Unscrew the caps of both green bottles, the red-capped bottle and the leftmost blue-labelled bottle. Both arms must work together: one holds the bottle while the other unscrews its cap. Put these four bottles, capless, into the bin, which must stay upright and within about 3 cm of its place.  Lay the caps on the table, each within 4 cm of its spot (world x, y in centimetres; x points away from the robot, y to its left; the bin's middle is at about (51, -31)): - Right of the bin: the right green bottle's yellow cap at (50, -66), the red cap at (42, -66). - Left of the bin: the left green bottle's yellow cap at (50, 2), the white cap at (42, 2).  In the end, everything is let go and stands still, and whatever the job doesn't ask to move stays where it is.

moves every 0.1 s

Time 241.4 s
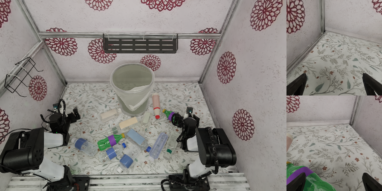C549 R572690380518529594598495483096 L384685380473529592595491531095

R499502498497501500500
R499504497494501500500
R496500495491502501500
R493494495490502501500
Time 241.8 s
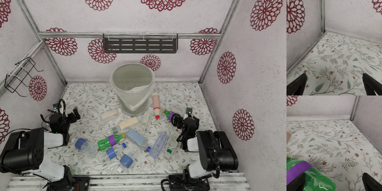C549 R571692378518536592598493484096 L384685380473529592595491531095

R484489501488501503494
R479491505486500505494
R470500506480498507489
R466507505477497507492
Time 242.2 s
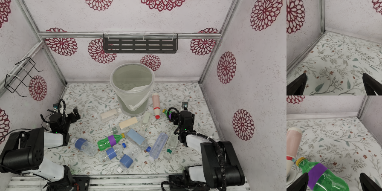C549 R562687381512546588599496489085 L384685380473529592595491531095

R462508502474497508487
R461507500473497508491
R459508496472497508486
R458508492472496508491
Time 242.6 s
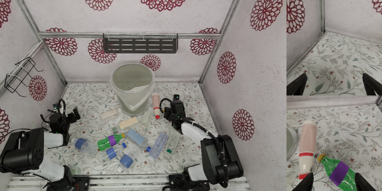C549 R548686384502565576600501496068 L384685380473529592595491531095

R471509489478498505495
R472505490479498505491
R469501491480497505491
R471496495484497505495
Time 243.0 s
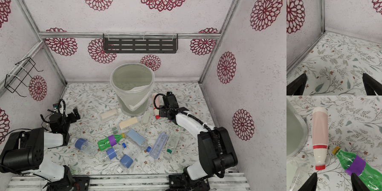C549 R538686384496578563600505500058 L384685380473529592595491531095

R471496499487497505494
R476500500488498503494
R478502503490498502500
R483507501492499501500
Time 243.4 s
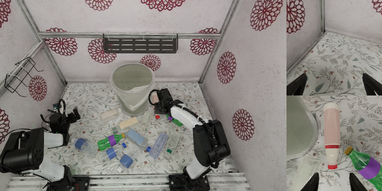C549 R530685385492583555600507503052 L384685380473529592595491531095

R490510500493500500500
R494512500493500500500
R495509501495500500500
R494505502496500500500
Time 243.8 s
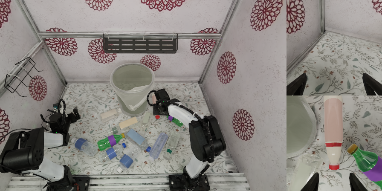C549 R529690385493587550600506503052 L384685380473529592595491531095

R495504501
R495504501497500500500
R496506500497500500500
R496505500497500500500
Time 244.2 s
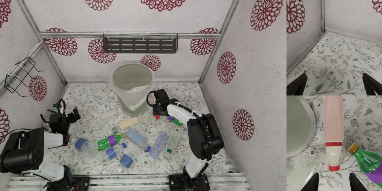C549 R529692385494588547600506503052 L384685380473529592595491531095

R496502500
R496499501
R496498501
R496498501
R496498501
R496498501
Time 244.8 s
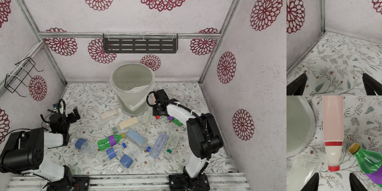C549 R529693385494588547600506503052 L384685380473529592595491531095

R497498501
R497498500
R498498500
hold
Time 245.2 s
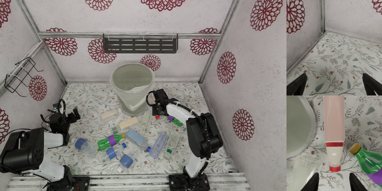C549 R528693385493588547600506503052 L384685380473529592595491531095

hold
hold
hold
R499506501498500499500
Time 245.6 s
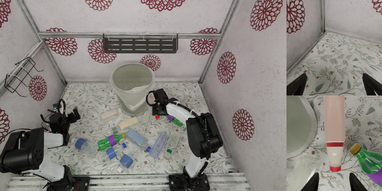C549 R528693386493588546600506503052 L384685380473529592595491531095

R499512502497500499500
R500525503494500497492
R501533502492500497492
R501533502492500497500
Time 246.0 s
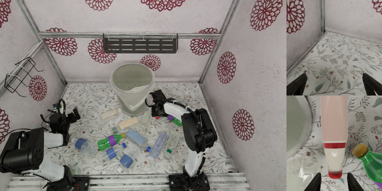C549 R528701386496592539600503502045 L384685380473529592595491531095

R502529501493500497500
R502519502496500498500
R501512502498500499500
R501509501498500499500
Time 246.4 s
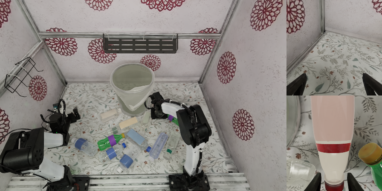C549 R528708386499594534600501502045 L384685380473529592595491531095

R501508502
R501508502
R502507501499500499500
R501505501
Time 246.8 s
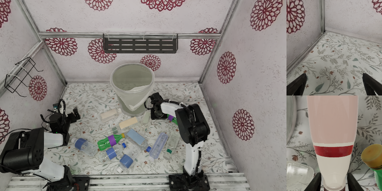C549 R528710386499595532600500502045 L384685380473529592595491531095

R501503501
R501501501500500500460
R501500501500500500460
R501500501500500500471
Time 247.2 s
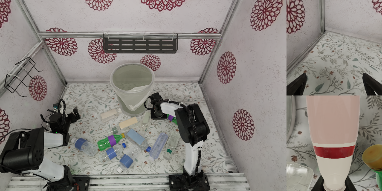C549 R528710386499595532600500502029 L384685380473529592595491531095

R502501501500500500472
R502501501500500499472
R504494502502500500490 L502501497498499500500
R505485503504501501490 L503502495496498499500
R509471503508502502490 L508497492495498497500
R511457503511502503490 L513489490497498496500
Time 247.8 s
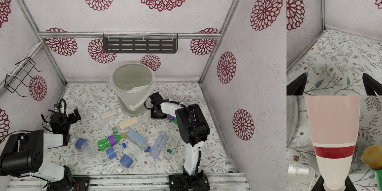C549 R528708386498594534600501502029 L386685379472532590594491532095

R514450503513503504490 L514486491498498495500
R519451497512500503490 L520486492500499491500
R523459490509496501490 L525488493501500487500
R521470488506495500490 L523489495502500487500
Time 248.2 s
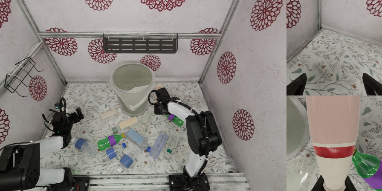C549 R532693387494589546600506501029 L394680377476533591594483531095

R524475482504488498490 L526492495502501483500
R527479475502482496490 L529496494501501480500
R523486476500483495490 L524498495501501483500
R524487473500480494490 L526497493501502482500
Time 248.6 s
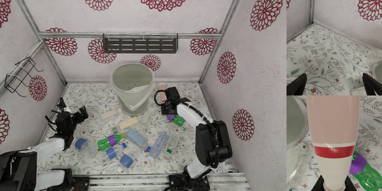C549 R540686383491588547599504513029 L403679376484534593590467527095

R524490470500477494490 L528498492501502480500
R521494470499479495490 L525499492500502482500
R523492467499477494490 L530500490500503480500
R520492465500474493490 L532502488499503478500
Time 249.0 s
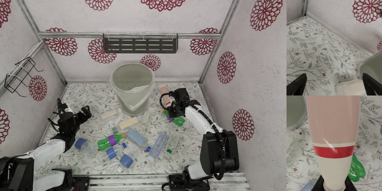C549 R548682376487588545595499530029 L411677375493534594583450524095

R514497469499478495490 L526503490499503483500
R513497467499477495490 L528502488499503481500
R511498465499474495490 L531501487499503479500
R508497461499470494490 L538499484499504475500
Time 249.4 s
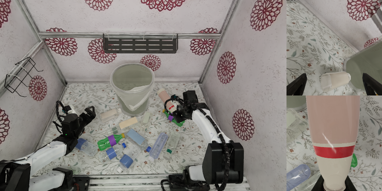C549 R554680368483589542587494549029 L422676372504533594573435520095

R505495461500468494490 L540496483499504473500
R496494466500467495490 L537495483498503473500
R491495468499467496490 L536495483498503473500
R485493473499467497490 L534493482498503473500
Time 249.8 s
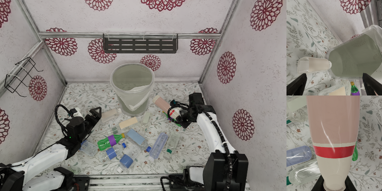C549 R555678360477591536569489572029 L437673368520530593555418515095

R482488479501467497490 L533492482498503472500
R478482486502468498490 L533487482499503472500
R474481490503468498490 L533483482500503471500
R468483492501468498490 L532480482500503471500
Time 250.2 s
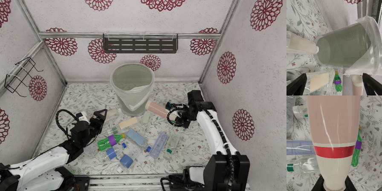C549 R549672358471591531544484588029 L449670362533525591533407514095

R466486493499468498490 L530478482500503470500
R463487495499469498490 L529476481500503470500
R462487495499470498490 L528475480500503470500
R462489495499472498490 L525478480500503474500
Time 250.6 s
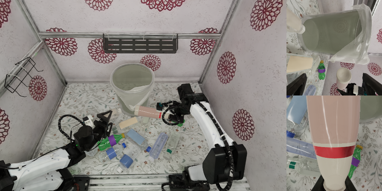C549 R537667360466592522514482597029 L461665355544516588508401514095

R465491495498475499490 L521481483500503478500
R473494495498480499490 L514486487500502483500
R478495494498483499490 L509491492500501489500
R482496493498485499490 L505496494500501493500
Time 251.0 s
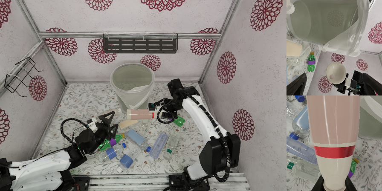C549 R528664361465592516494481598029 L467661351549509587493401514095

R484497493498487500490 L503499496500501496500
R487498493498489500490 L503499496
R490499493497490500490 L503501496
R491499494497492500490 L503501496
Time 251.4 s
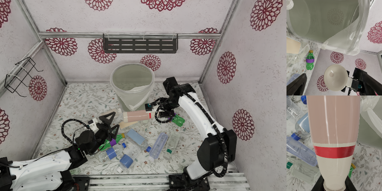C549 R523663361465593513484481597029 L468660350550508586492401514095

R491499494498492500490 L501501498
R491500493498492500490
R491499493498492500490
R494500493497494500490
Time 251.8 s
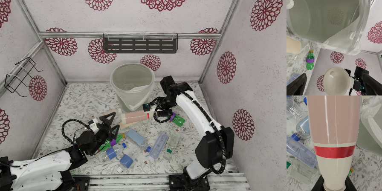C549 R521663362465593511478480595029 L469660350550508586491401514095

R497501493497496501490
R499501493497497501490
R500501492497497501490
R500501493497498501490
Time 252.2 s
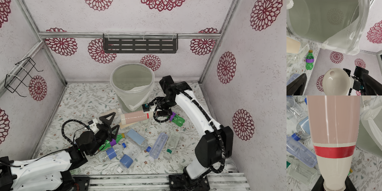C549 R520663362465593510476480595029 L468660350550507586491401514095

R500501493497498501490
R499501493497498501490
R499501493497498501490
R499501493497498501490
R499501493497498501490
R499501493497498501490
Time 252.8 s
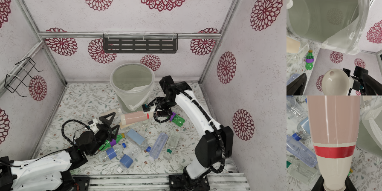C549 R520663361465593510476481595029 L468660350550507586491401514095

R499501494497499501490
R499501496
R500500498
hold
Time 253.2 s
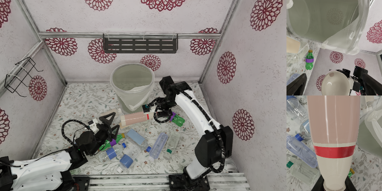C549 R520663360464593508475483595029 L468660350550507586491401514095

hold
hold
L508499501499502500500
R500500500 L515498503499503501500
L529495505499504502500
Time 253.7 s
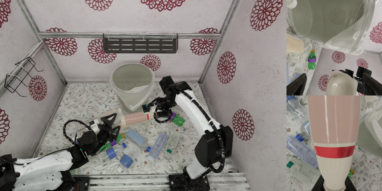C549 R520663360464593507475483595029 L471663350551511585493402516095

L540488507500505501500
L535484507501504499500
L530487507501503499500
L527488506501503499500
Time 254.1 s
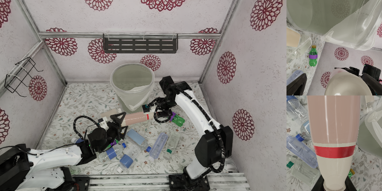C549 R520663360464593507475483595029 L481663352555514582497402518095

L523488505501503499500
L517487504
L509488503502501498460
L506489502501501498460
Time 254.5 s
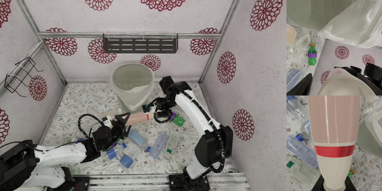C549 R520663360464593507474483595029 L486662353556513582497402518066

L505490502501500498460
R499499501 L503496501500500500460
L503496501500501500460
R499499502 L504496501500501500460
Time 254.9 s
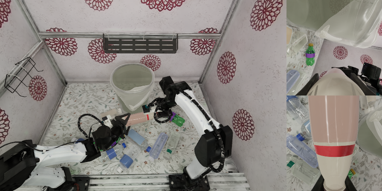C549 R520663360465593506474484595029 L486661353556512582496402518054

L504496501500501500460
R499499501502500500532 L503496501
R499499501501500500532 L503496501
R500499502501500500526 L503496501
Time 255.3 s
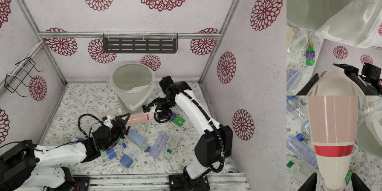C549 R520663360464593507474483595059 L486661353556512582496402518053

L503496501
L503496501
L503495501
L504495501
R504498500501499502500 L504495501501502500490
R508496499500498503500 L505495500501504500490
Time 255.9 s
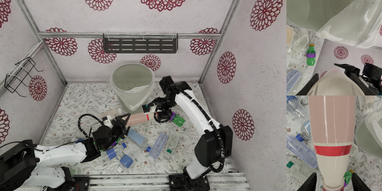C549 R520663360463593507474483595060 L486662353556513582497402518053

R515491501501499509506 L506495499500508500490
R520485502501499514506 L508495497500513500490
R517482503502502519506 L506495496500516500490
R510481501504504522500 L506494494501519500490
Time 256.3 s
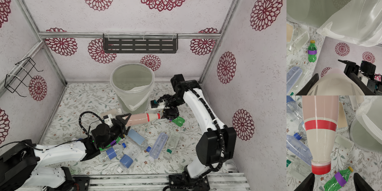C549 R527660364452587509481479596067 L487662354563514576498402520053

R498485495504505524500 L503492494502519500490
R490490490502505526500 L498491496502518500490
R485491489502504527500 L495492497502517500490
R484491491501506528500 L494494497502516500490
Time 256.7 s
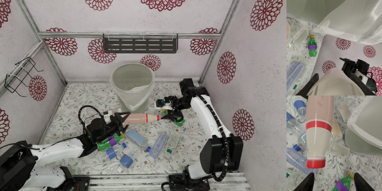C549 R526658361434574514492475596068 L485661355573514567500402521053

R484489493502506528500 L494495496502516501490
R485488494502507528500 L493495496502516501490
R485486496502507529500 L493494496502516500490
R486485496502507529500 L493492497503516500490
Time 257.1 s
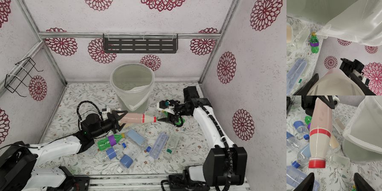C549 R523657358419555520507474596068 L481662357580515559502403522053

R487482497503507529500 L493491497503516499490
R488480498504507529500 L494490498503515499490
R489477497506507529500 L494490500503515499490
R490474497507507529500 L495490502503514500490
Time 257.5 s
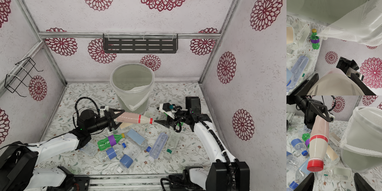C549 R519656356410532528522478595068 L477661358585515550504403522053

R490472494508506529500 L493490506503512500490
R491470491510506529500 L492490508503510500490
R491478488507504525500 L493492507503507500490
R492484487506503520500 L495493505503506500490
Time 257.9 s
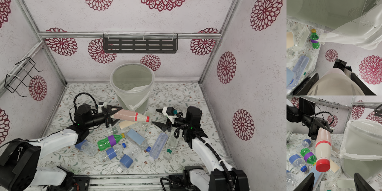C549 R517655353406510534532484593068 L474660361588514546505402521053

R494489488504503516500 L497493503503505500490
R497489493504503512500 L498493503503504500490
R499493496503504508500 L498492503503503500490
R500498499501504505500 L499493503502502500490
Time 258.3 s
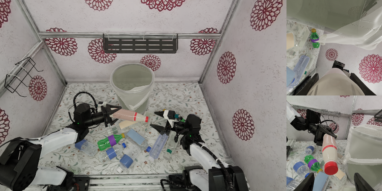C549 R515654349405500532532487594068 L473660362589514544505402521053

R501502499500504503500 L499493503
R501506500499504502500 L499493504
R501509500498504502500 L498494504
R500510500498504502500 L498494504
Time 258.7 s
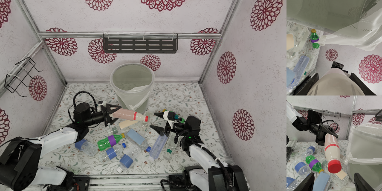C549 R514656348405499532532489594068 L473660363588514544505402521053

R501508501498504502500 L499494503
R502504502500504502500 L500493502
R502501502501504501500 L500493502
R502501502501504501500 L500493502
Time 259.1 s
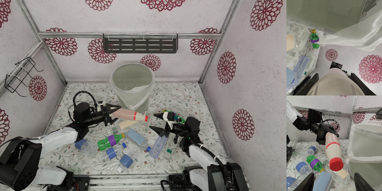C549 R514657348405499532532491594068 L473660363588514544505402521053

R502501502501504501500 L500494502
R502501502501504501500 L500494502
R502501502501504501500 L500493502
R502501502501504501500 L500493501
R502501502501504501500 L499493501503501500490
R502501501501504501500 L499493501
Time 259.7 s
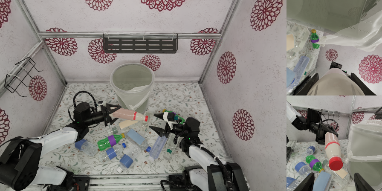C549 R514658348406499533533491594068 L473660363589514544505402522053

L499493501
L499493501
R501498500 L500493501
R500498500 L500493501
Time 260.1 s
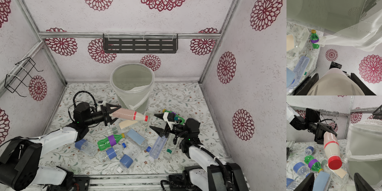C549 R515658348406498535535490593068 L473660363588514544505402521053

L500494501
L500495500
L500495500
L500495500
L500495500
L500495500
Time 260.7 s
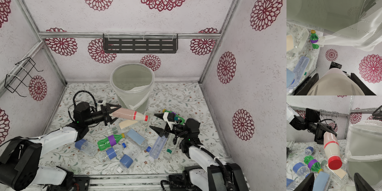C549 R515657348407498535535490593068 L473659363589514544505402520053

L500496500
L500497500
hold
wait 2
R496499502499498500500
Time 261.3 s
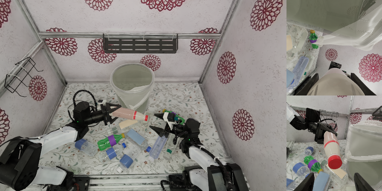C549 R514657348406498535535490593068 L473659364589513544505402519053

R491498503499496500500
R485497506498494500500
R483493509499494500500
R484489510501494500500
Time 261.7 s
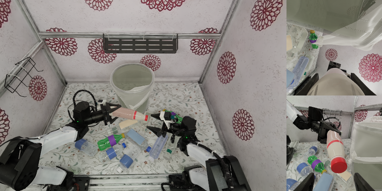C549 R510659349404500529529494595068 L473659364589513544505402519053

R488490509502496500500
R490492508501497500500
R490493506501497500500
R490493507501497500500
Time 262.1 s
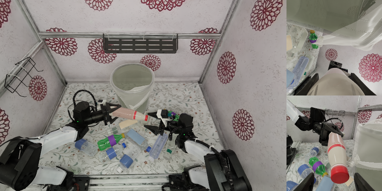C549 R506658349403500525525494597068 L473659364589513544505402519053

R492494507
R496495506479498506493
R498494505457499512493
R499494505440499517495
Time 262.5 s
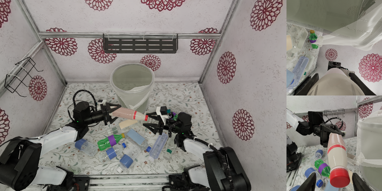C549 R505658350403500524524518596061 L473658364589513544505402519053

R499494505430499520500
R499495504425499521500
R499494504423499521500
R499494504423499522500
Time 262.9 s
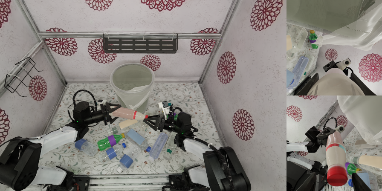C549 R505658349403500525515580558061 L473658364589513544505402519053

R499494504422499522500
R499494504422499522500
R499494504422499522500
R499494504444499516460
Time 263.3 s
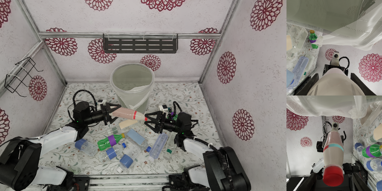C549 R505658349403500525496599486051 L473658364589513544505402519053

R499494504467499510460
R499494504485499505460
R499495504492499503471
R499495504493499502472 L500496500503500499490
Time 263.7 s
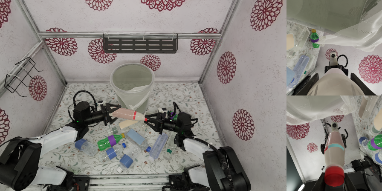C549 R505658349403500525492595471029 L473659363589515544505403523053

R499495504494499502472 L500496501504500500490
R499494504517500496490 L499496501504500500490
R499494504540500490490 L499496501504500500490
R499494504560500484490 L498496501503499499490
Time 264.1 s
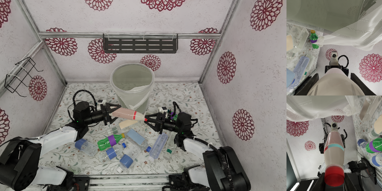C549 R505658349403500525496599485029 L473659364589514544506402519053

R500494504574500480490 L497499501
R500494504581500478490 L497500501
R500494504585500477490 L496501501
R500494504586500477490 L496502501
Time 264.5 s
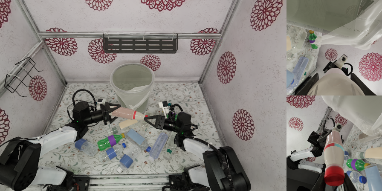C549 R505658349403500525514583554029 L472658364589512544505402517053

R500494504586500477490 L495503501
R500494504586500477490 L496504502498498500490
R499494503586500477490 L496505502497497500490
R499494503586499477490 L497505502497497500490
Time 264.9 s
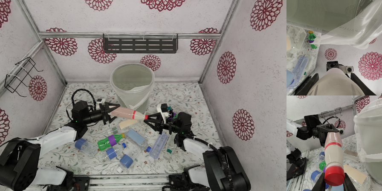C549 R505658351403500526526516595029 L471657364589512544505401516053

R499494502586499476490 L498506502497497500490
R498494500564498482490 L500506501497498500490
R498494500541497489490 L500507501496498500490
R497494498522496494490 L499507501496498500490
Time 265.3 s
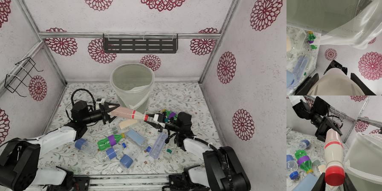C549 R506657352404501528525458588029 L471657364589511544505401516053

R497494498512496497490 L499507501496498500490
R497495498508496498490 L500507501496498500490
R497495498505496499490 L500507501496498500490
R497495498504496499490 L500507501496497500490
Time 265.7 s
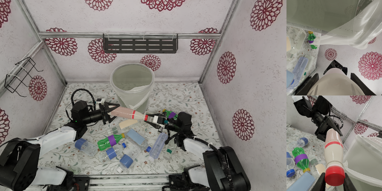C549 R506657352404501528524453585029 L471657364589511544505401516053

R497495498503496499490 L500507501496497500490
R497495498503496499490 L499507501496497500490
R497495498503496499490 L499507502496497500490
R497495498502496500490 L499507502496497500490
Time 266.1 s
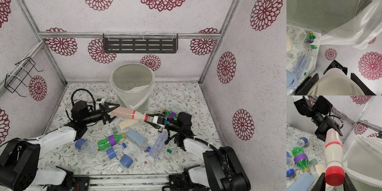C549 R506657352404501528524452584029 L471657364589511544505401516053

R497495498502496500490 L499507501496497500490
R497495498502496500490 L499507502496497500490
R497495498502496500490 L499507502496497500490
R497495498502496500490 L499507502496497500490
R497495498502496500490 L499507502496497500490
R497495498502496500490 L499507502496497500490
R497496498502496500490 L499507501496498500490
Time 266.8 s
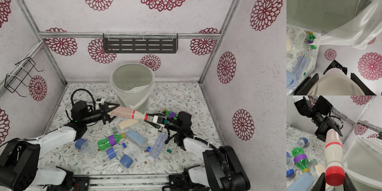C549 R506657352404501527523452584029 L471656364589511544504401516053

R498497497502497500490 L500507501497498500490
R498497496501497500490 L500507500497498501490
R498497496502497500490 L500507500497499501490
R498497496502497500490 L500507500497499501490
R498497496502497500490 L500507500497499501490
R498497496501497500490 L500507500497499501490
R498497496502497500490 L500507500497499501490
R502497495502499500490 L499507500
R507497495503501500490 L499507500
R517500493502505500490 L498508500497499501490
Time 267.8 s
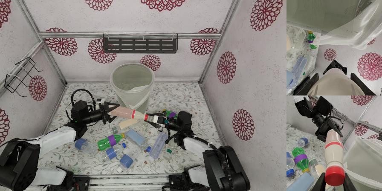C549 R506656352404500526523451584029 L471656364589511544504402518053

R527503493502510500490 L496510501497499502490
R532513500496515498490 L494512503498498505490
R531523510488518496490 L494512502499499508490
R528534522479520495490 L495502504503499511490
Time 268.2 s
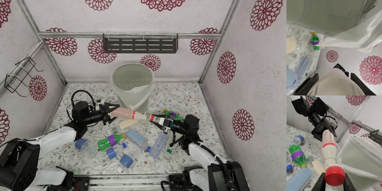C549 R514655351407500536530450581029 L470660364587517546508403521053

R527540530474522494490 L497489507507500513490
R526539532473523493490 L500469511513500514490
R527533533475523493490 L503459511515501514490
R523527527480519494490 L503468507512501512490
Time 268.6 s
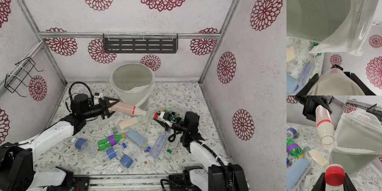C549 R520663359414514549542465584029 L470650369583522551519402511053

R524527524481518494490 L503471507511501513490
R525527523480518493490 L503472508511501515490
R524522521483517494490 L503471509511501513490
R526522520482517493490 L503469512512501514490
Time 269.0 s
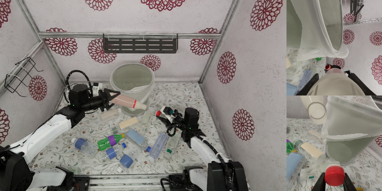C549 R524667365422526557551475582029 L471638372580525555530405499053

R528525519481518493490 L503474515511500515490
R526523517482516493490 L503480515508500514490
R527523516482517493490 L503478517509500515490
R530523516480518493490 L502476518510500517490
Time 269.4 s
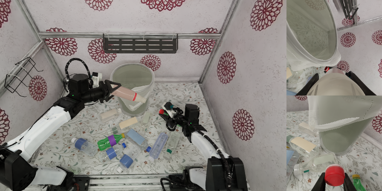C549 R530671370431539561560484578029 L472628378575529559542410490053

R527521513483516494490 L502480516508500515490
R530521513481517493490 L501478516510500516490
R532523512479518493490 L501478517510500517490
R528519510482516494490 L502484514508500514490
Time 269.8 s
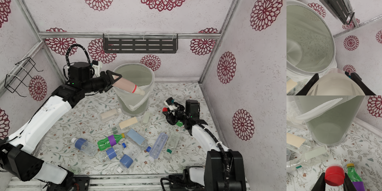C549 R536674375441551563569491572029 L472618384569532564555418482053

R530520509481517494490 L502483515509500515490
R533523507479518493490 L502483515510500518490
R538523510476521492490 L504479521513501520490
R541524510475522491490 L504480521514501521490
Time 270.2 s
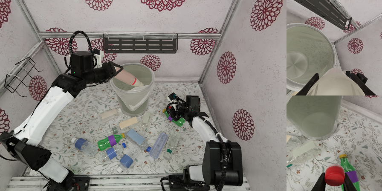C549 R543677380453564560578498563029 L473609390563534570567430474053

R541525506474522491490 L505491522513501523490
R542526503474522491490 L506498524512501524490
R542527501473522491490 L510509527511502524490
R542527499473522491490 L512517530510503524490
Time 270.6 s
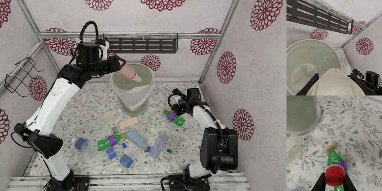C549 R553682386468579553588503548029 L475606398555538574580450467053

R541526497474522491490 L514527531508503523490
R540526494474521491490 L516531532507504521490
R533521491479517493490 L512526524505504516490
R531520490480516493490 L512526522504504514490
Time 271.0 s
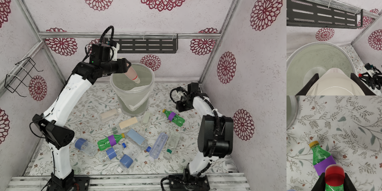C549 R561686389481589541595505532029 L479616407549545575587467463053

R530520488480516493490 L512526522504504513490
R529519490481515493490 L513524521504504511490
R530521489480515492490 L515532522503505511490
R530521487479516492490 L515536522502505511490
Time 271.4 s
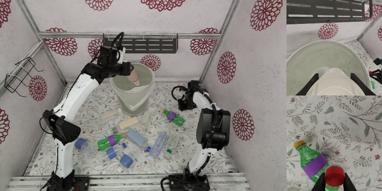C549 R567690391490595531598504520029 L482625412545550574589478461053

R529520487480515493490 L515532522502505509490
R527521489481514493490 L515531522503505508490
R526523490482512494490 L515532522503505508490
R524522492484510494490 L513530520503505507490
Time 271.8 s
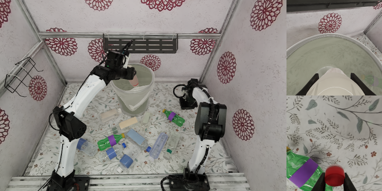C549 R572695394495598520600503509029 L485638418541556571590486459053

R519527489484508496490 L514532520503505507490
R516531487485506497490 L513535520503505506490
R512532486485504497490 L513532519503505506490
R511530485486503497490 L512536518502505506490
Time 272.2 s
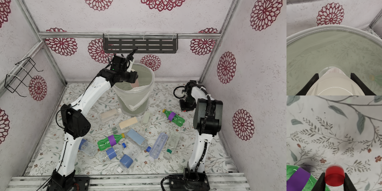C549 R574703395496599512600503506029 L487649422539560570590493456053

R510526484487503497490 L512543517500505506490
R510521484488502497490 L511541515500505505490
R509519484489502497490 L510540513500505505490
R509517484490502497490 L509541512499504505490
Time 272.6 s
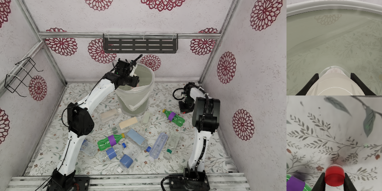C549 R574709395496600507600503505029 L489661426537564568589497454053

R509515483490502497490 L508537509499504504490
R509513484491502497490 L507533507498503503490
R509510485491502497528 L506521505499503501532
R509507485492502497528 L506512504500503500532
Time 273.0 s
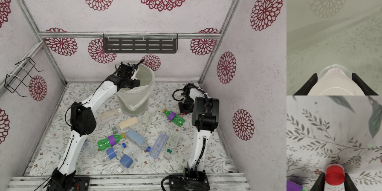C549 R574711395496600505600504505044 L489668427535567566588499453071

R509506485492502497523 L506507504501503500527
R509506484492502497500 L505507504
R509506484493502497500 L505508503
R509506484493502497500 L505508503
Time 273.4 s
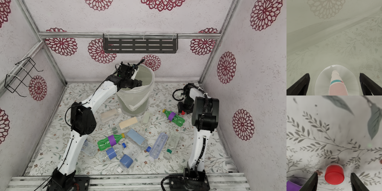C549 R574711395496600505600504505056 L489668427535566566588500453085

R509506484492502497500 L505507503
R509500484493502497500 L504504501
R509494484495502497500 L503499499500502499500
R509478485499501496500 L501483497502500496500
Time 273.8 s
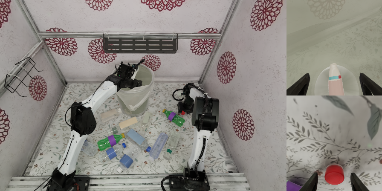C549 R574711395496600505600504505056 L489668427535566566588500453085

R508463486503499495500 L500468494504499492500
R503450485506494495500 L501447492507497486500
R498446484507490495500 L502422493511495480500
R500466482502491496500 L504426496511496482500
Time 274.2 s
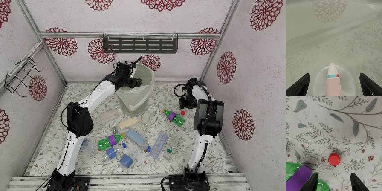C549 R574696397498598518600501509056 L488660425537562569590495457085

R494482482499489496500 L504430496510496481500
R489492481497487496500 L504442494508496482500
R484491482497485496500 L504446493507496482500
R481485486500484496500 L503442488506496480500
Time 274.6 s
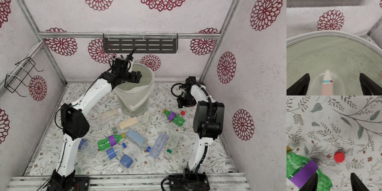C549 R570692396497598521598498522056 L489646424541551575591485461085

R480482489502483497500 L502436485507495478500
R481484489501484497500 L501436483507495479500
R479488491501483497500 L500437479506495477500
R477490492502482497500 L500441475504495476500
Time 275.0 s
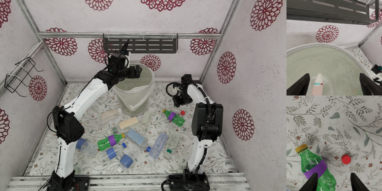C549 R562688397494597525592496538056 L489632419544541580589470466085

R479491493502483497500 L499451477503496479500
R477490495503482497500 L498454472502496478500
R475491496504481497500 L497458468500495476500
R479492495503484497500 L497465471500496479500
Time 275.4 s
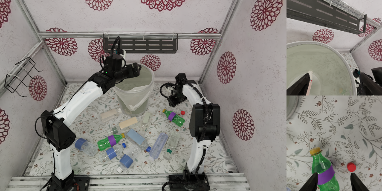C549 R552686399490596528584493554056 L489623410546535582585454472085

R477492496503483497495 L497466467499496478500
R476491497504482497495 L496471464498496477500
R481491497503485497500 L496479468498497480500
R483495498502487497500 L496482466498497479505
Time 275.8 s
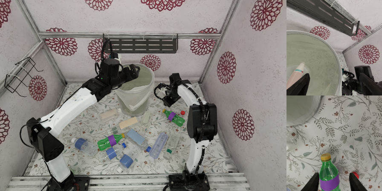C549 R543685399486595529573490567051 L488619398547530583577440478086

R486500498501489497500 L494486465498496478505
R489502499500492498500 L494490468497497480500
R493512498497494498500 L494491467497497479500
R498520497494497497500 L494491470498497479500
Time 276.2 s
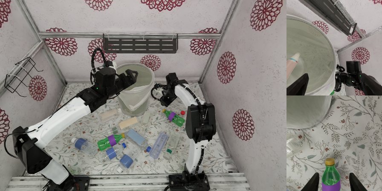C549 R539685400484594530567489573051 L486621387548528583567427485089

R502526496492498497500 L494496470498497481500
R503523495493499497500 L497492480499498484500
R504516495494499497500 L497491485500498485500
R504510495496500497500 L497493488500498486500
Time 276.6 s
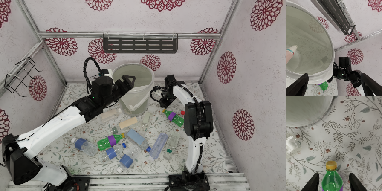C549 R538691400484595525567491574051 L485623380548525584558419490089

R504510495496500497500 L497497487500499488500
R504510494495500497500 L499495488501500489500
R505511494495500497500 L499493490501500490500
R506511494495500497500 L499493491501500491500
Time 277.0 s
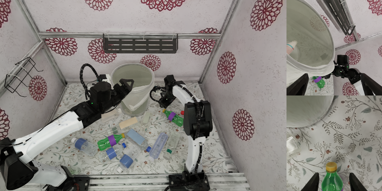C549 R538692400484596525566492574051 L484625376549523584552415493089

R506510493495500497500 L500493491501501491500
R506510493495500497500 L499494491501501492500
R506510493495500497500 L500494492501501493500
R506509493495500497500 L500493494502501494500
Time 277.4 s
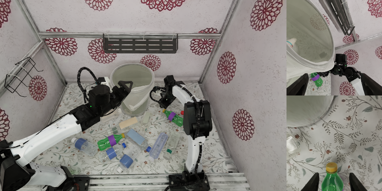C549 R538692400484596524566492574051 L483626374549522585548413494089

R506508493496500497500 L501492496502501495500
R506507493496500497500 L501492498502501496500
R506507493496500497500 L502492498502501497500
R506507493496500497500 L502492498502502497500
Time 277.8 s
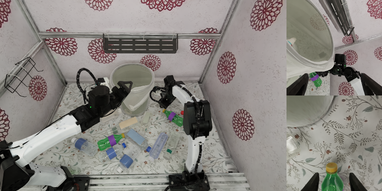C549 R538693400484596524566492574051 L483626374549521585547412495089

R506507493496500497500 L502492498502502497500
R506507493496500497500 L502492498502502497500
R506507493496500498500 L502492498502502497500
R506506494496500498500 L502492498502502497500
R505504495497501498500 L502492498502502497500
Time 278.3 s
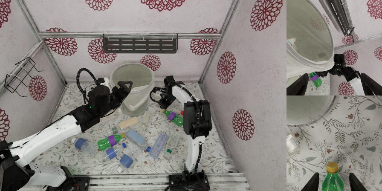C549 R538694399485596522566493575051 L483626374549521585547412495089

R504503496 L502492498502502497500
R504502497 L501493498502502498500
R505502497 L501495499
R505502497 L501498499
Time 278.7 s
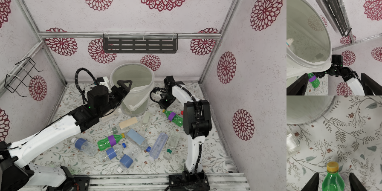C549 R538694399485597522566493575051 L483624373549518585545411493089

R504502497
R503502497
R503502497
R503502497
R504501498 L501502500
R503501498
R502501498
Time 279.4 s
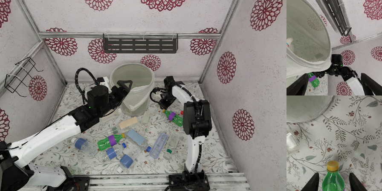C549 R538694399486597521566493575051 L483624373550518585545411493089

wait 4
R501509500498500500500
R500517502496500499500
R499528503493500499500
R499534504492500499500
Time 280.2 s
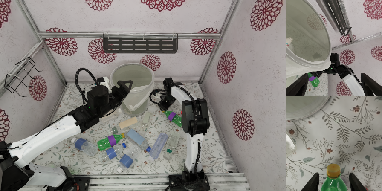C549 R539700399487598516566497575051 L484624373550518585545411492089

R500528503494500499500
R500519502496500499500
R499511503498500500500
R499508504499500500500
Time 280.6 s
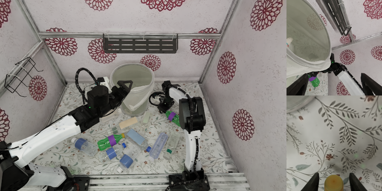C549 R539708399489599510566500575051 L484624373550518585545411492089

R499507503
R499506502499500500500
R500503502499500500493
R500501503500500500493
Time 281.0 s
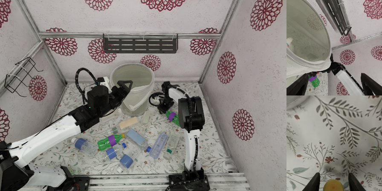C549 R539710399489599508566501575047 L484624373550518585545411492089

R500500502
hold
hold
hold
R499500501500500500460
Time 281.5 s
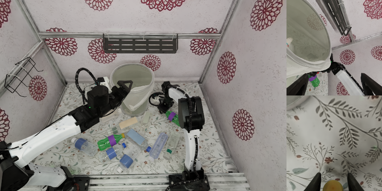C549 R539710399489599508566501575037 L484624373550518585545411492089

R499500501500500500460
R500500501500500500472
R500500501500500500472
R500500501500500500472
R501492501502500501490 L500501499500499497500
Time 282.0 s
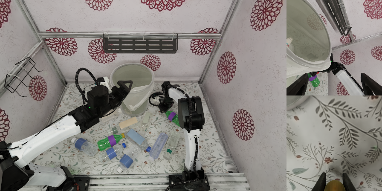C549 R539710399489599508566501575029 L484624373550518585545411492089

R502484502503501501490 L500501498500499494500
R504469501507501501490 L499502496499498488500
R505455501510501502490 L497498494499496482500
R506446500512502502490 L497493492499496479500
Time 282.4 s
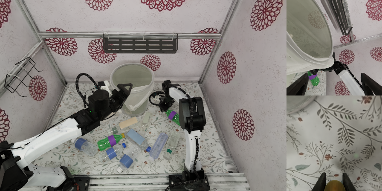C549 R539705400488599513566498575029 L484628372551516584539408494089

R508442498513502502490 L496495491499496479500
R508445494512503502490 L495501490498496479500
R509450491511503502490 L495507489497496481500
R508450490510507504490 L494514486495496480500
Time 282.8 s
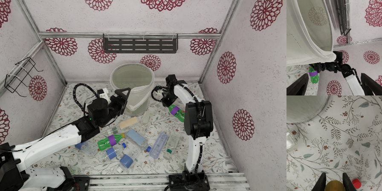C549 R541689399486596525568491573029 L484634368552511585524403498089

R507449489510511506490 L493518484495496478500
R505462491507510506490 L493510489496497482500
R500468490505514508490 L493510489496496480505
R497472490503519511490 L493510487496496478505
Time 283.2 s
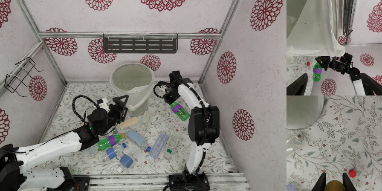C549 R543678398486593533576489564029 L482642363552509585510401504092

R493473488503522513490 L492522482494497480500
R490470487504523515490 L491526482493497482500
R491474489504519513490 L492515488495497484500
R487475490504520514490 L493514489496498487500
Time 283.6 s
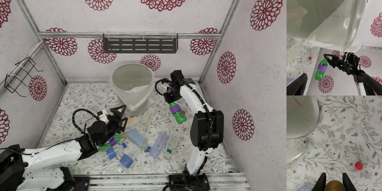C549 R542673394484592537588496547029 L481654357552509585499401511093

R484477490504522515490 L493517488496498490500
R481477488505524516490 L494519489496499494500
R480475489506525517490 L495517491496499497500
R481474491507527517490 L497506497498498496500
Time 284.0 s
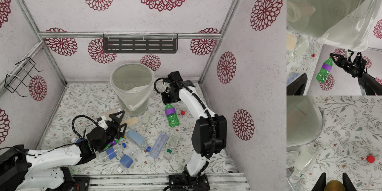C549 R537669389482590540596508527029 L479661353553511584496401515093

R482476492507528517490 L498500499499498497500
R483479491507528517490 L499498501499498497500
R484480491507528517490 L499499501499498498500
R485480491508529517490 L499499501499498498500
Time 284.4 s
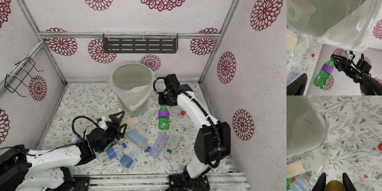C549 R531667384481587545598520503029 L479661352553511584495401515093

R486479492509529518490 L499499501499498498500
R487480492509529518490 L499499501499498498500
R489481492509529518490 L499499501
R490482493509529518490 L499499501
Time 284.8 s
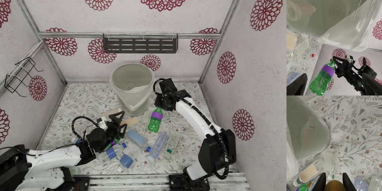C549 R527665378482584551592533479029 L479661352552510584495401516093

R491483492509530518490 L499499502
R493483492509530518490
R494483492509530518490
R496484491509530518490
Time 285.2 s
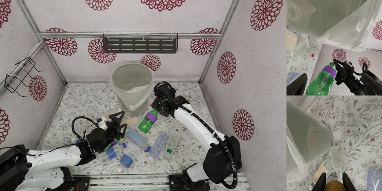C549 R523664373485581557578545457029 L479661352552510585494401516093

R497485491510530518490
R499487490510530518490
R500487491510530518490
R502488491510530518490
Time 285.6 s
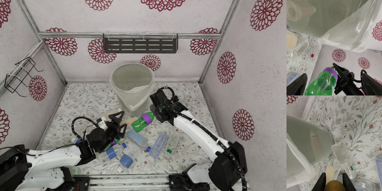C549 R521664367490578562559555441029 L479661352552510585494402516093

R503489493510528517490
R504490496509523515490
R504490498509520513490
R504491498509518511490
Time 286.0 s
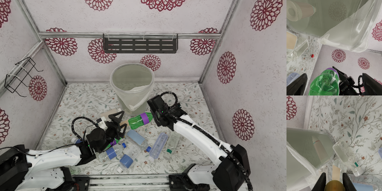C549 R521665363494575565539562432029 L479661352552510585493402516093

R503492497508517510490
R503492497508515510490
R504492498508514509490
R505493497507513508490
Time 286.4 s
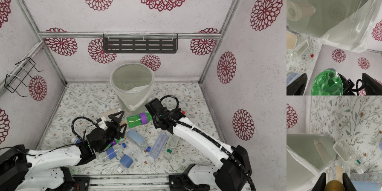C549 R521665361497574567527566429029 L479661352552510585493402516093

R504492500507510506490
R504492501507507504490
R505493502506505503490
R504492502506504502490
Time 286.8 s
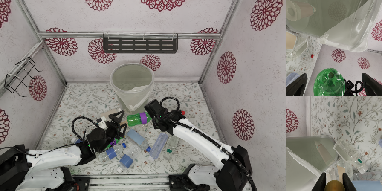C549 R521665361498573568521567429029 L479661353552510585493402516093

R504491503506503502490
R504491503506503502490
R503491503506502501490
R503491503506502501490
R503492503506502501490
R503492503506502501490
R503491503506502501490
R503491503506502501490
R503492503506502501490
R503492503506502501490
R503492503506502501490
R503492503506502501490
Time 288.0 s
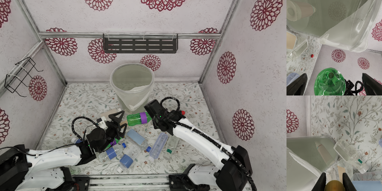C549 R521665361498573568520567429029 L479661353552510585493402516093

R503492503506502501490
R502492502505502502490
R501493502504501501490
R500497502
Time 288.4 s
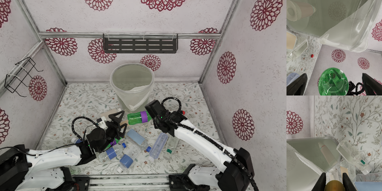C549 R522663361499570571519570431029 L479661353552510585493402516093

hold
hold
hold
hold
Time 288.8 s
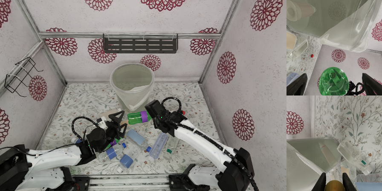C549 R522663362499570572518571432029 L479661353552510585493402516093

L507500501500501500500
R500500499 L514499503499502501500
L527499506499503501500
L537499507499504502500
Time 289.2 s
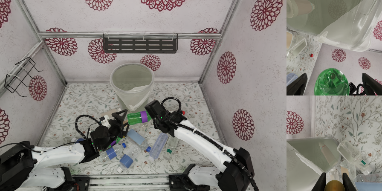C549 R522663362499570572519571432029 L484660355553511584494402517093

L530502505499503502500
L524503504
L520502503499502501500
L517501502
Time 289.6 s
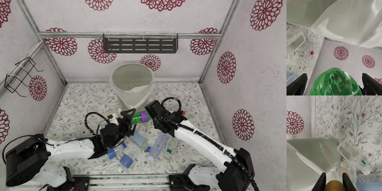C549 R522663361499569572518571432029 L493661357555513582496402518093

L512500501
L505502499500501500460
L502503499500501501460
L501502500500500501460
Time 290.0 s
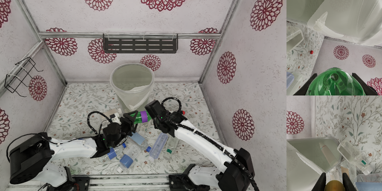C549 R522663361499569572518571432029 L495661357556513582497402518057

L500501499500500500460
L500501499500500500460
L500501499500500500460
L500501499500500500460
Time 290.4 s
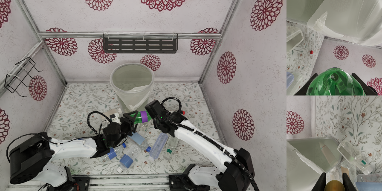C549 R522663361499569572518571432029 L495661357556513582497402518056

R500501500499500500532
R500501500499500500532
R500501500499500500527
hold
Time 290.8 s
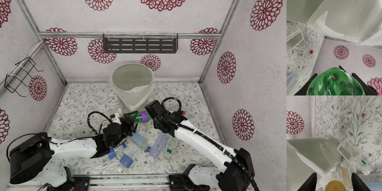C549 R522663361499569572518571432059 L496661357556513582497402518056

hold
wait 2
R501499499499496501500 L500501500500502500490
R502498498499492502500 L501501499500503500490
R504492497501486507507 L502501497500507501490
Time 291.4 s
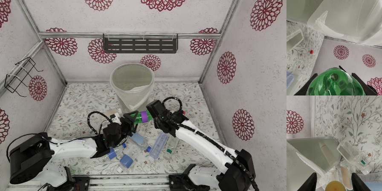C549 R523663361496570572519571432061 L496661357557513581497402518056

R505487495504482512507 L504501494499511501490
R500484495508480516506 L503501493499515501490
R491483494510478518500 L501501492500518501490
R481486494511476518500 L497498493500518501490
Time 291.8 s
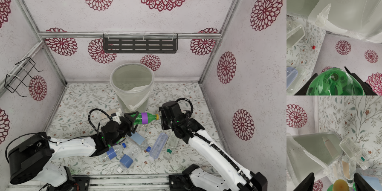C549 R528660359478564573517576438068 L496663356565515575499402520056

R475488493511475519500 L495495493501517500490
R473487492512474519500 L494493493501516500490
R473484492513475520500 L493495492501516500490
R473480491514475520500 L493496493500516500490
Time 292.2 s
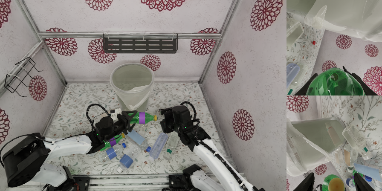C549 R525660356455555571513582445068 L494661357573514566501402520056

R473478491515475520500 L492497493500516501490
R475476490516475520500 L492497492500516501490
R477475490517475520500 L492497491500516501490
R478473488519475520500 L491497491500516501490
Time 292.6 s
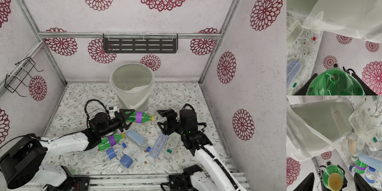C549 R521660354435540565506588452068 L491660358580514558503402520056

R478471487520475520500 L491498491500516501490
R479469486521475520500 L491497492500515500490
R481467485521475520500 L491496493501514500490
R483466483522475519500 L490494495501512500490
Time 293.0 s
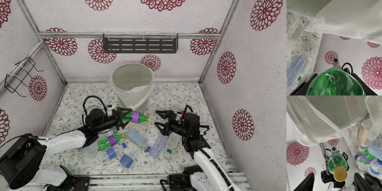C549 R518657351419519556496593464068 L487661359586514550504402520056

R484467482522476518500 L490494498501510500490
R487478483518479515500 L491493500501508500490
R490485484514483512500 L494492500502506499490
R493490486511486509500 L496491501502505499490
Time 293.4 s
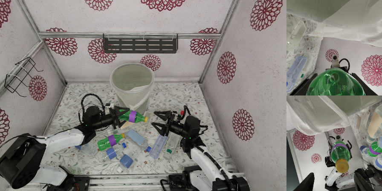C549 R515657349410503544488594468068 L484661360588514546505402521056

R495489488510490506500 L498492500502504499490
R496489490509492504500 L499492500502504499490
R497492492507494502500 L499492500501503500490
R498499494503496501500 L499493501
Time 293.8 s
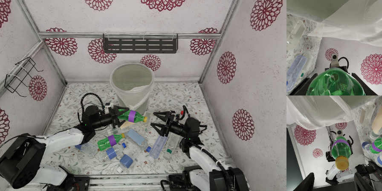C549 R514656348408498539486594471068 L483660360588514545505402520056

R499504495501496501500 L498493502
R499506495500497500500 L498495502501501500490
R499505496501497500500 L498495501
R499500495502497500500 L499496501
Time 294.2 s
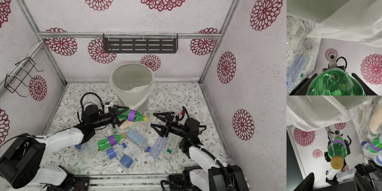C549 R514657348408499539486594468068 L483660361588514545505402520056

R499499495503497500500 L499496501
R499499495503497500500 L499495501
R499499495503497500500 L499496501
R499499495503497500500 L499496501
R499499495503497500500 L499495501
R499499495503497500500 L499495501
R500499496503498500500 L499496501
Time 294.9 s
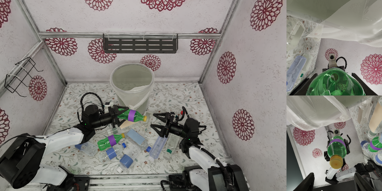C549 R514658347407499537486594468068 L483660361588514545505402520056

R500498498 L499495500
L499495501
L499496501
L499495501
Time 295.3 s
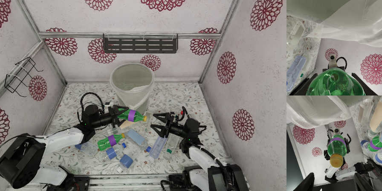C549 R514657347407498537486594469068 L483660361588514545505402520056

L499495500
L499496500
L499495501
L499495501
L499495501
L499495501
L499496501
L499496500
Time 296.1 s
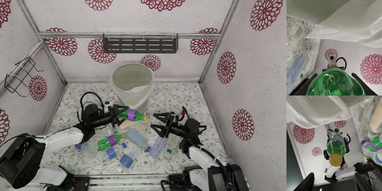C549 R514657347407498536486594470068 L483659361588513545505402519056

L500498499
L500498498
L500498498
L500498498
L500498499
R494500502499498500500 L500499499
R489500504498495500500 L500500500500500500490
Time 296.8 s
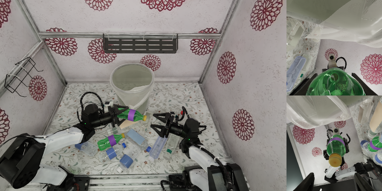C549 R514658347407499536487594469068 L483659361588514545505402520056

R482499507497493499500
R479492507499492500500
R479489507501493500500
R484492505500495500500
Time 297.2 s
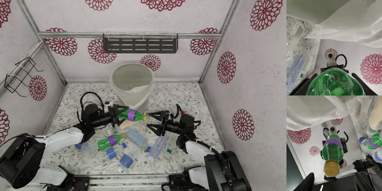C549 R508659349404501529490593464068 L483659361588514545505402520056

R487493504500496500500
R489492505501496500500
R489493505500496500500
R490494504500497500500
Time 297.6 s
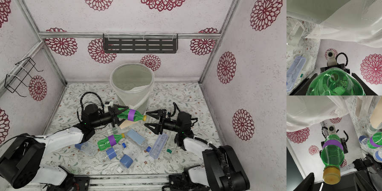C549 R505659350403502526492592463068 L483659361588514545505402520056

R491494502
R494494502501498500460
R495494502501499500460
R496494502501499500460
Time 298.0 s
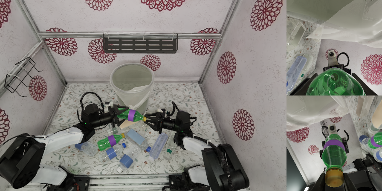C549 R504658350403501525492593463030 L483660361588514545506402520056

R497496501500499500470 L500497500
R496496501500499500472 L500498500
R496496501500499500472 L500498500
R497496501500499500472 L500498500
R496496501523498494490 L500498500
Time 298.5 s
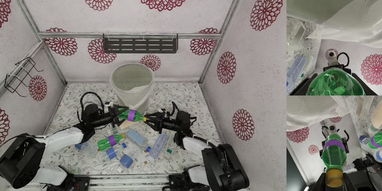C549 R504658350403501525492593465029 L483660361588514545506402520056

R496496501545498488490 L499498500
R497496501564498484490 L498498501
R497496501574498481490 L498498501
R497496501579498480490 L497498501
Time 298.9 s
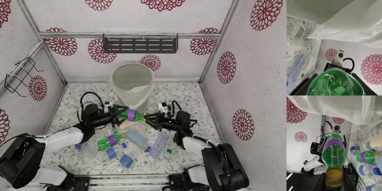C549 R504659351403501524506598520029 L483660361588514545506402520056

R497496501581498479490 L497498501500499499490
R497496501581499479490 L496498501
R497496501581499479490 L496498501
R497496501581498479490 L496498501
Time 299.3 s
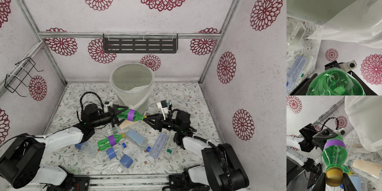C549 R504659351403501524521552583029 L482660362588514545506402520056

R497497500582498479490 L497498501
R497497500582498479490 L498498499
R496497499582497478490 L499498498
R496497499558498484490 L500498498
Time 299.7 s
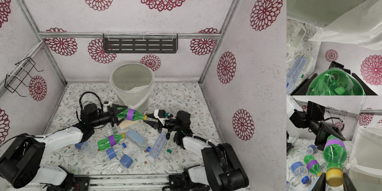C549 R505658352403502524523474594029 L481660362588514546505402520056

R496497499535498490490 L500498498
R496497499516498495490 L500498497
R496497499507498498490 L500498497
R496497498 L500498497
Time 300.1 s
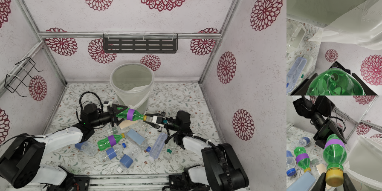C549 R505658352403502524520452585029 L481660362588514546505402520056

R496497498 L500498498
R496497499 L500498498
R496497498 L500498497
R496497498 L500498497
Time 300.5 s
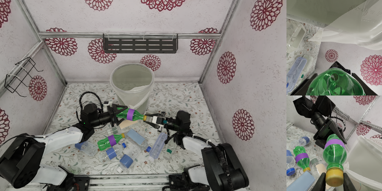C549 R505658352403502524520450584029 L481660362588514546505402520056

R496497499 L500498497
R496497498 L500498498
R496497498 L500498497
R496497499 L500498497
R496497498 L500498497
R496497498 L500498498
R496497498498498500490 L500498498
R496497498498498500490 L500498498
R496497498497498500490 L500498498
R496497498497498501490 L500498498
R496497498497498501490 L499498498
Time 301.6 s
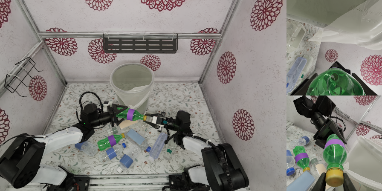C549 R505658352403502524520450584029 L481659362588514546505402520056

R496497498497498501490 L499498498
R496497498497498500490 L499499498
R496498499496498500490
R496498499496498500490
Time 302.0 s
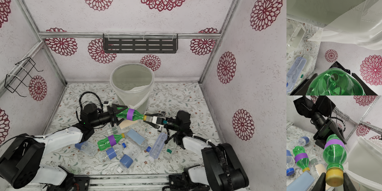C549 R505658352403502524520449584029 L481659362588514546505402520056

R496498499496498500490
R496498498496498500490
R497498498496498500490
R497498499497499500490
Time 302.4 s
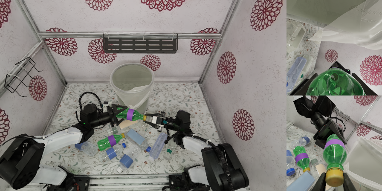C549 R504658352403502524519450584029 L481659362588514546505402520056

R497498499497499500490
R497498499497499501490
R502498498497501501490
R507497497498502501490 L500499500
R517502496498506500490 L498501500
R526508494497510499490 L497504500499500502490
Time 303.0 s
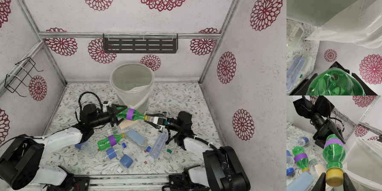C549 R507657351404501527522448582029 L481658362588512546504402519056

R528522503491513495490 L496509501499500505490
R525532512485514491490 L494511502498499509490
R517532514484511492490 L494513503498499509490
R516533522482511490490 L494505506500499512490
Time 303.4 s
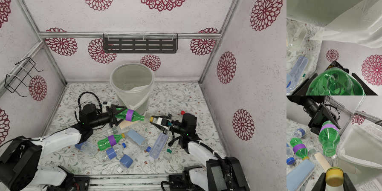C549 R514663353407509537529453584029 L480660361587517546508402520056

R517527530483512488490 L495496511503498514490
R515520529486511489490 L496493511504498513490
R517522528485511488490 L495484513506497514490
R519525526483510488490 L494481515507497516490
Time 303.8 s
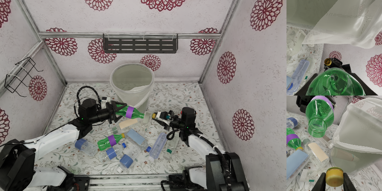C549 R518668363413523544532459585029 L480653364585521548517402513056

R519523525483510488490 L495478515507497515490
R521521524483510488490 L494474517509497515490
R521521521483509487490 L493476518509496516490
R522520520483509487490 L494477519508496516490
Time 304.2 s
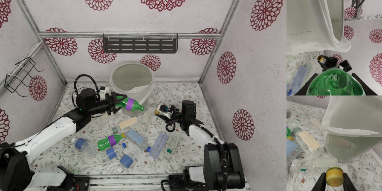C549 R524672372421539548536465587029 L480640368582522552526403501056

R525520520482509487490 L494478523508496517490
R527521518482510486490 L495482527507496519490
R526520516483509487490 L496491527505496519490
R527519515482509486490 L496494530505496520490
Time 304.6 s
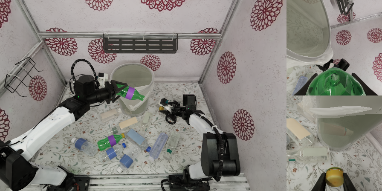C549 R531676380432554549539471587029 L480626375579524557536407490056

R530519515480509486490 L496495532506496521490
R528516512482508488490 L496498531505496519490
R531517512481508487490 L497500534506496520490
R534518511479509485490 L498502537506496522490
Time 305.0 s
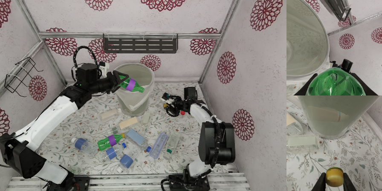C549 R539679388444569546543477587029 L481619384574529561549415482056

R528515508482507488490 L498505532504496519490
R531516506481508487490 L498510533505497520490
R533517504479508486490 L498514535505497522490
R529515504482507488490 L499514532504497519490
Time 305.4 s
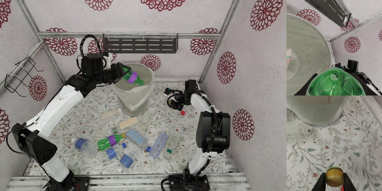C549 R548682396457581540547482586029 L482615394568533566560424475056

R532516503481508487490 L499520533504497520490
R535518501479509486490 L499525534503498522490
R530514501482508488490 L500522530503498519490
R533517500481509487490 L502530531503499521490
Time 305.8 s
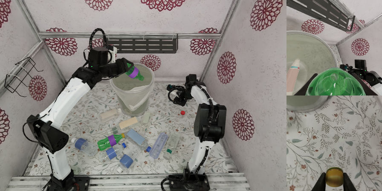C549 R557685402470590533551486585029 L483616404562537569571435471056

R535519497478509486490 L502537531503499523490
R530516497481508488490 L502532527503499520490
R532519494480509487490 L503540527502500521490
R533521490478510486490 L503545527502500522490
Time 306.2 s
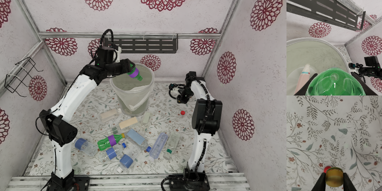C549 R566689407484596523555489583029 L484622413556543571580448469056

R529517493481509488490 L504538523502501519490
R526522494483509489490 L505545522501501519490
R523524494484508491490 L506549521501502520490
R520522497486507492490 L505544519501501518490
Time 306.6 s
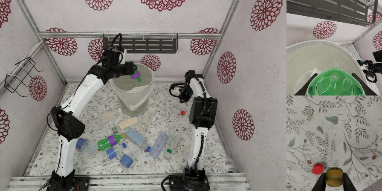C549 R573695412496599515559490580029 L486632420550547572586461466056

R515527495487505495490 L506549519500502518490
R510531490486504497490 L505552517500502518490
R506530487487504499490 L504549516500502517490
R504527487488503499490 L504553514499502517490
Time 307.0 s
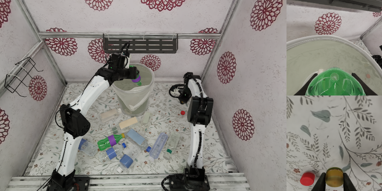C549 R575704415499600509560493580029 L489644424546554571589472463056

R503523485489503500490 L505554514499502516490
R503518486490503500490 L505550512499502514490
R502515486491502500490 L504549510499502513490
R502514487491502500490 L503550509498502513490
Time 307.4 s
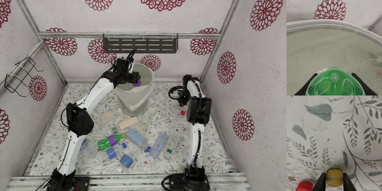C549 R576710414499600506560496580029 L490655427542558569590481461056

R502512486491502500490 L502547506497501511490
R502511486491502500490 L502546504496501510490
R502507485492502499528 L500536502496501508529
R502506485492502499528 L499527502497500506529
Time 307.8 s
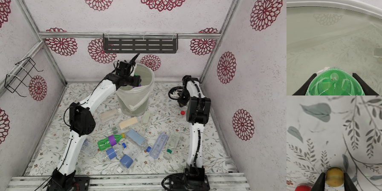C549 R576711415499600505560497580043 L491661427540561568590485460071

R502506485492502500524 L499523502497500506525
R502506485492502500500 L498523502497500506500
R501506485492502500500 L498523501497500506500
R501504485492502500500 L498522501497500505500
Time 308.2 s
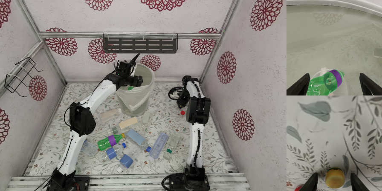C549 R576712415499600504560497580056 L491662428540561568590485460085

R501503485493502500500 L498521501497500505500
R501500485493502500500 L497516499497500505500
R501497485494502500500 L495511496498500505500
R501487486496502499500 L493497490499501506500
R501478487498503499500 L491483484501503506500
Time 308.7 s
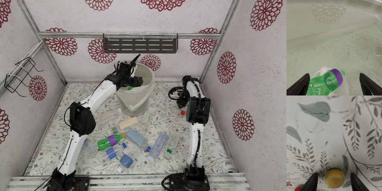C549 R576712415499600504560497580056 L491664427540562567590486459085

R501464491503504500500 L489458476505505507500
R500451495507506500500 L487441469507507508500
R497442498512509501500 L483436458507508510493
R494442498515511503500 L480443450505509512493
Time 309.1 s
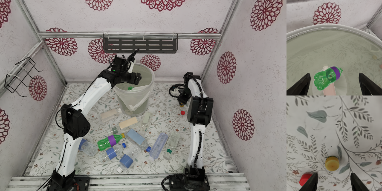C549 R576701415500599513563490577056 L488645419542558570588493453080

R491453493512512505507 L477463448501508514492
R490462491511511506507 L477481451498507514500
R489470491509511506500 L478495454496506515500
R491478491506508505500 L483506467495504513500
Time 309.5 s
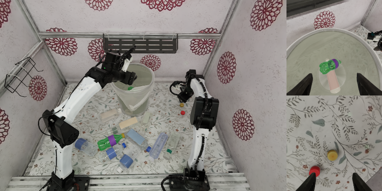C549 R574692414498597525571484569062 L484633406543558569584501447075

R491477491507508505500 L483508465495504513500
R489475488507508505500 L481508461495505513500
R487472484508509506500 L477506454495505514500
R488473489507507505500 L481501464497504511500
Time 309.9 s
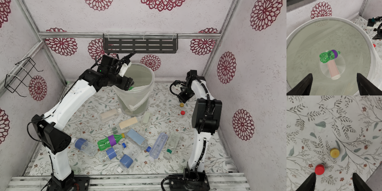C549 R573688411497595531576482562062 L480632395542563565581505442075

R488473490508507505508 L482504464498505511492
R488476487508508505508 L482513462496506512492
R486477482508509506505 L480521456495507514500
R486473482510509506505 L482523455495507514500
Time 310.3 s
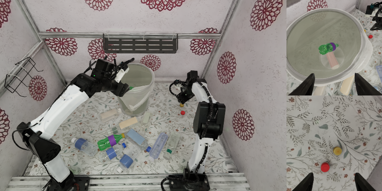C549 R570683407497592538580480556071 L476633383542567562577510437067

R486470484512509506505 L483526456495508513500
R487473484512509506500 L485528460495508513500
R488475484511509506505 L488536464494508512493
R488477484511509506505 L491541468494508512493
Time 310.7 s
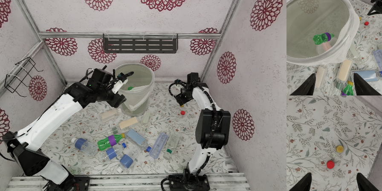C549 R567677401496588548585478548078 L473640371541572556571514431063

R489478484511509506500 L493544470494509512500
R490479482511509506500 L496543476495509510500
R491479483512510506500 L499542479495509509500
R492479483512510506500 L501543480495509508500
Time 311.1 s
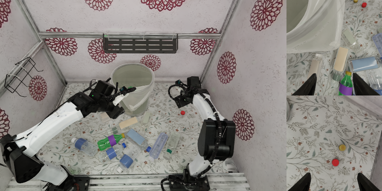C549 R564673395495583556589478540079 L472654363538579548564515425061

R494483489509508504500 L502531485496507506500
R495484489509508504508 L502532485496507506492
R496485487509509504508 L502533486495507506492
R495486481510509504505 L502543482493508507500
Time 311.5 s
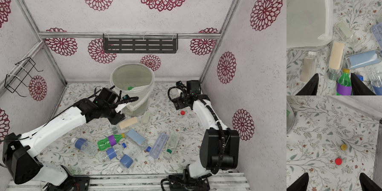C549 R562670391495578562592479533086 L474664359538582543559515420054

R497485486509508503500 L501536484493507506500
R497485487509508503505 L499539485492506507500
R497488486509508503500 L498542486491506509500
R496490481509507504500 L496549484489506510500
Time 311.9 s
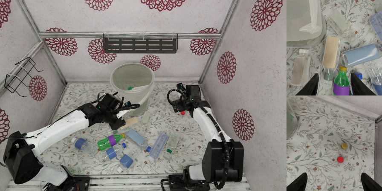C549 R560668385496573568594480527091 L474673355537585537554513417054

R497489485508506503500 L496546485490505510500
R498489489507506503500 L495542487490504510500
R498492491506505502500 L496536489490503510500
R498496489505504502500 L495534491490502510500
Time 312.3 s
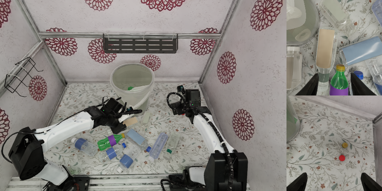C549 R559667381497570572595481523091 L474682353533589531552510415054

R499495490505504502500 L494533490490502510500
R499494493505504502500 L493529489491502509500
R500494494504503501500 L493526489492502508500
R500495496503503501500 L492523490492502507500
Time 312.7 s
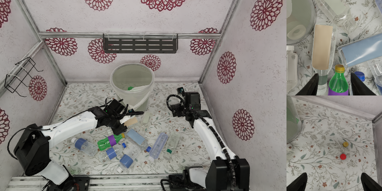C549 R558666379497568573596481522091 L474686353531591528551509415054

R500495496503503501500 L492523490492502508500
R500496495503502501500 L492524490492502508500
R499497493503502501500 L492525489492502509500
R499497493503502501500 L491525490492502509500
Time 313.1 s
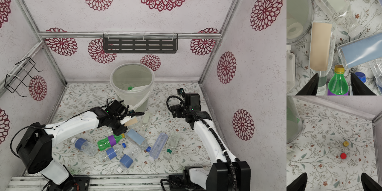C549 R558667377496567574596481522091 L474689353529592526551508414054

R499496495502502501500 L491522489492502508500
R500496498 L491519490493501507500
R501496499502502500500 L491517490493501507500
R501496499 L491517490493501507500
R501496499 L491517490493501507500
R502496499502502500500 L491517490493501507500
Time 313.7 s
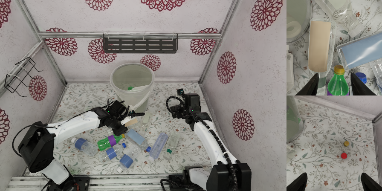C549 R557666377496567574596481522091 L474690353528593525551508414054

R502496499502502500500 L491516490493501507500
R501497499 L491514490494501506500
R501497499 L493508491496501505500
R501498499 L494505493497501503500
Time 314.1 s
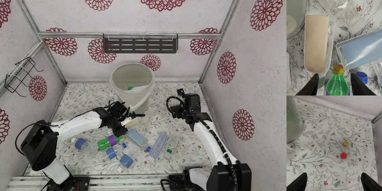C549 R557666377496567574596481522091 L474693352526594522550507414054

R501497499 L494505493497501503500
R501497499 L494505493497501503500
R501498499 L494505493497501503500
R501498499 L494505493497501503500
R501498499 L495504494497501503500
R501497499 L496503495498501502500
R501497499 L498502497
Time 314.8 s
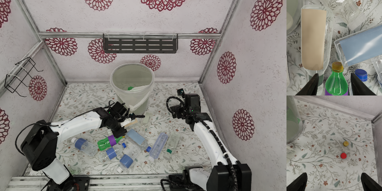C549 R558666377497567575596481521091 L473694351524595520550506413054

R501497499 L499501498
hold
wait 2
L500506498498500502493
L502512498497500503493
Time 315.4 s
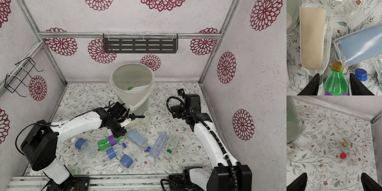C549 R558666376497566575596481521091 L472694350524595519549506413049

L503524498494500505492
L503532497492500507495
L502530499493500506500
L504523502495500505500
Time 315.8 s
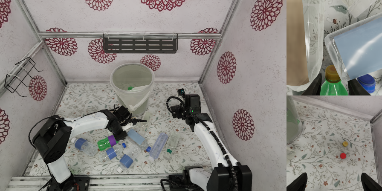C549 R558666376497566575596481520091 L471706348515598510548501412043

L505512505498499502500
L506507506499499501500
L505505505499499501500
L506505506
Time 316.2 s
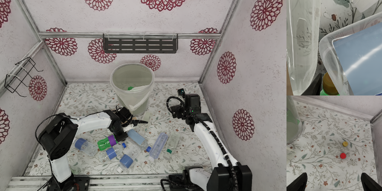C549 R558666376497566575596481520091 L472709348513599507548500412043

L505505505
L505504505500499500500
L505501505
L505500505
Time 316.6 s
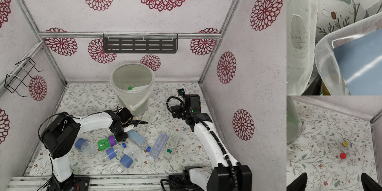C549 R558666376497566575596481520091 L471711348512599505548499412043

L505498505501499499460
L505498506501499499460
L505498505501499499467
L505498505501499499467
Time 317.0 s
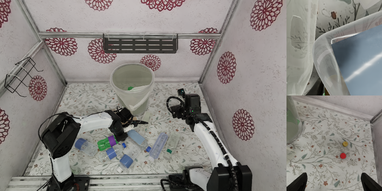C549 R558666376497566575596481520091 L471711348512599505548499412034

L505498505501499499467
L506490506503499498490
L507483508505499496490
R497500500500501503500 L508469508508499493490
R495501500500502505500 L508455509511499490490
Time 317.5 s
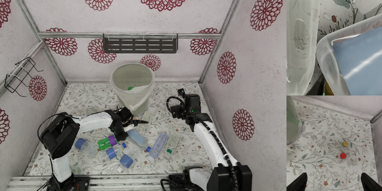C549 R557666376497566575596482520091 L472708349514599508548500412034

R494501500500503506500 L508448509512499488490
R490501500501504510500 L505446506513499488490
R486501500501505514500 L502449503512499489490
R483501500501506517500 L500451501511499489490
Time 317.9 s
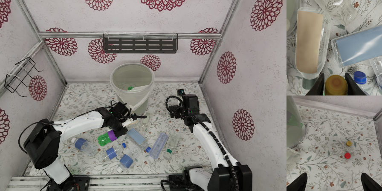C549 R554666376495565576598490516091 L475692351526594521548506413034

R479500499501506519500 L498451500511497489490
R476501498501505520500 L495451499510495488490
R479501498501504518500 L495461498508495490490
R477501498501504519500 L494466501505489490490
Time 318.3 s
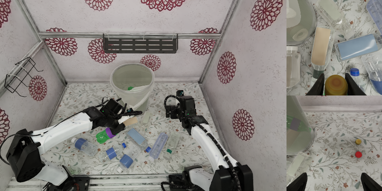C549 R548668375488564576599506511091 L474679350535588531551510414034

R473500498501504521500 L493471504502484489490
R469499497501504523500 L492474507499478487490
R469498497501505524500 L490473510499475486490
R469497498500506525500 L490473511499473485490
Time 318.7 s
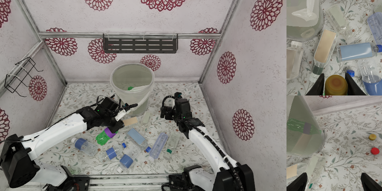C549 R539669373479561577596525507091 L473673351538585536565503424034

R469497498500506526500 L490473512499472485490
R470496498500506526500 L490474512500471484490
R470495497501505526500 L490475513500470484490
R471493497501505526500 L490476514501470484490
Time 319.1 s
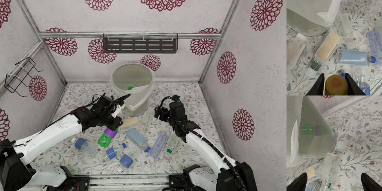C549 R530670371469556577588547501091 L471668352539582542581491442034

R470491497501505526500 L490477515501470484490
R471490497501505526500 L489479516501470483490
R472489497501505525500 L489479516502470483490
R474489497501506525500 L489479515502470483490
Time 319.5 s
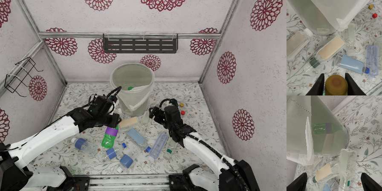C549 R520670368459549577575566498091 L468665353537579549591479465034

R476487497501507525500 L489479515502470482490
R477486497501507525500 L489480515502469482490
R478485497501507525500 L488482514502469482490
R479484497501507525500 L488482514503469483490
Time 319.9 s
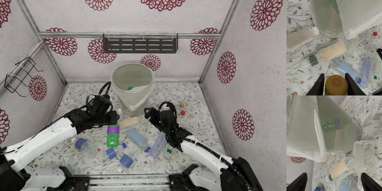C549 R511668365452540578558581494091 L465663355533577555594466491034

R480485497501507525500 L488483513503470483490
R481485497501507525500 L487483513503470483490
R482485497500507525500 L487484512503470482490
R483486497500507524500 L487486511503470482490
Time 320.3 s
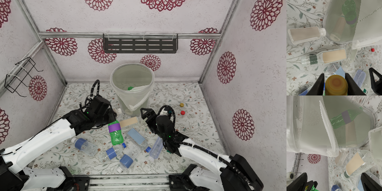C549 R504665361447529580537592491091 L462663357526575561588455517034

R484486496500508524500 L486486510503470482490
R485486496500508524500 L486487510503470483490
R486485495499507525500 L485487510504470483490
R487485495499507524500 L484489509504470483490
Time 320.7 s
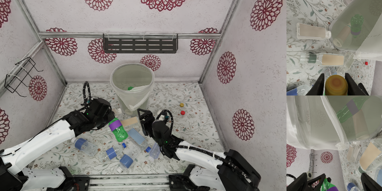C549 R497662357445519581515598487091 L459663358519573565574445539034

R488486494499506523500 L483490508503470483490
R488492493499505519500 L483490508503471483490
R490496494499504514500 L484490507504473485490
R493498496499503509500 L485492506504477488490
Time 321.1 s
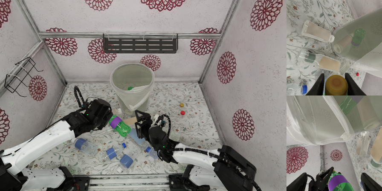C549 R492661353443511582497599485091 L456663359513572568554437556034

R495500498499502505500 L484493505503477489490
R497502499 L484494504503477489490
R497506500 L485495503503479490490
R498506501 L485496503502480491490
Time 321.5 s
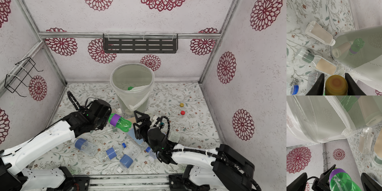C549 R491660352443509582493598484091 L453663359507571570537433564034

R500505502 L485498503502480491490
R501504502 L485498502502481492490
R501504502 L486498503502483493490
R500504502 L487499503502485495490
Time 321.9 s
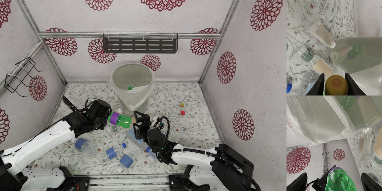C549 R491660352444509582493598484091 L451663359504571570522431569034

R500504502 L489499503502489497490
R500504502 L490498502502492499490
R500504502 L492498503502494500490
R500504502 L492498502503495501490
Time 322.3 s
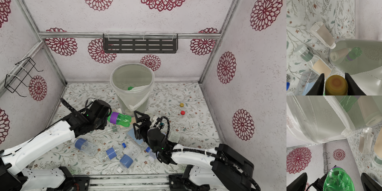C549 R491660352444509582492598484091 L451663359503572570517431570034

R500504502 L493497503503495501490
R500504502 L493497503503495502490
R500504502 L493497503503496501490
R500504502 L492497503503496502490
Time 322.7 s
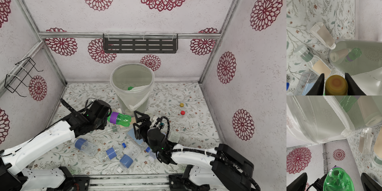C549 R491660352444509582493598484091 L450663359502571570516431570034

R500504501 L493497503503496501490
R500502501 L493497503503496502490
L493497503503496502490
L493497503503496501490
L493497503503496501490
L493497503503496501490
L493497503503496501490
L493497503503496501490
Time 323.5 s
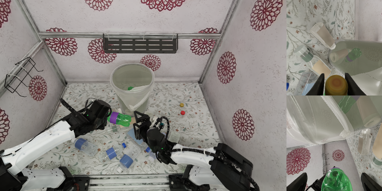C549 R491661353444510583493598484091 L450663359502571570516431570034

L493497503503496501490
L494497503503496502490
L493497503503497502490
L494498503502497501490
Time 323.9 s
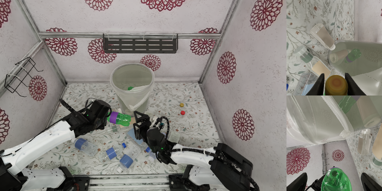C549 R491661353444510583494599484091 L450663359501571570516430570034

L495498502502497501490
L496497502
L496498502502498501490
L496498502502498501490
L496498502
R492499501500499500500 L498499501501499500490
R485499502499498499500 L500500500500500500490
R471498504499496499500
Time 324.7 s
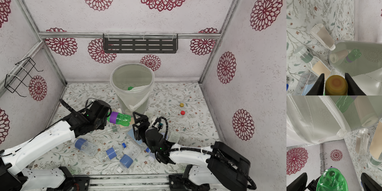C549 R488663353444512582496598483091 L450663359501571570515430570034

R460493505500495500500
R466492504500496500500
R471493503500497500500
R474492503500497501500
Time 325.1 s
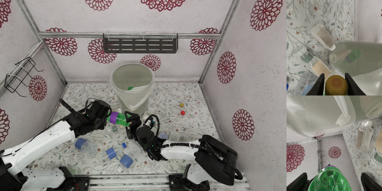C549 R478663353440514579499598482091 L450663359501571570515430570034

R478494504
R484495503
R492494502500499501460
R495493501501499501460
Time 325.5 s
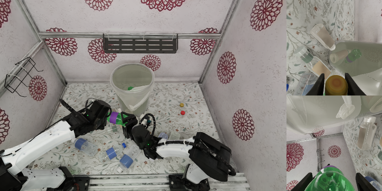C549 R474663354440513579499598482066 L450664359500571570516431570034

R496494501500500501460
R497498500500499500460 L501497502
R496498500500499500460 L501497502
R496498500500499500460 L502497501
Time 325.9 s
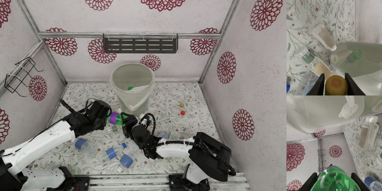C549 R474662354440513579498598483058 L449664359500572570516431571033

R496498500500499500460 L502497501
R497498500 L502497501501500499528
R496498500 L501497502501500499528
R497498500 L501497502501500499524
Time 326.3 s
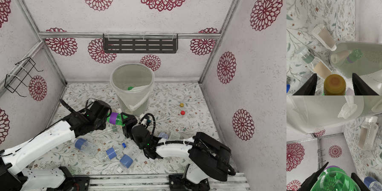C549 R474663354440513579498598482057 L449664359500572570516431571059

R497497500 L501497502
R497496500 L502497501
R497496500 L502497501
R497496500500498500490 L500495501502504499500
R496496499500496500490 L497493501502508498500
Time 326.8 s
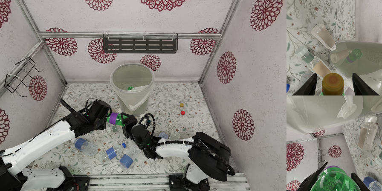C549 R474663354439513578499598482057 L450664359501571570517431570060

R495496497500492500490 L492487500507514496507
R493495495499488500490 L486481500511519494507
R495495494499485500490 L491479498515521492505
R497494493499483500490 L500479498517523491500
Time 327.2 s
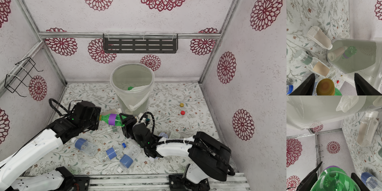C549 R472663354433515572501598481057 L443660358514564575520424562067

R502493493500483501490 L513484495517526492500
R505494494500483501490 L519486494518527492500
R508496494499484501490 L523485493519528491500
R508495495500484501490 L523483492520527491500
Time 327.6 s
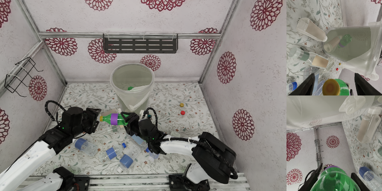C549 R474663355424515564503598481057 L445660355535553577526415547067

R507494493500484501490 L522479491522527490500
R507494493500484501490 L522477490523527490500
R508495492500484501490 L521476490524527490500
R509495492500485501490 L521474489524528490500
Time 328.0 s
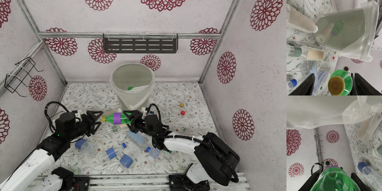C549 R477662356418514555504598481057 L448660352555538574526408528067

R509495492500485500490 L520473488525528490500
R509495492500485500490 L519472486526528490500
R509494494500485501490 L518471484528528490500
R509493495500486501490 L517471483528527490500
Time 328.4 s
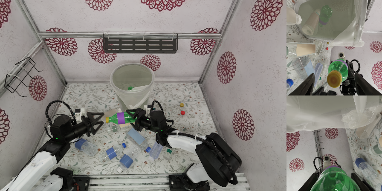C549 R481662358413515547506598481057 L451658350573521565521403508067

R510492498500488501490 L516472482529527491500
R510491500501490501490 L515472480529527491500
R508489502501493502490 L512478483525523493500
R505488502501494502490 L509483485520519494500
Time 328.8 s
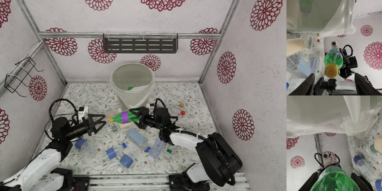C549 R485662359410515542507598480057 L455657348586505551513401489067

R503488502501495502490 L506487487516515496500
R501489501501496501490 L504488489513510497500
R500492501501497501490 L502491492509507498500
R500493501 L501495494506505498500
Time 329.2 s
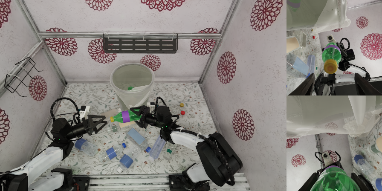C549 R486661360409514540507598481057 L456656346590499543509402480067

R501493502 L501500497503503499500
R502492503501499501490 L500504498501503499500
R501492503 L500501498
R500492502 L500500497
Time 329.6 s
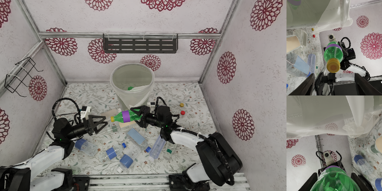C549 R486661360409514540507598481057 L456658347591500542508402482067

R500492502 L500497497503502500500
R500492502 L499496496503501500500
R500492502 L499496497503501500500
R500492502 L499496497503501500500
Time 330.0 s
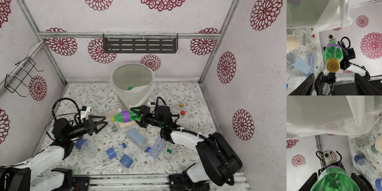C549 R486661360409514540507598481057 L456658347591499542508402482067

R500492502 L499497497
R500494501 L499497497
R500497499 L499497497
L500497497
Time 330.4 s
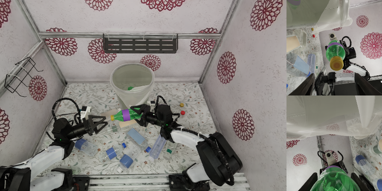C549 R486659361409513540506598482057 L456658347591499542508402481067

L499497497
L500498497
L500498498
L500498498
L500498498
L500498498
L500498498
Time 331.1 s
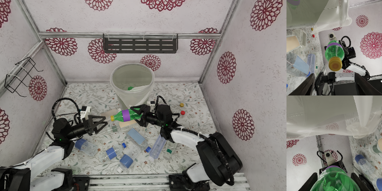C549 R486659361409513539506598481057 L456657346591499542508402481067

L500498498
L500499498
hold
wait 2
L504499501501502500500
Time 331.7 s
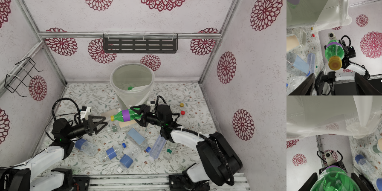C549 R486659361409513539506598481057 L456657346591499541508402481067

L509498503499504500500
L516498505498506500500
L519495507498507500500
L519492507499507500500
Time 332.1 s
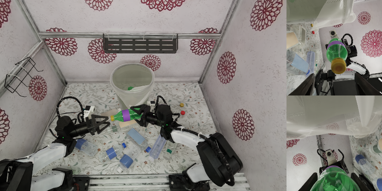C549 R486659361409513539506598482057 L460658347593501536507402484067

L515492507500505500500
L513494505500504500500
L512495505499504500500
L511496505499504500500
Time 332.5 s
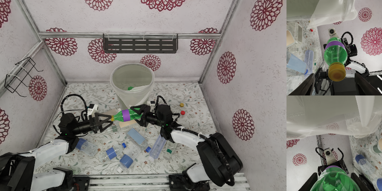C549 R486659361409513539506598482057 L463658348595501532507402484067

L509495505
L507496503521502506493
L505496502542502512493
L504496503559501517500
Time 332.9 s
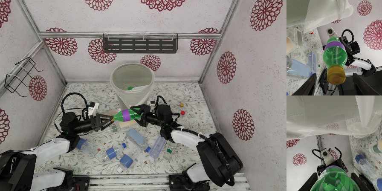C549 R486659361409513539506598482057 L464657348595501531513408464061

L504496503567501519500
L504496503571501520500
L504496503574501521500
L503496503575501521500
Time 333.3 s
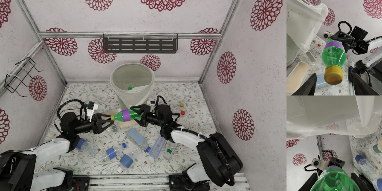C549 R486659361409513539506598482057 L464657348595501530528454416061

L503496503576501521500
L503496504576501522500
L503496503576501522500
L503496503576501522500
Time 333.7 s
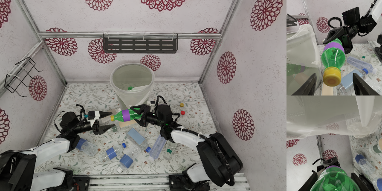C549 R486659361409513539506598482057 L464657348595501530529528408061

L503497503575501521500
L503497503554501515460
L503497503533501510460
L503498503516501505460
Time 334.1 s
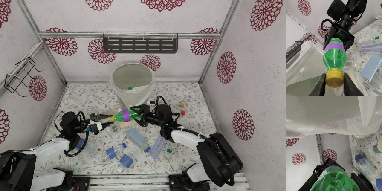C549 R486659360409513539507598484057 L464656349595501530521571432029

L503498502510501503472
R500501500497501501490 L503499502508501502472
R500501500497501501490 L503499502507501502472
R500502501496501501490 L503499502485501496490
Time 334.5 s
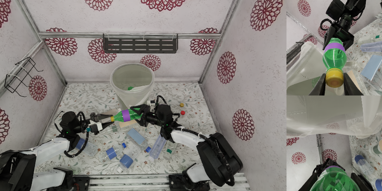C549 R486659360409512539507599485057 L464656349595501530521571433029

R501502501496501501490 L503499502462501489490
R502501501497501501490 L503499502441501484490
R502500501 L503499502427501480490
R503498502 L503499502420500478490
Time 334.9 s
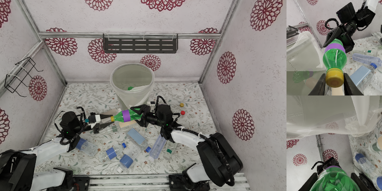C549 R486659360409514538506598479057 L464657349595501530528530409029

R503498502503502500490 L503499502416500477490
R504498503503502500490 L503499502415500476490
R505498503503502500490 L503499502415500476490
R504498503503502500490 L503499502415500476490
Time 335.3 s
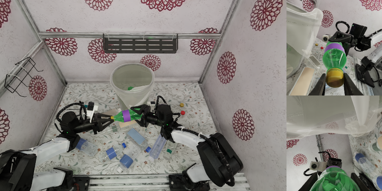C549 R487659360409514538506598479057 L464657349595501531527452417029

R504498503503502500490 L503499502415501476490
R503499502503502500490 L503499501415501476490
R501499501503502500490 L504499500415502476490
R501499501503501500490 L504500499438502483490
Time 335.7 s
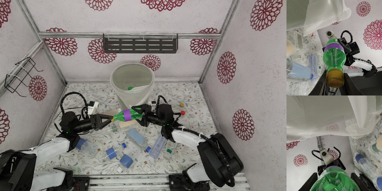C549 R488659361409514539506598479057 L464657349595501532509404475029

R501499501503502500490 L505500499460502489490
R501499501503502500490 L505500499478502494490
R500500501503501500490 L505499499487502497490
R501500501503502500490 L504500499492503498490
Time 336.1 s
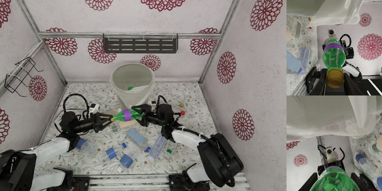C549 R488659361409514539506598479057 L464657349595501532502400497029

R501500501503502500490 L504500499495502499490
R501500501503502500490 L505499499496503499490
R501500501503502500490 L505499499497503500490
R501500501503502500490 L505499499497503500490
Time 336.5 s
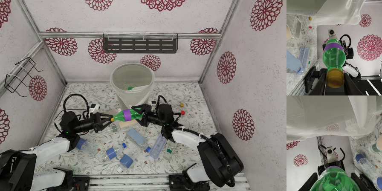C549 R488659361409513539505598479057 L464657349595501532501400499029

R501500501503502500490 L505499499497502500490
L505499499497502500490
R501500502 L504499499497503500490
L505499499497503500490
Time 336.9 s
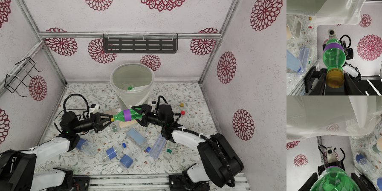C549 R488659361409513540505598480057 L464657349595501532501400499029

R501500502 L505499499497503500490
L505499499497503500490
L505499499497503500490
L504500499497503500490
L504500498497502500490
L504500497498502500490
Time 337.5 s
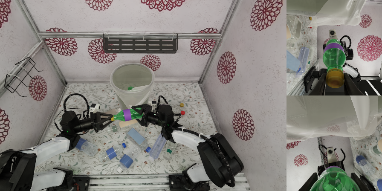C549 R488659361409512541505598482057 L464657350595501532501400500029

L504500497
L504500497
L504499497
L504499497
L504499497
L504499497
L499499496500501499490
R501500500 L495498496500499499490
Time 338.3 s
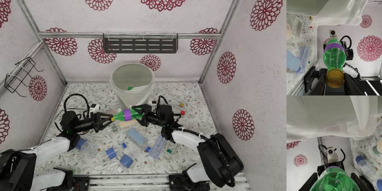C549 R488659361410512541505598482057 L464657350595501532501400501029

R502502500499499499490 L485502494501495500490
R503504500 L475506492501491501490
R505506502499500495490 L471519500497488506490
R507507504499500492490 L472531510493486510490
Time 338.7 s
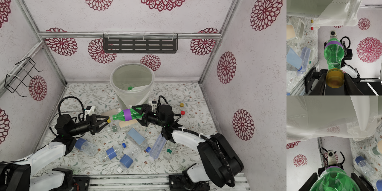C549 R489659362410513542506598483057 L459657348593503538503400501029

R505507501498499493490 L480532514492488510490
R504495503501499491490 L482534524489488513490
R504485506504499489490 L481531533489488516490
R503483506504499491490 L482523532492489514490
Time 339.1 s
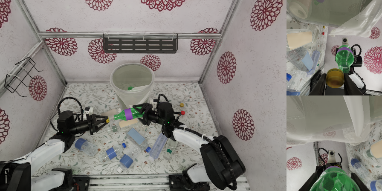C549 R490658364412519544514598485057 L455665353588517543513402512029

R503476507506499490490 L480523531491489515490
R503475508507498488490 L479526527490489516490
R503471509507498489490 L479524529490489516490
R504465510509498488490 L476523528490489517490
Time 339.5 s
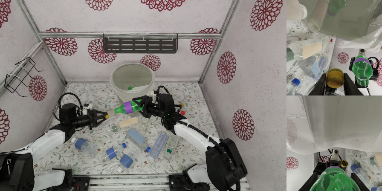C549 R490648369415521547522597496057 L452669361582531547523405522029

R504466509509499487490 L474524527489490518490
R503469509508499487490 L473522526489490517490
R503470513508499486490 L470523525488491518490
R504474517507499485490 L468524523487491519490
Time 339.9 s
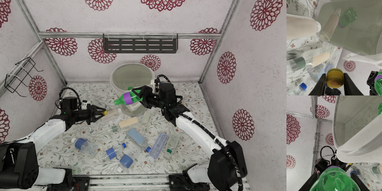C549 R491633374418522552531595510057 L446672370574547548534412534029

R503481517505499485490 L469522521488492518490
R503485520505498484490 L466521520487492519490
R502487522505498483490 L463522520486492520490
R502491520504498485490 L466520517487493518490
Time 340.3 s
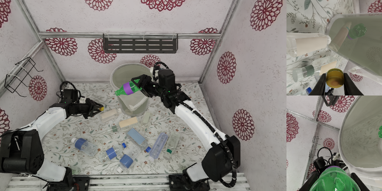C549 R491623382421526556543588520057 L439675378563562546544422544029

R501493523505498483490 L462521516486493519490
R501494526505498482490 L459523516484493521490
R500497522503497485490 L463520512486494518490
R500503524503497484490 L460521512485494519490
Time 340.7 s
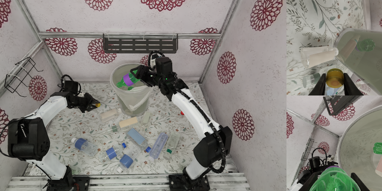C549 R491617392426530560555579528056 L432677386551575542553435554029

R499508526503497482490 L457523510483494520490
R498508522502497485490 L462520509486494517490
R498515524503496484490 L459522508485494518490
R498520525503496482490 L456524506483494520490
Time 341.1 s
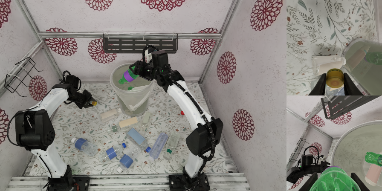C549 R489618401430536562565567535056 L424680392538586535559449563029

R497516522502496485490 L461520507485495517490
R495524523502495484490 L457524506484494519490
R493530523502495483490 L454528502482493520490
R494526518501495486490 L459524502484494518490
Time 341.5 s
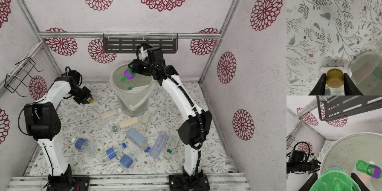C549 R487622411435542564574554540056 L415684399524593527562464569029

R491532517501494485490 L458528500483494518490
R489536516501494485490 L457529498482494519490
R488531515502494487490 L460526499484495517490
R484537512501493486490 L464531500485495515490
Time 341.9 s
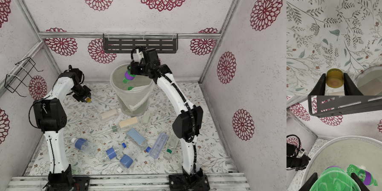C549 R485631418440547564580541544056 L408690405511598519563478574029

R481540511500492486490 L467534500486496513490
R482536509500492487490 L470533501488496511490
R481540507500492488490 L475536497488497509490
R482544505500493487490 L478538491487497507490
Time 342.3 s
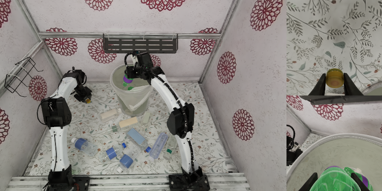C549 R480642422443553563582528550056 L405699409505599513563487576029

R482541504500493488490 L481536490488497505490
R480544503499492489490 L482532489489498505490
R479546503499492490490 L482528487489498504490
R480540502499493492490 L483523487490498504490
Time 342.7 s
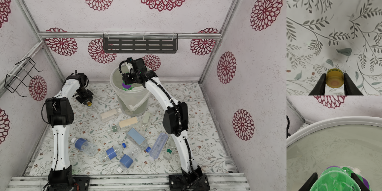C549 R476655423447560560582518554056 L404707409504600508563491577029

R480537499499493493490 L483521487491498504490
R480538497498493493490 L483521486491498504490
R483534495497494495490 L483519486491498504490
R486531495496495496490 L483518487492498504490
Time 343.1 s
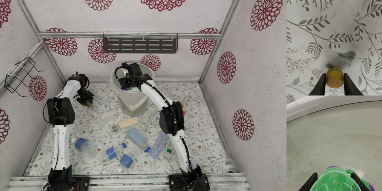C549 R471664423449563559580511558056 L404710409504600505563493577029

R492523495496496498530 L483514487492498504528
R495518496495497499530 L483511487493498504528
R497517496495498500524 L483510487493498504523
R497516496495498500500 L483510487493498504500
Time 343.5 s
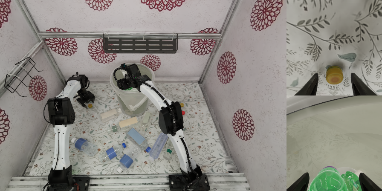C549 R470665423449563559580509559085 L404711409504600505563493577055

R497516496495498500500 L483510487493498504500
R497516495494498500500 L483510487493498504500
R497517494494497500500 L483510487493498504500
R498513492494497500500 L483505487494498505500
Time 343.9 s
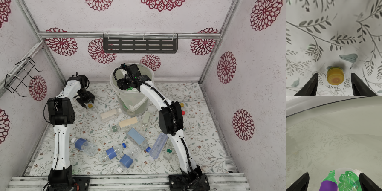C549 R470665423449562559580509559085 L403711409503600504563495578055

R499508491495497500500 L485499488496498504500
R501494487495499504500 L490483493501499503500
R502479484495500508500 L494468497505499503500
R505459484495503515500 L494450498511497504500
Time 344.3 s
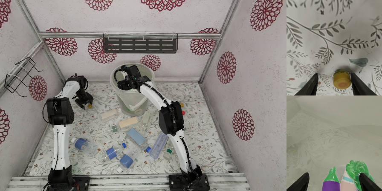C549 R471667422450564558581511558085 L401711406502600502562497579055

R507437485497506522500 L492432500517495505500
R508427483497508526500 L490428488519493505500
R510428482497510528500 L489432479520491505500
R508439479495509526500 L489449469517490504500
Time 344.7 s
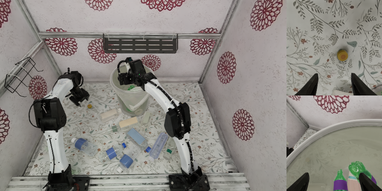C549 R474648419445553564583527549085 L400693399498599515559489580055

R505450476494508524500 L489462469515490504500
R503457475494506522500 L489471472514491504500
R502462472493506521500 L490476470514492504500
R501463469494505521500 L490478467514492504500
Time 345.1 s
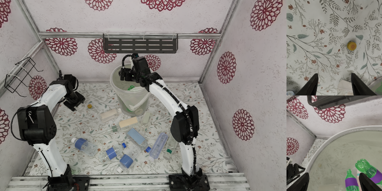C549 R477637413442545568581543540085 L399686386494597523554484583055

R500462466494505521500 L490477466515492504500
R500463463495505520500 L490479466515492504500
R501465463495505520500 L490482466515492503500
R503469463495506520500 L491486465514493503500
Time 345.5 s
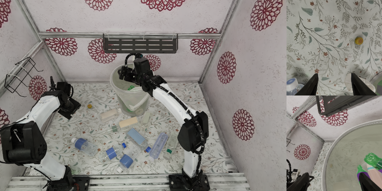C549 R477628403440538571575557533085 L398682372490594532550477584055

R502477473496504516500 L492488478511494503500
R502481474496504515505 L492490478511495503496
R503484473496504516505 L492494474511494503500
R504487467495504517500 L493497462511494503500
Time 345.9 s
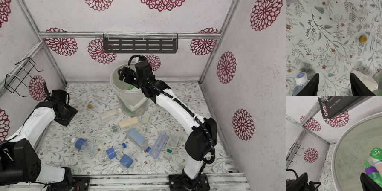C549 R479624395440533573569568526089 L397681361488592538547472584052

R502485472496502514500 L493493473511495503500
R503483472497503516500 L493494475512495503500
R505487471496504517500 L493500472511495503500
R506494467494504518500 L494505464510494503500
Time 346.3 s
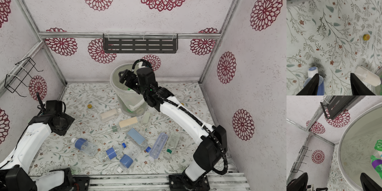C549 R480622386440527575561577521089 L397681350485588545545466582052

R507496463494504521500 L494509468507494503500
R509497461494505525500 L494516474504495503500
R506497472495504520500 L494516485501496502500
R505499477496504520500 L495519493497497501500
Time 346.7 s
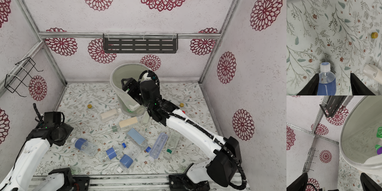C549 R483623375440520577547587514089 L397686341483587546543465583052

R505501482496504520500 L495516500495497501500
R506509479495503518500 L496519500493497500500
R503502485496501514500 L496513501496498501500
R502498488498501513500 L496506501
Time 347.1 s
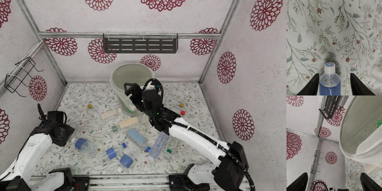C549 R485626371441515580535593509089 L397691340484591538543472586052

R501500490498500512500 L496503502501498501500
R501507489497500511500 L496504502
R500506490497500510500 L496504501
R500504490497499509500 L496504502501498501500
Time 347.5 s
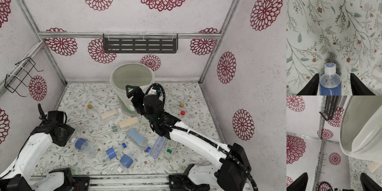C549 R486629368442511581527596506089 L396691340484592536542473587052

R500502490497499508500 L496504501
R501503490497499508500 L496504501
R500504491497499507500 L497504501501498501500
R499504493498498505500 L497504501
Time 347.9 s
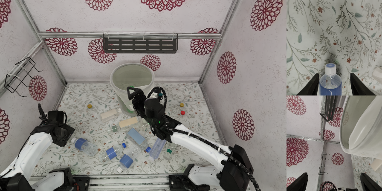C549 R487630366443509582521598504089 L396692340484592536542474587052

R498502495498498504500 L497503501
R498501495499498502500 L497502501
R497501495499497502500 L497502501
R497502495498497501500 L497502501
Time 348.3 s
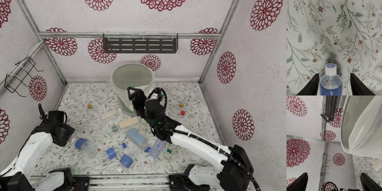C549 R487629366443507582519598505089 L396692340484592535542474587052

R497503496498497501500 L497502501
R497503496498497500500 L497502501
R497503496498497500500 L497502501
R497503496498497500500 L497501501
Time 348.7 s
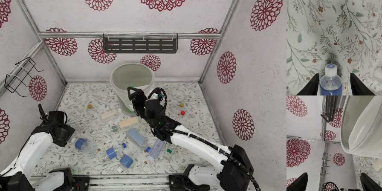C549 R487629366443507582519598505089 L396693340484592535542474587052

R497503496498497500500 L497500501
R497503496498497500500 L498499501
R497503496498497500500
R497503496498497500500
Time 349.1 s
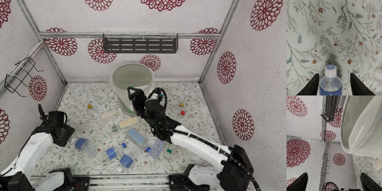C549 R487629366443507582518598504089 L396693340483592536542474587052

R497503496498497500500
R498503497498497499500
R498504498
R498504498
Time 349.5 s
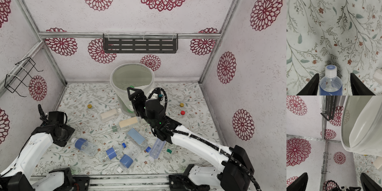C549 R486629365442507581518598504089 L396693340482592536541473587052

R499504499
R499503499
R499503499
R499503499
R499503499
R499503499
R500502500
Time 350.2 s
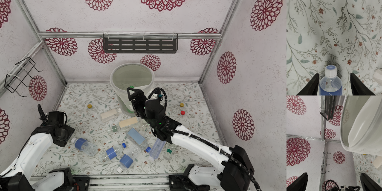C549 R486630365441508581518598503089 L396693340482591536541473587052

R500501500
hold
hold
hold
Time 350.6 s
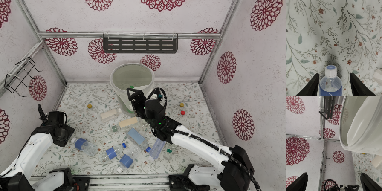C549 R486630365441509580519598503089 L396693340482591536541473587052

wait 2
L502505501496501500500
L505511502493502499500
L507522503487504499500
L509528504483505498500
L507526505484504498500
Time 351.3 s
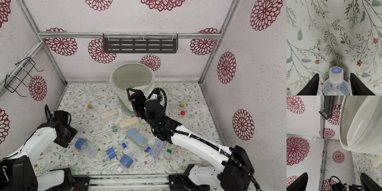C549 R486630365441509580519598503089 L397702339485597521542487590052

L504521506487502499500
L503513506491501499500
L502509505493502499500
L502506504494501499500
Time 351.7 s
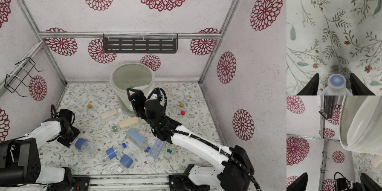C549 R486630365441509580519598503089 L397707340486598511543496590052

L502507502494501499500
L502506501495501499500
L502505500495501499500
L502502501497501500492
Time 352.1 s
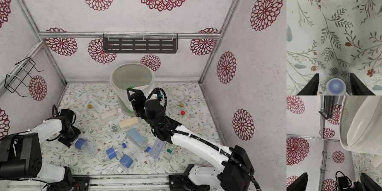C549 R486630365441509580519598503089 L397709340487599508543499590050

L502500501497502500492
L502499501
L502499501
L502499500
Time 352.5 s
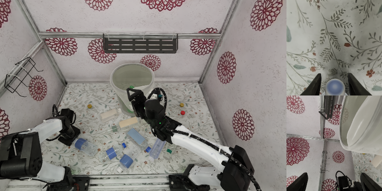C549 R486630365441509580519598503089 L397709341487599508543498590045

L502500500
L502500499498501500460
L502500499498501500460
L502500499498501500472
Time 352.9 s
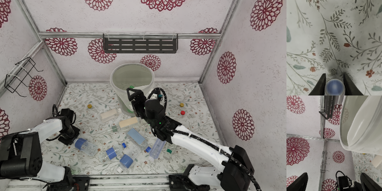C549 R486630365441509580519598503089 L397709341487599508543498590029

L502500499497501500472
L502500498497501500472
R501502498500501504500 L502494500500501500490
R502505497500502508500 L502488502503501500490
R506514493498504516500 L502474505511501501490
R508527489495506521500 L501461507518501501490
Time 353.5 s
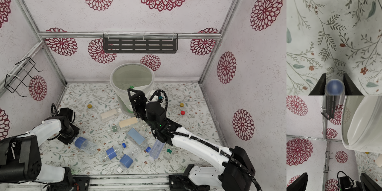C549 R486631363441505581512599502089 L397705343486598516543492590029

R509538487493506521505 L501457504520501502490
R510538487493506519505 L502463499517501501490
R511534487493505517500 L502472495513501501490
R511534487494504514500 L502475495512501501490
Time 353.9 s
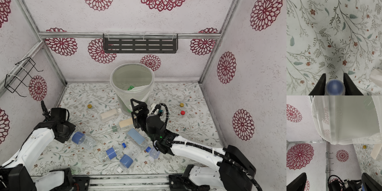C549 R488645358443505582498600493093 L397691345483591538544472586029

R510536487494503510500 L503474494513501501490
R509541487493503507500 L503472495514501501490
R507530491495503505500 L503482496509501501490
R506528493495502502500 L508479498510501499490
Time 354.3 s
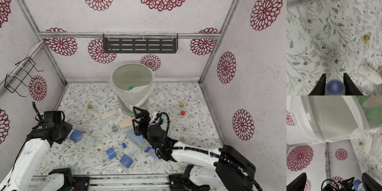C549 R489654354443506582493599488093 L397682344481583552545460580029

R506531494495502499500 L513474499512501498490
R506530495495502498500 L524471504513500495490
R505526496496502498500 L532472510511499492490
R504518499497502499500 L535475515507498491490
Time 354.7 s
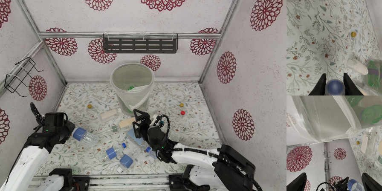C549 R490657353442507581493599486093 L405674345486577562545449573029

R504516500498502499500 L536477517506496490490
R504517500498502498500 L537479517506494490490
R504518500497502498500 L538481517506494489490
R504518500497502498500 L528482515506493491490
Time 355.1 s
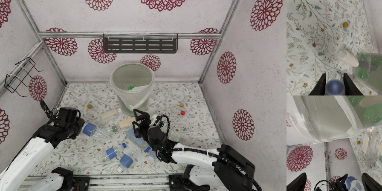C549 R490657353442507582492599486093 L418672349493578563541445573029

R504518500497502497500 L529481516507492490490
R504518500497502497500 L533481517507493490490
R504518500497502497500 L541479519508494489490
R504518500497502497500 L533480518508494491490
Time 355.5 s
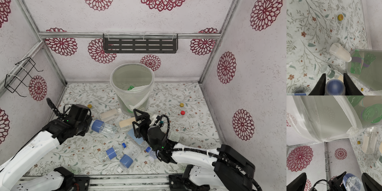C549 R490657353443507582492599486094 L429670353496577564534441573029

R504518500497502497500 L531480517508493491490
R504516499498501498500 L529481515508492491490
R503511499 L529481515508493492490
R501503500 L526483513507494492490
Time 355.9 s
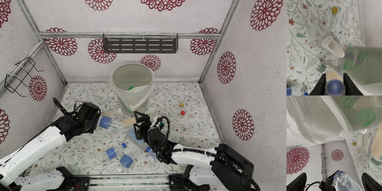C549 R491662352444511582495599484094 L438667355497574567528436572029

L520484512506495493490
L516485511506496494490
L515486510506496495490
L514487509505497496490
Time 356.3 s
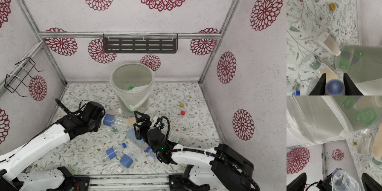C549 R491661352444510582494599484094 L443666357498573569523434571029

L514488508505498496490
L513488508505498496490
L513488508505498496490
L513488508504498496490
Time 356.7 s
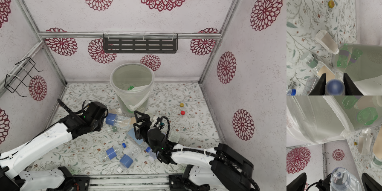C549 R491661353443509582494599485094 L445665358498572570520432571029

L510488507504499497490
L508489506504499497490
L506490505504500498490
L506490505503500498490
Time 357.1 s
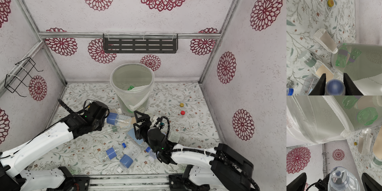C549 R491661353443509582494599485094 L446665358498571570519431570029

L505490505503500498490
L505490505503500498490
L505491505503500498490
L505491505503500498490
L505491505503500498490
L505491505503500498490
L505491505503500498490
L505492505503500499490
L503495503
L502497502
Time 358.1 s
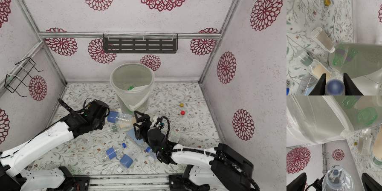C549 R491661353444509582494599485094 L447663359499570572518430569029

hold
hold
R493500501 L501499500
R485500503499498499500 L500500500
R471499506499497498500
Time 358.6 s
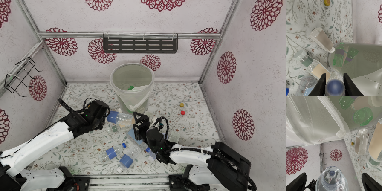C549 R489664353443513581497598482094 L447663360499569572518429568029

R460492508500496499500
R465488506501496501500
R471490505501497501500
R474492504501497501500
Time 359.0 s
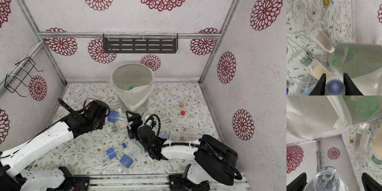C549 R480665355441515579500598481094 L448663360499569572518429568029

R476490504501498502500
R481488503501498502500
R489486502502499503460
R492487501502499503460
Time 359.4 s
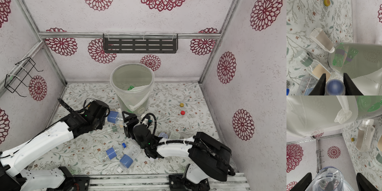C549 R475664356440514579498598482068 L447663359498570572519430569029

R494492500501499501460
R495498499500499499460 L502499500
R495498499500499499460 L502499500
R495498499500499499460 L501499500
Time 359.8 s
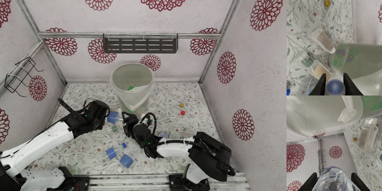C549 R475663356440513579497598482058 L447663359498570572519430569029

R495498499500499499460 L501499500
R495498499 L502499500500500499532
R496498499 L502499500500500499532
R496498499 L502499500500500498527
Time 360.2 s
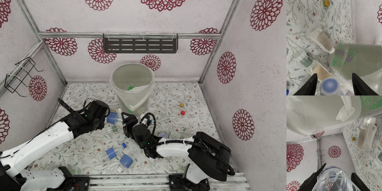C549 R474664355439514578499598481058 L447663360498569572518429568059

R498496501
R499494502
R498493502 L500501498
R498492502 L500502498
R498492501501498501490 L498499498499505500500
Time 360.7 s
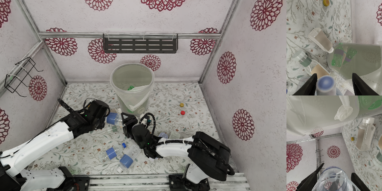C549 R474665355439515578500598481058 L448662360499569573518428568059

R498492500501497501490 L497497497500510499500
R497492499501493501490 L493491496505516497507
R496493496501489501490 L489485497510521495507
R497493495501486501490 L494483497514523494505
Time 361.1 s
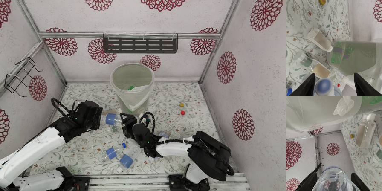C549 R473665354435516574501598480058 L443660359509564576521424562066

R499491493501483501490 L504484496516525493500
R504490494502484502490 L516490493516527494500
R508490495502485502490 L521493491516529494500
R510492495502486501490 L524491490517529494500
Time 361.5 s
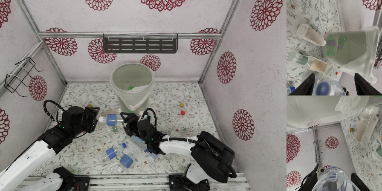C549 R474664355426516565503598479058 L443658356529552581527415545067

R510491495502486501490 L524488490518529493500
R511491495502486502490 L524486489519529493500
R511492495502486502490 L523485488520530492500
R511493495502486501490 L523484487521530492500
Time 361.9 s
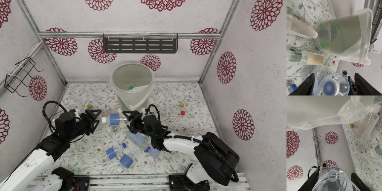C549 R477663356419516556505598478058 L446658354549538578529408527067

R510492494502486501490 L523482486522530492500
R510490494503486502490 L523480484523530492500
R511490494503486502490 L522478483524530492500
R511489495503487502490 L520477482525529493500
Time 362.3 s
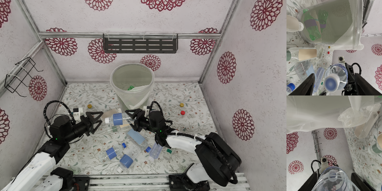C549 R480663357414517547507597478058 L450657351568522570525403506067

R511489496503487502490 L519478481526529493500
R512487498504489503490 L518479480526529493500
R512485501505491503490 L516480478527529494500
R510484503505494503490 L514485480523525495500
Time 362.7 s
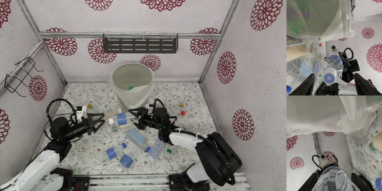C549 R484663359410517541508597477058 L453656349583506556517403486067

R507484503505496503490 L511489482519521496500
R505484503505497502490 L508494485514516497500
R503485503505498502490 L505494488510512498500
R503486503505499502490 L503497490507508499500
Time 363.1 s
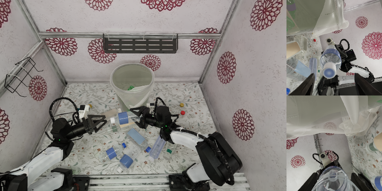C549 R486662359409516539507597478058 L456655347589499546512404474067

R503487503505499502490 L502500492504506500500
R504488504504500502490 L501506495501505500500
R504488505504500502490 L500510497499504500500
R503488504504500502490 L500509497499504500500
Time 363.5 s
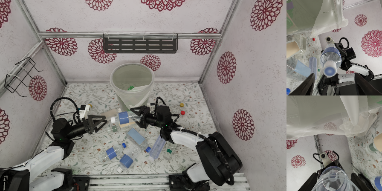C549 R486662360409516539507597478058 L456656347590498544511404473067

R503488504504500502490 L500505495500504500500
R502488503504500502490 L500501494501503500500
R502488503504500502490 L500501495501503500500
R502488503504500502490 L500501495501503500500
R502488503504500502490 L500501495501503500500
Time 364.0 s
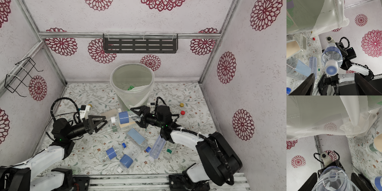C549 R486662360409516539507597478058 L456657347590498543511404474067

R502488503504500502490 L500501495501503500500
R502489502504499502490 L500502495
R501491500504499501490 L500502495
R500493499503499501490 L500502495
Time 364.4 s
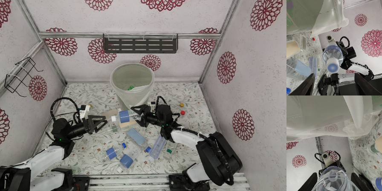C549 R487661361409515539507598479058 L456656347590498543511404473067

R499493499503500501490 L500502495
R500493499503500501490 L500503495
R500494499 L500503495
R500494499 L500503495
R500494499 L500503495
R500494499 L500503495
R500493499 L500502496
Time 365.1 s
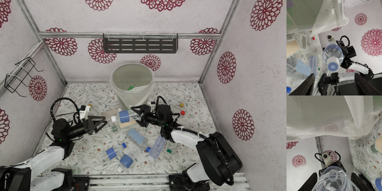C549 R487661361409515539507598479058 L456657346591498542510404473067

R500494499 L501501497
R500494499
R500494500
R500494500
R500494500
R500494499
R500494499
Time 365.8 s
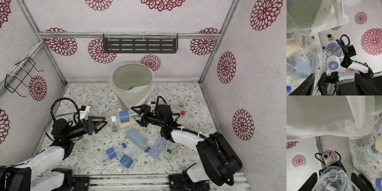C549 R487660361409514539507598480058 L456657346591498541510404473067

R500495500
R500496500
R500496500
R500497500
R500499500 L505499501499502501500
R500500500500500500490 L510498503499504500500
L517498505498507501500
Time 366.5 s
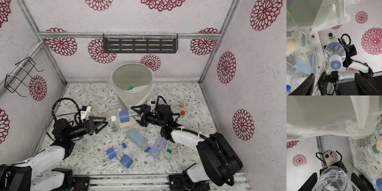C549 R487660361409513539506598481058 L457658346592499539510404475067

L520496507498508501500
L519491506500507500500
L515493505500505500500
L512495504500504500500
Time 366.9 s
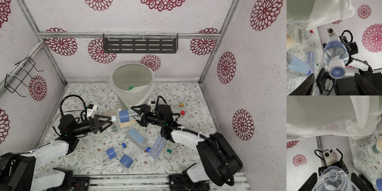C549 R487660361409513539506598481058 L463659347595501532508403477067

L510494505501503500500
L510493505501503500500
L509492505501503500500
L506492505522502505493
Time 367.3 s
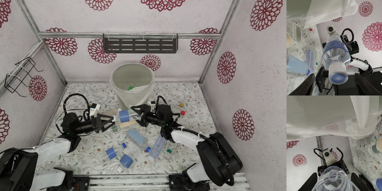C549 R487660361409513539506598481058 L466659347596501529508403476066

L503493504542501510493
L502494503559500515500
L502493502568501517500
L502493502573501518500
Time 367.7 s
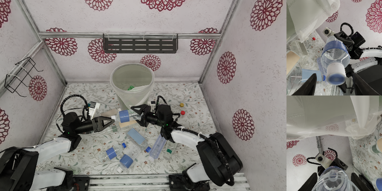C549 R487660361409513539506598481058 L466659348596501528520427434061

L502493502575501519500
L502493502576500519500
L502493503576500519500
L502493503577500519500
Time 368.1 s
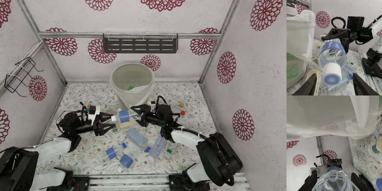C549 R487660361409513539506598481058 L466658348596501528528491404061

L502493503577500519500
L502493503577500519500
L502494503576500519500
L501494503556500514460
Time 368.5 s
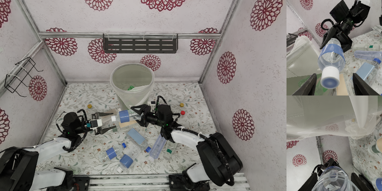C549 R487660361409514539506598481058 L466658348596501528522559423051

L501495503535500509460
L502495503518500504460
L502496501511501503472
R500500501497501501490 L502496501509501502472
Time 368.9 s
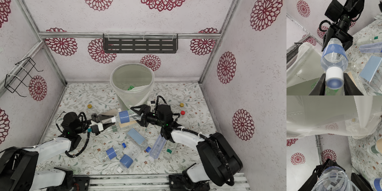C549 R487660361409514539508598484058 L466658348596501529520571433029

R500500501497501501490 L502496501509501502472
R501500501497501501490 L502496501486501496490
R502500501497502501490 L502496501463501490490
R502500501497502501490 L502496501442501485490
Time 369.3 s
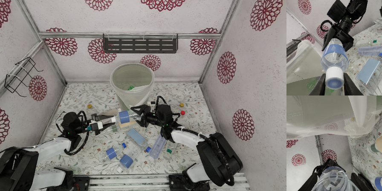C549 R487660360409515538507598480058 L466657348596500529523559423029

R503499502 L502496501429501481490
R503498502 L502496501422501479490
R504498502 L502496501418501478490
R504498503 L502496501417501478490
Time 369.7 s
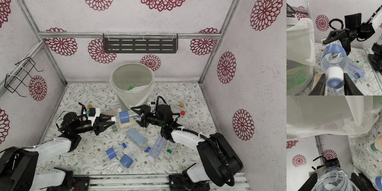C549 R487660360409515538507597479058 L466658348596500529529489405029

R505498503502502500490 L502497501417501478490
R505498503502502500490 L502497501417501478490
R505498503502502500490 L502497501417501478490
R503498502503502500490 L502497500417502478490
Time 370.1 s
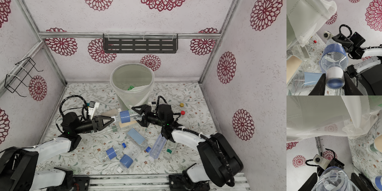C549 R488660361409515539507597478058 L465658349595500531518420443029

R502497501503501500490 L503497499417503478490
R501497501503501501490 L504497498439503484490
R501498501503501500490 L504497498462503490490
R501498501503501500490 L504497498480503495490
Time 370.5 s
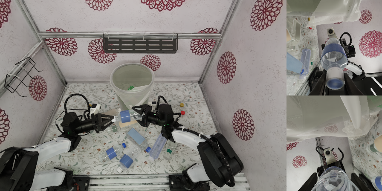C549 R488660361409515539507597478058 L465658349595500531502400493029

R501498501503501500490 L504497498489503497490
R501498501503501500490 L504497498494503499490
R501498501503501500490 L504497498496503499490
R501498501503501500490 L504497498497503500490
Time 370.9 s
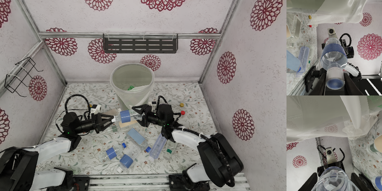C549 R488660361409515539507597478058 L465658349595500531501400499029

R501498501503501500490 L504497498498503500490
R501498501503501500490 L504497498498503500490
R501498501503501500490 L504497498498503500490
R501498501 L504497498499503500490
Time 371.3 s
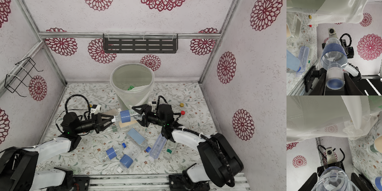C549 R488660361409515540507597479058 L465658349595500531500400500029

R501499501 L504497498499503500490
L504497498499503500490
L504497498499503500490
L504497498499503500490
L504497498499503500490
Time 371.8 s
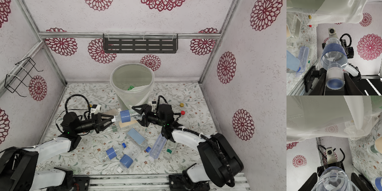C549 R488660361409514540507598480057 L465657349595500531500400499029

L503497498499503500490
L503499497498503500490
R500502499 L503500496499503500490
R500502499 L503500496
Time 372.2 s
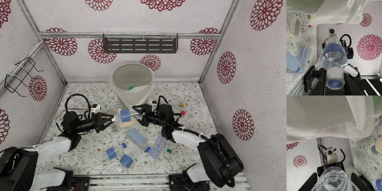C549 R489659362410513541506598481057 L466657349595500531500400500029

R500502499 L503500496
L502500496
R500502499 L502499496
L502499496
L502499496
L498499496500501500490
R501502500 L493499495501499500490
R502504500 L482504493502495501490
R503506500498499498490 L472509492502490502490
R505508501498499495490 L472524498501488509490
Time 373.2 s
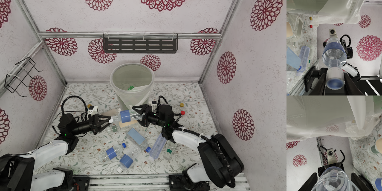C549 R489660361410514541507598481057 L461658347594501534501400500029

R507508503499500492490 L477536507498488515490
R507507503499500492490 L483538513497489515490
R506494507502499490490 L483542521495489519490
R505481511506499488490 L482540528496489523490
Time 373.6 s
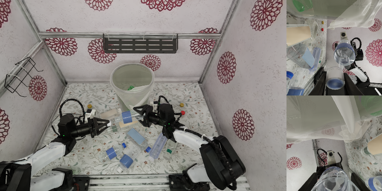C549 R491661362412521542514597482057 L458667348591515539514401504029

R505467515509499487490 L480536531496490525490
R505462514511499487490 L478535527496491525490
R505465513510499487490 L477535522495492525490
R506469513509500487490 L475533518495493524490
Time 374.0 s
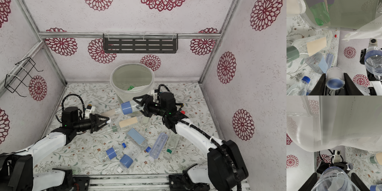C549 R491646368414522546523597497057 L454674356584534541533406509029

R506470515508500487490 L472530517495493524490
R505468516509500487490 L470527516495494524490
R504469520509500486490 L468524516494494525490
R503476524508500485490 L466523515494495525490
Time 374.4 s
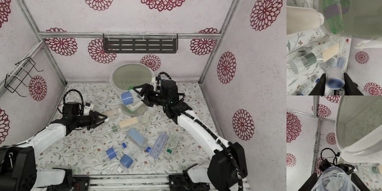C549 R492631374417522551532594512057 L448678362575551542550415515029

R503484525506500485490 L465522513494496524490
R503488529506501484490 L461521512493497525490
R501487531507501483490 L459520512492497526490
R501490528506500485490 L461517509493498524490
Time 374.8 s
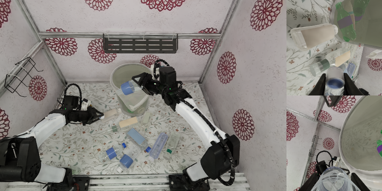C549 R492621383421526555544587523057 L440680368563567540565427519029

R501494532507500483490 L457516508492498525490
R500499536507500482490 L452516508490498527490
R500503530504500484490 L458514506491498523490
R499510531504499483490 L455514506490499524490
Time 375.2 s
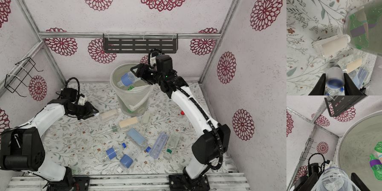C549 R491617394426531559556576531057 L431681373549579537578441523029

R499515532504499482490 L451515505489500526490
R498513529503499485490 L456514505490500523490
R497521530503499483490 L453516505490499524490
R496525530503499481490 L451517503489500525490
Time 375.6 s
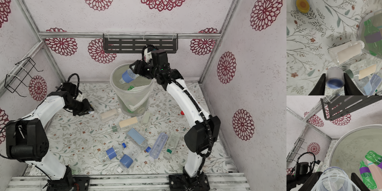C549 R489618404431537562567564537057 L421683378534589531587458526029

R496522526502498484490 L455515504490499522490
R494529525502498483490 L452518506489499523490
R493535525501497482490 L451522505488499525490
R492531522501497484490 L455521504489500522490
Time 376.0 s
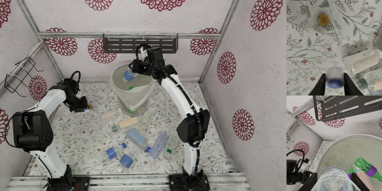C549 R488624413437543565576550541057 L412687384518595525593475527029

R489537520501496484490 L459526503488500520490
R487542518501495483490 L463530503488500519490
R487537516501495485490 L467528503489499516490
R485540516501495485490 L473533498488499513490
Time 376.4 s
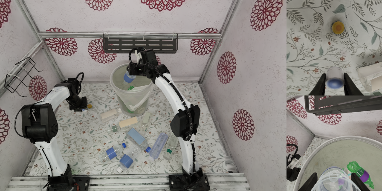C549 R484634420442549565581536545057 L405695388506598517595489528029

R485543515501495485490 L479534494487499509490
R485541513501496486490 L482532493488499507490
R483544510501495487490 L484530491488500506490
R482545508500495487490 L484526490489500506490
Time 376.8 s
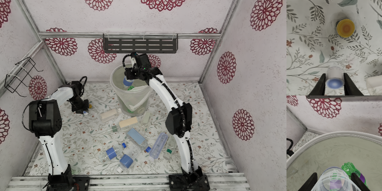C549 R480645423447555564584523549057 L404705388505599509596492528029

R482543508500495489490 L484521491491500506490
R481546507499495490490 L485519490491499506490
R481546505499495491490 L485517489491499506490
R484536502498496494490 L485514489492499505490
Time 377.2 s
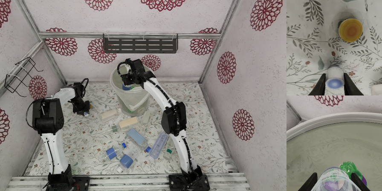C549 R475657424451561562584513553057 L404709389505600505596494528029

R486530500498497496490 L485512488493499505490
R491524500497498498529 L485509488493499505528
R495520501497499499529 L485507488494499505528
R497520501496499499525 L485507488494499505524
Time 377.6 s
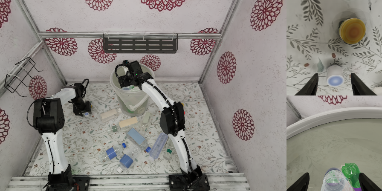C549 R473658424451561562583511555084 L404710389505600504596494528055

R498521501496499499500 L485506488494499505500
R498521500495499499500 L485506488494499505500
R498521500495499499500 L485506488494499506500
R498521500495499499500 L485506488494499506500
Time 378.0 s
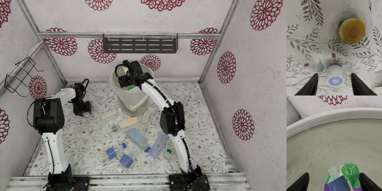C549 R473658424451561563583510555085 L404710389505600504596494528055

R499516497495499499500 L485500488495499506500
R500510495495499500500 L486495489497499505500
R507495489497499500500 L486479489501499506500
R513481483498500500500 L486464490505499506500
R522459476502501500500 L485449488509499506500
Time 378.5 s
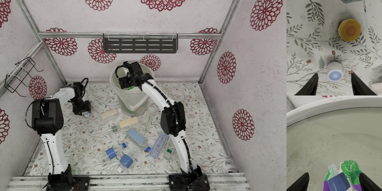C549 R474659422452563561583510555085 L404706389505600508596493528055

R528434472506501501500 L486440486511499506500
R535427464509502500500 L486443480510498506500
R539432460508502499500 L485450475508498506500
R541449457506502498500 L486459471506498506500
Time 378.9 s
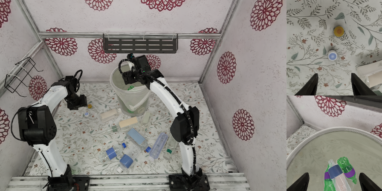C549 R484635411452554569584504554085 L404687387503597524596490527055

R538459458505502498500 L486463470506497506500
R530475466502501498500 L485473473504497506500
R521483476501501499500 L485481477502497506500
R512496488 L485492483499497506500
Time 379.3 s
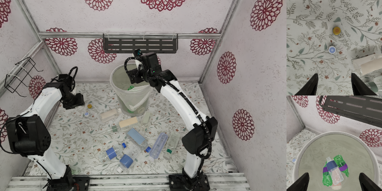C549 R492622401453549574584499554085 L404676383503594533596489526055

R507507494496500499500 L485500486497497505500
R504511497495500499500 L485503487496497505500
R504510498495500499500 L485503487496497505500
R504509498495500499500 L485503487496497505500
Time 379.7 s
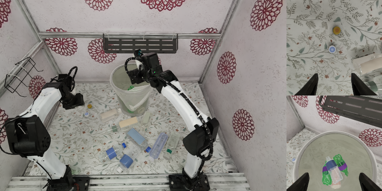C549 R493623401454549574585499553085 L404676382503594533596489526055

R504509498496500499500 L485503488497497505500
R504508498496500500500 L485503488497497506500
R503508498496500500500 L485502488497497506500
R503507498496500500500 L485501489497497506500
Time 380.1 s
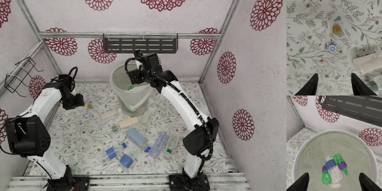C549 R493623401454550574584499553085 L404677382503595532596489526055

R503506498496500500500 L485501489498497505500
R503506498496500500500 L485501489498497505500
R503506498496500500500 L485501489498497505500
R503506498496500500500 L485499490498497505500
R503506498496500500500 L485499491498497506500
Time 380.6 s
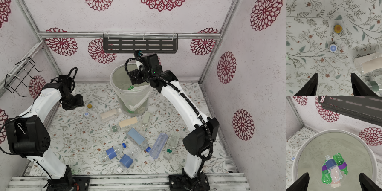C549 R493624400455550574585499553085 L404677381502595531596489527055

R502505498497500500500 L487499492498498505500
R501503499 L490499492498498504500
R499502499 L490499492498499504500
L490499492498499504500
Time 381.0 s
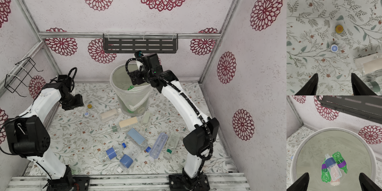C549 R494625400455552573585499553085 L403677381501595531596490527055

L490499492498499504500
L491499492498498504500
L490499492498498504500
L492499494499498503500
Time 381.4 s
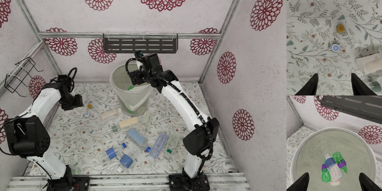C549 R494625400455552573585499553085 L402677381500595531596492527055

L493499494
L494500495
L494500495
L494500495
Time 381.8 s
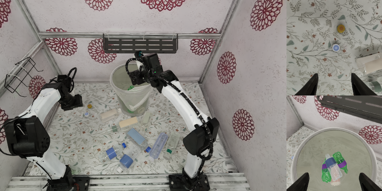C549 R494625400455552573585499553085 L402677380500595531596492527055

L494500495
L494500495
L494500495
L494500495
L495500496
L497500498
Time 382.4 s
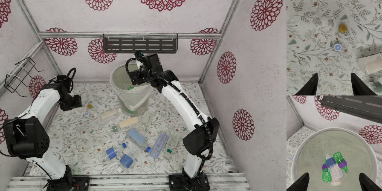C549 R494625400455552573585500553085 L401677380498595531596493528055

L498500499
hold
hold
hold
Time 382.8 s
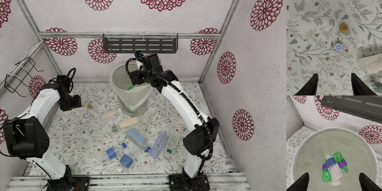C549 R494625400455552573585500553085 L401677379497595530596494529055

hold
hold
hold
hold
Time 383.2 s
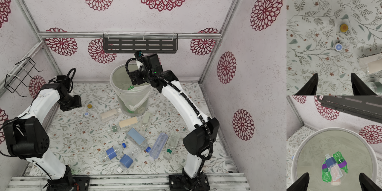C549 R494625400455552573585500553085 L401677379497595530596494529055

done
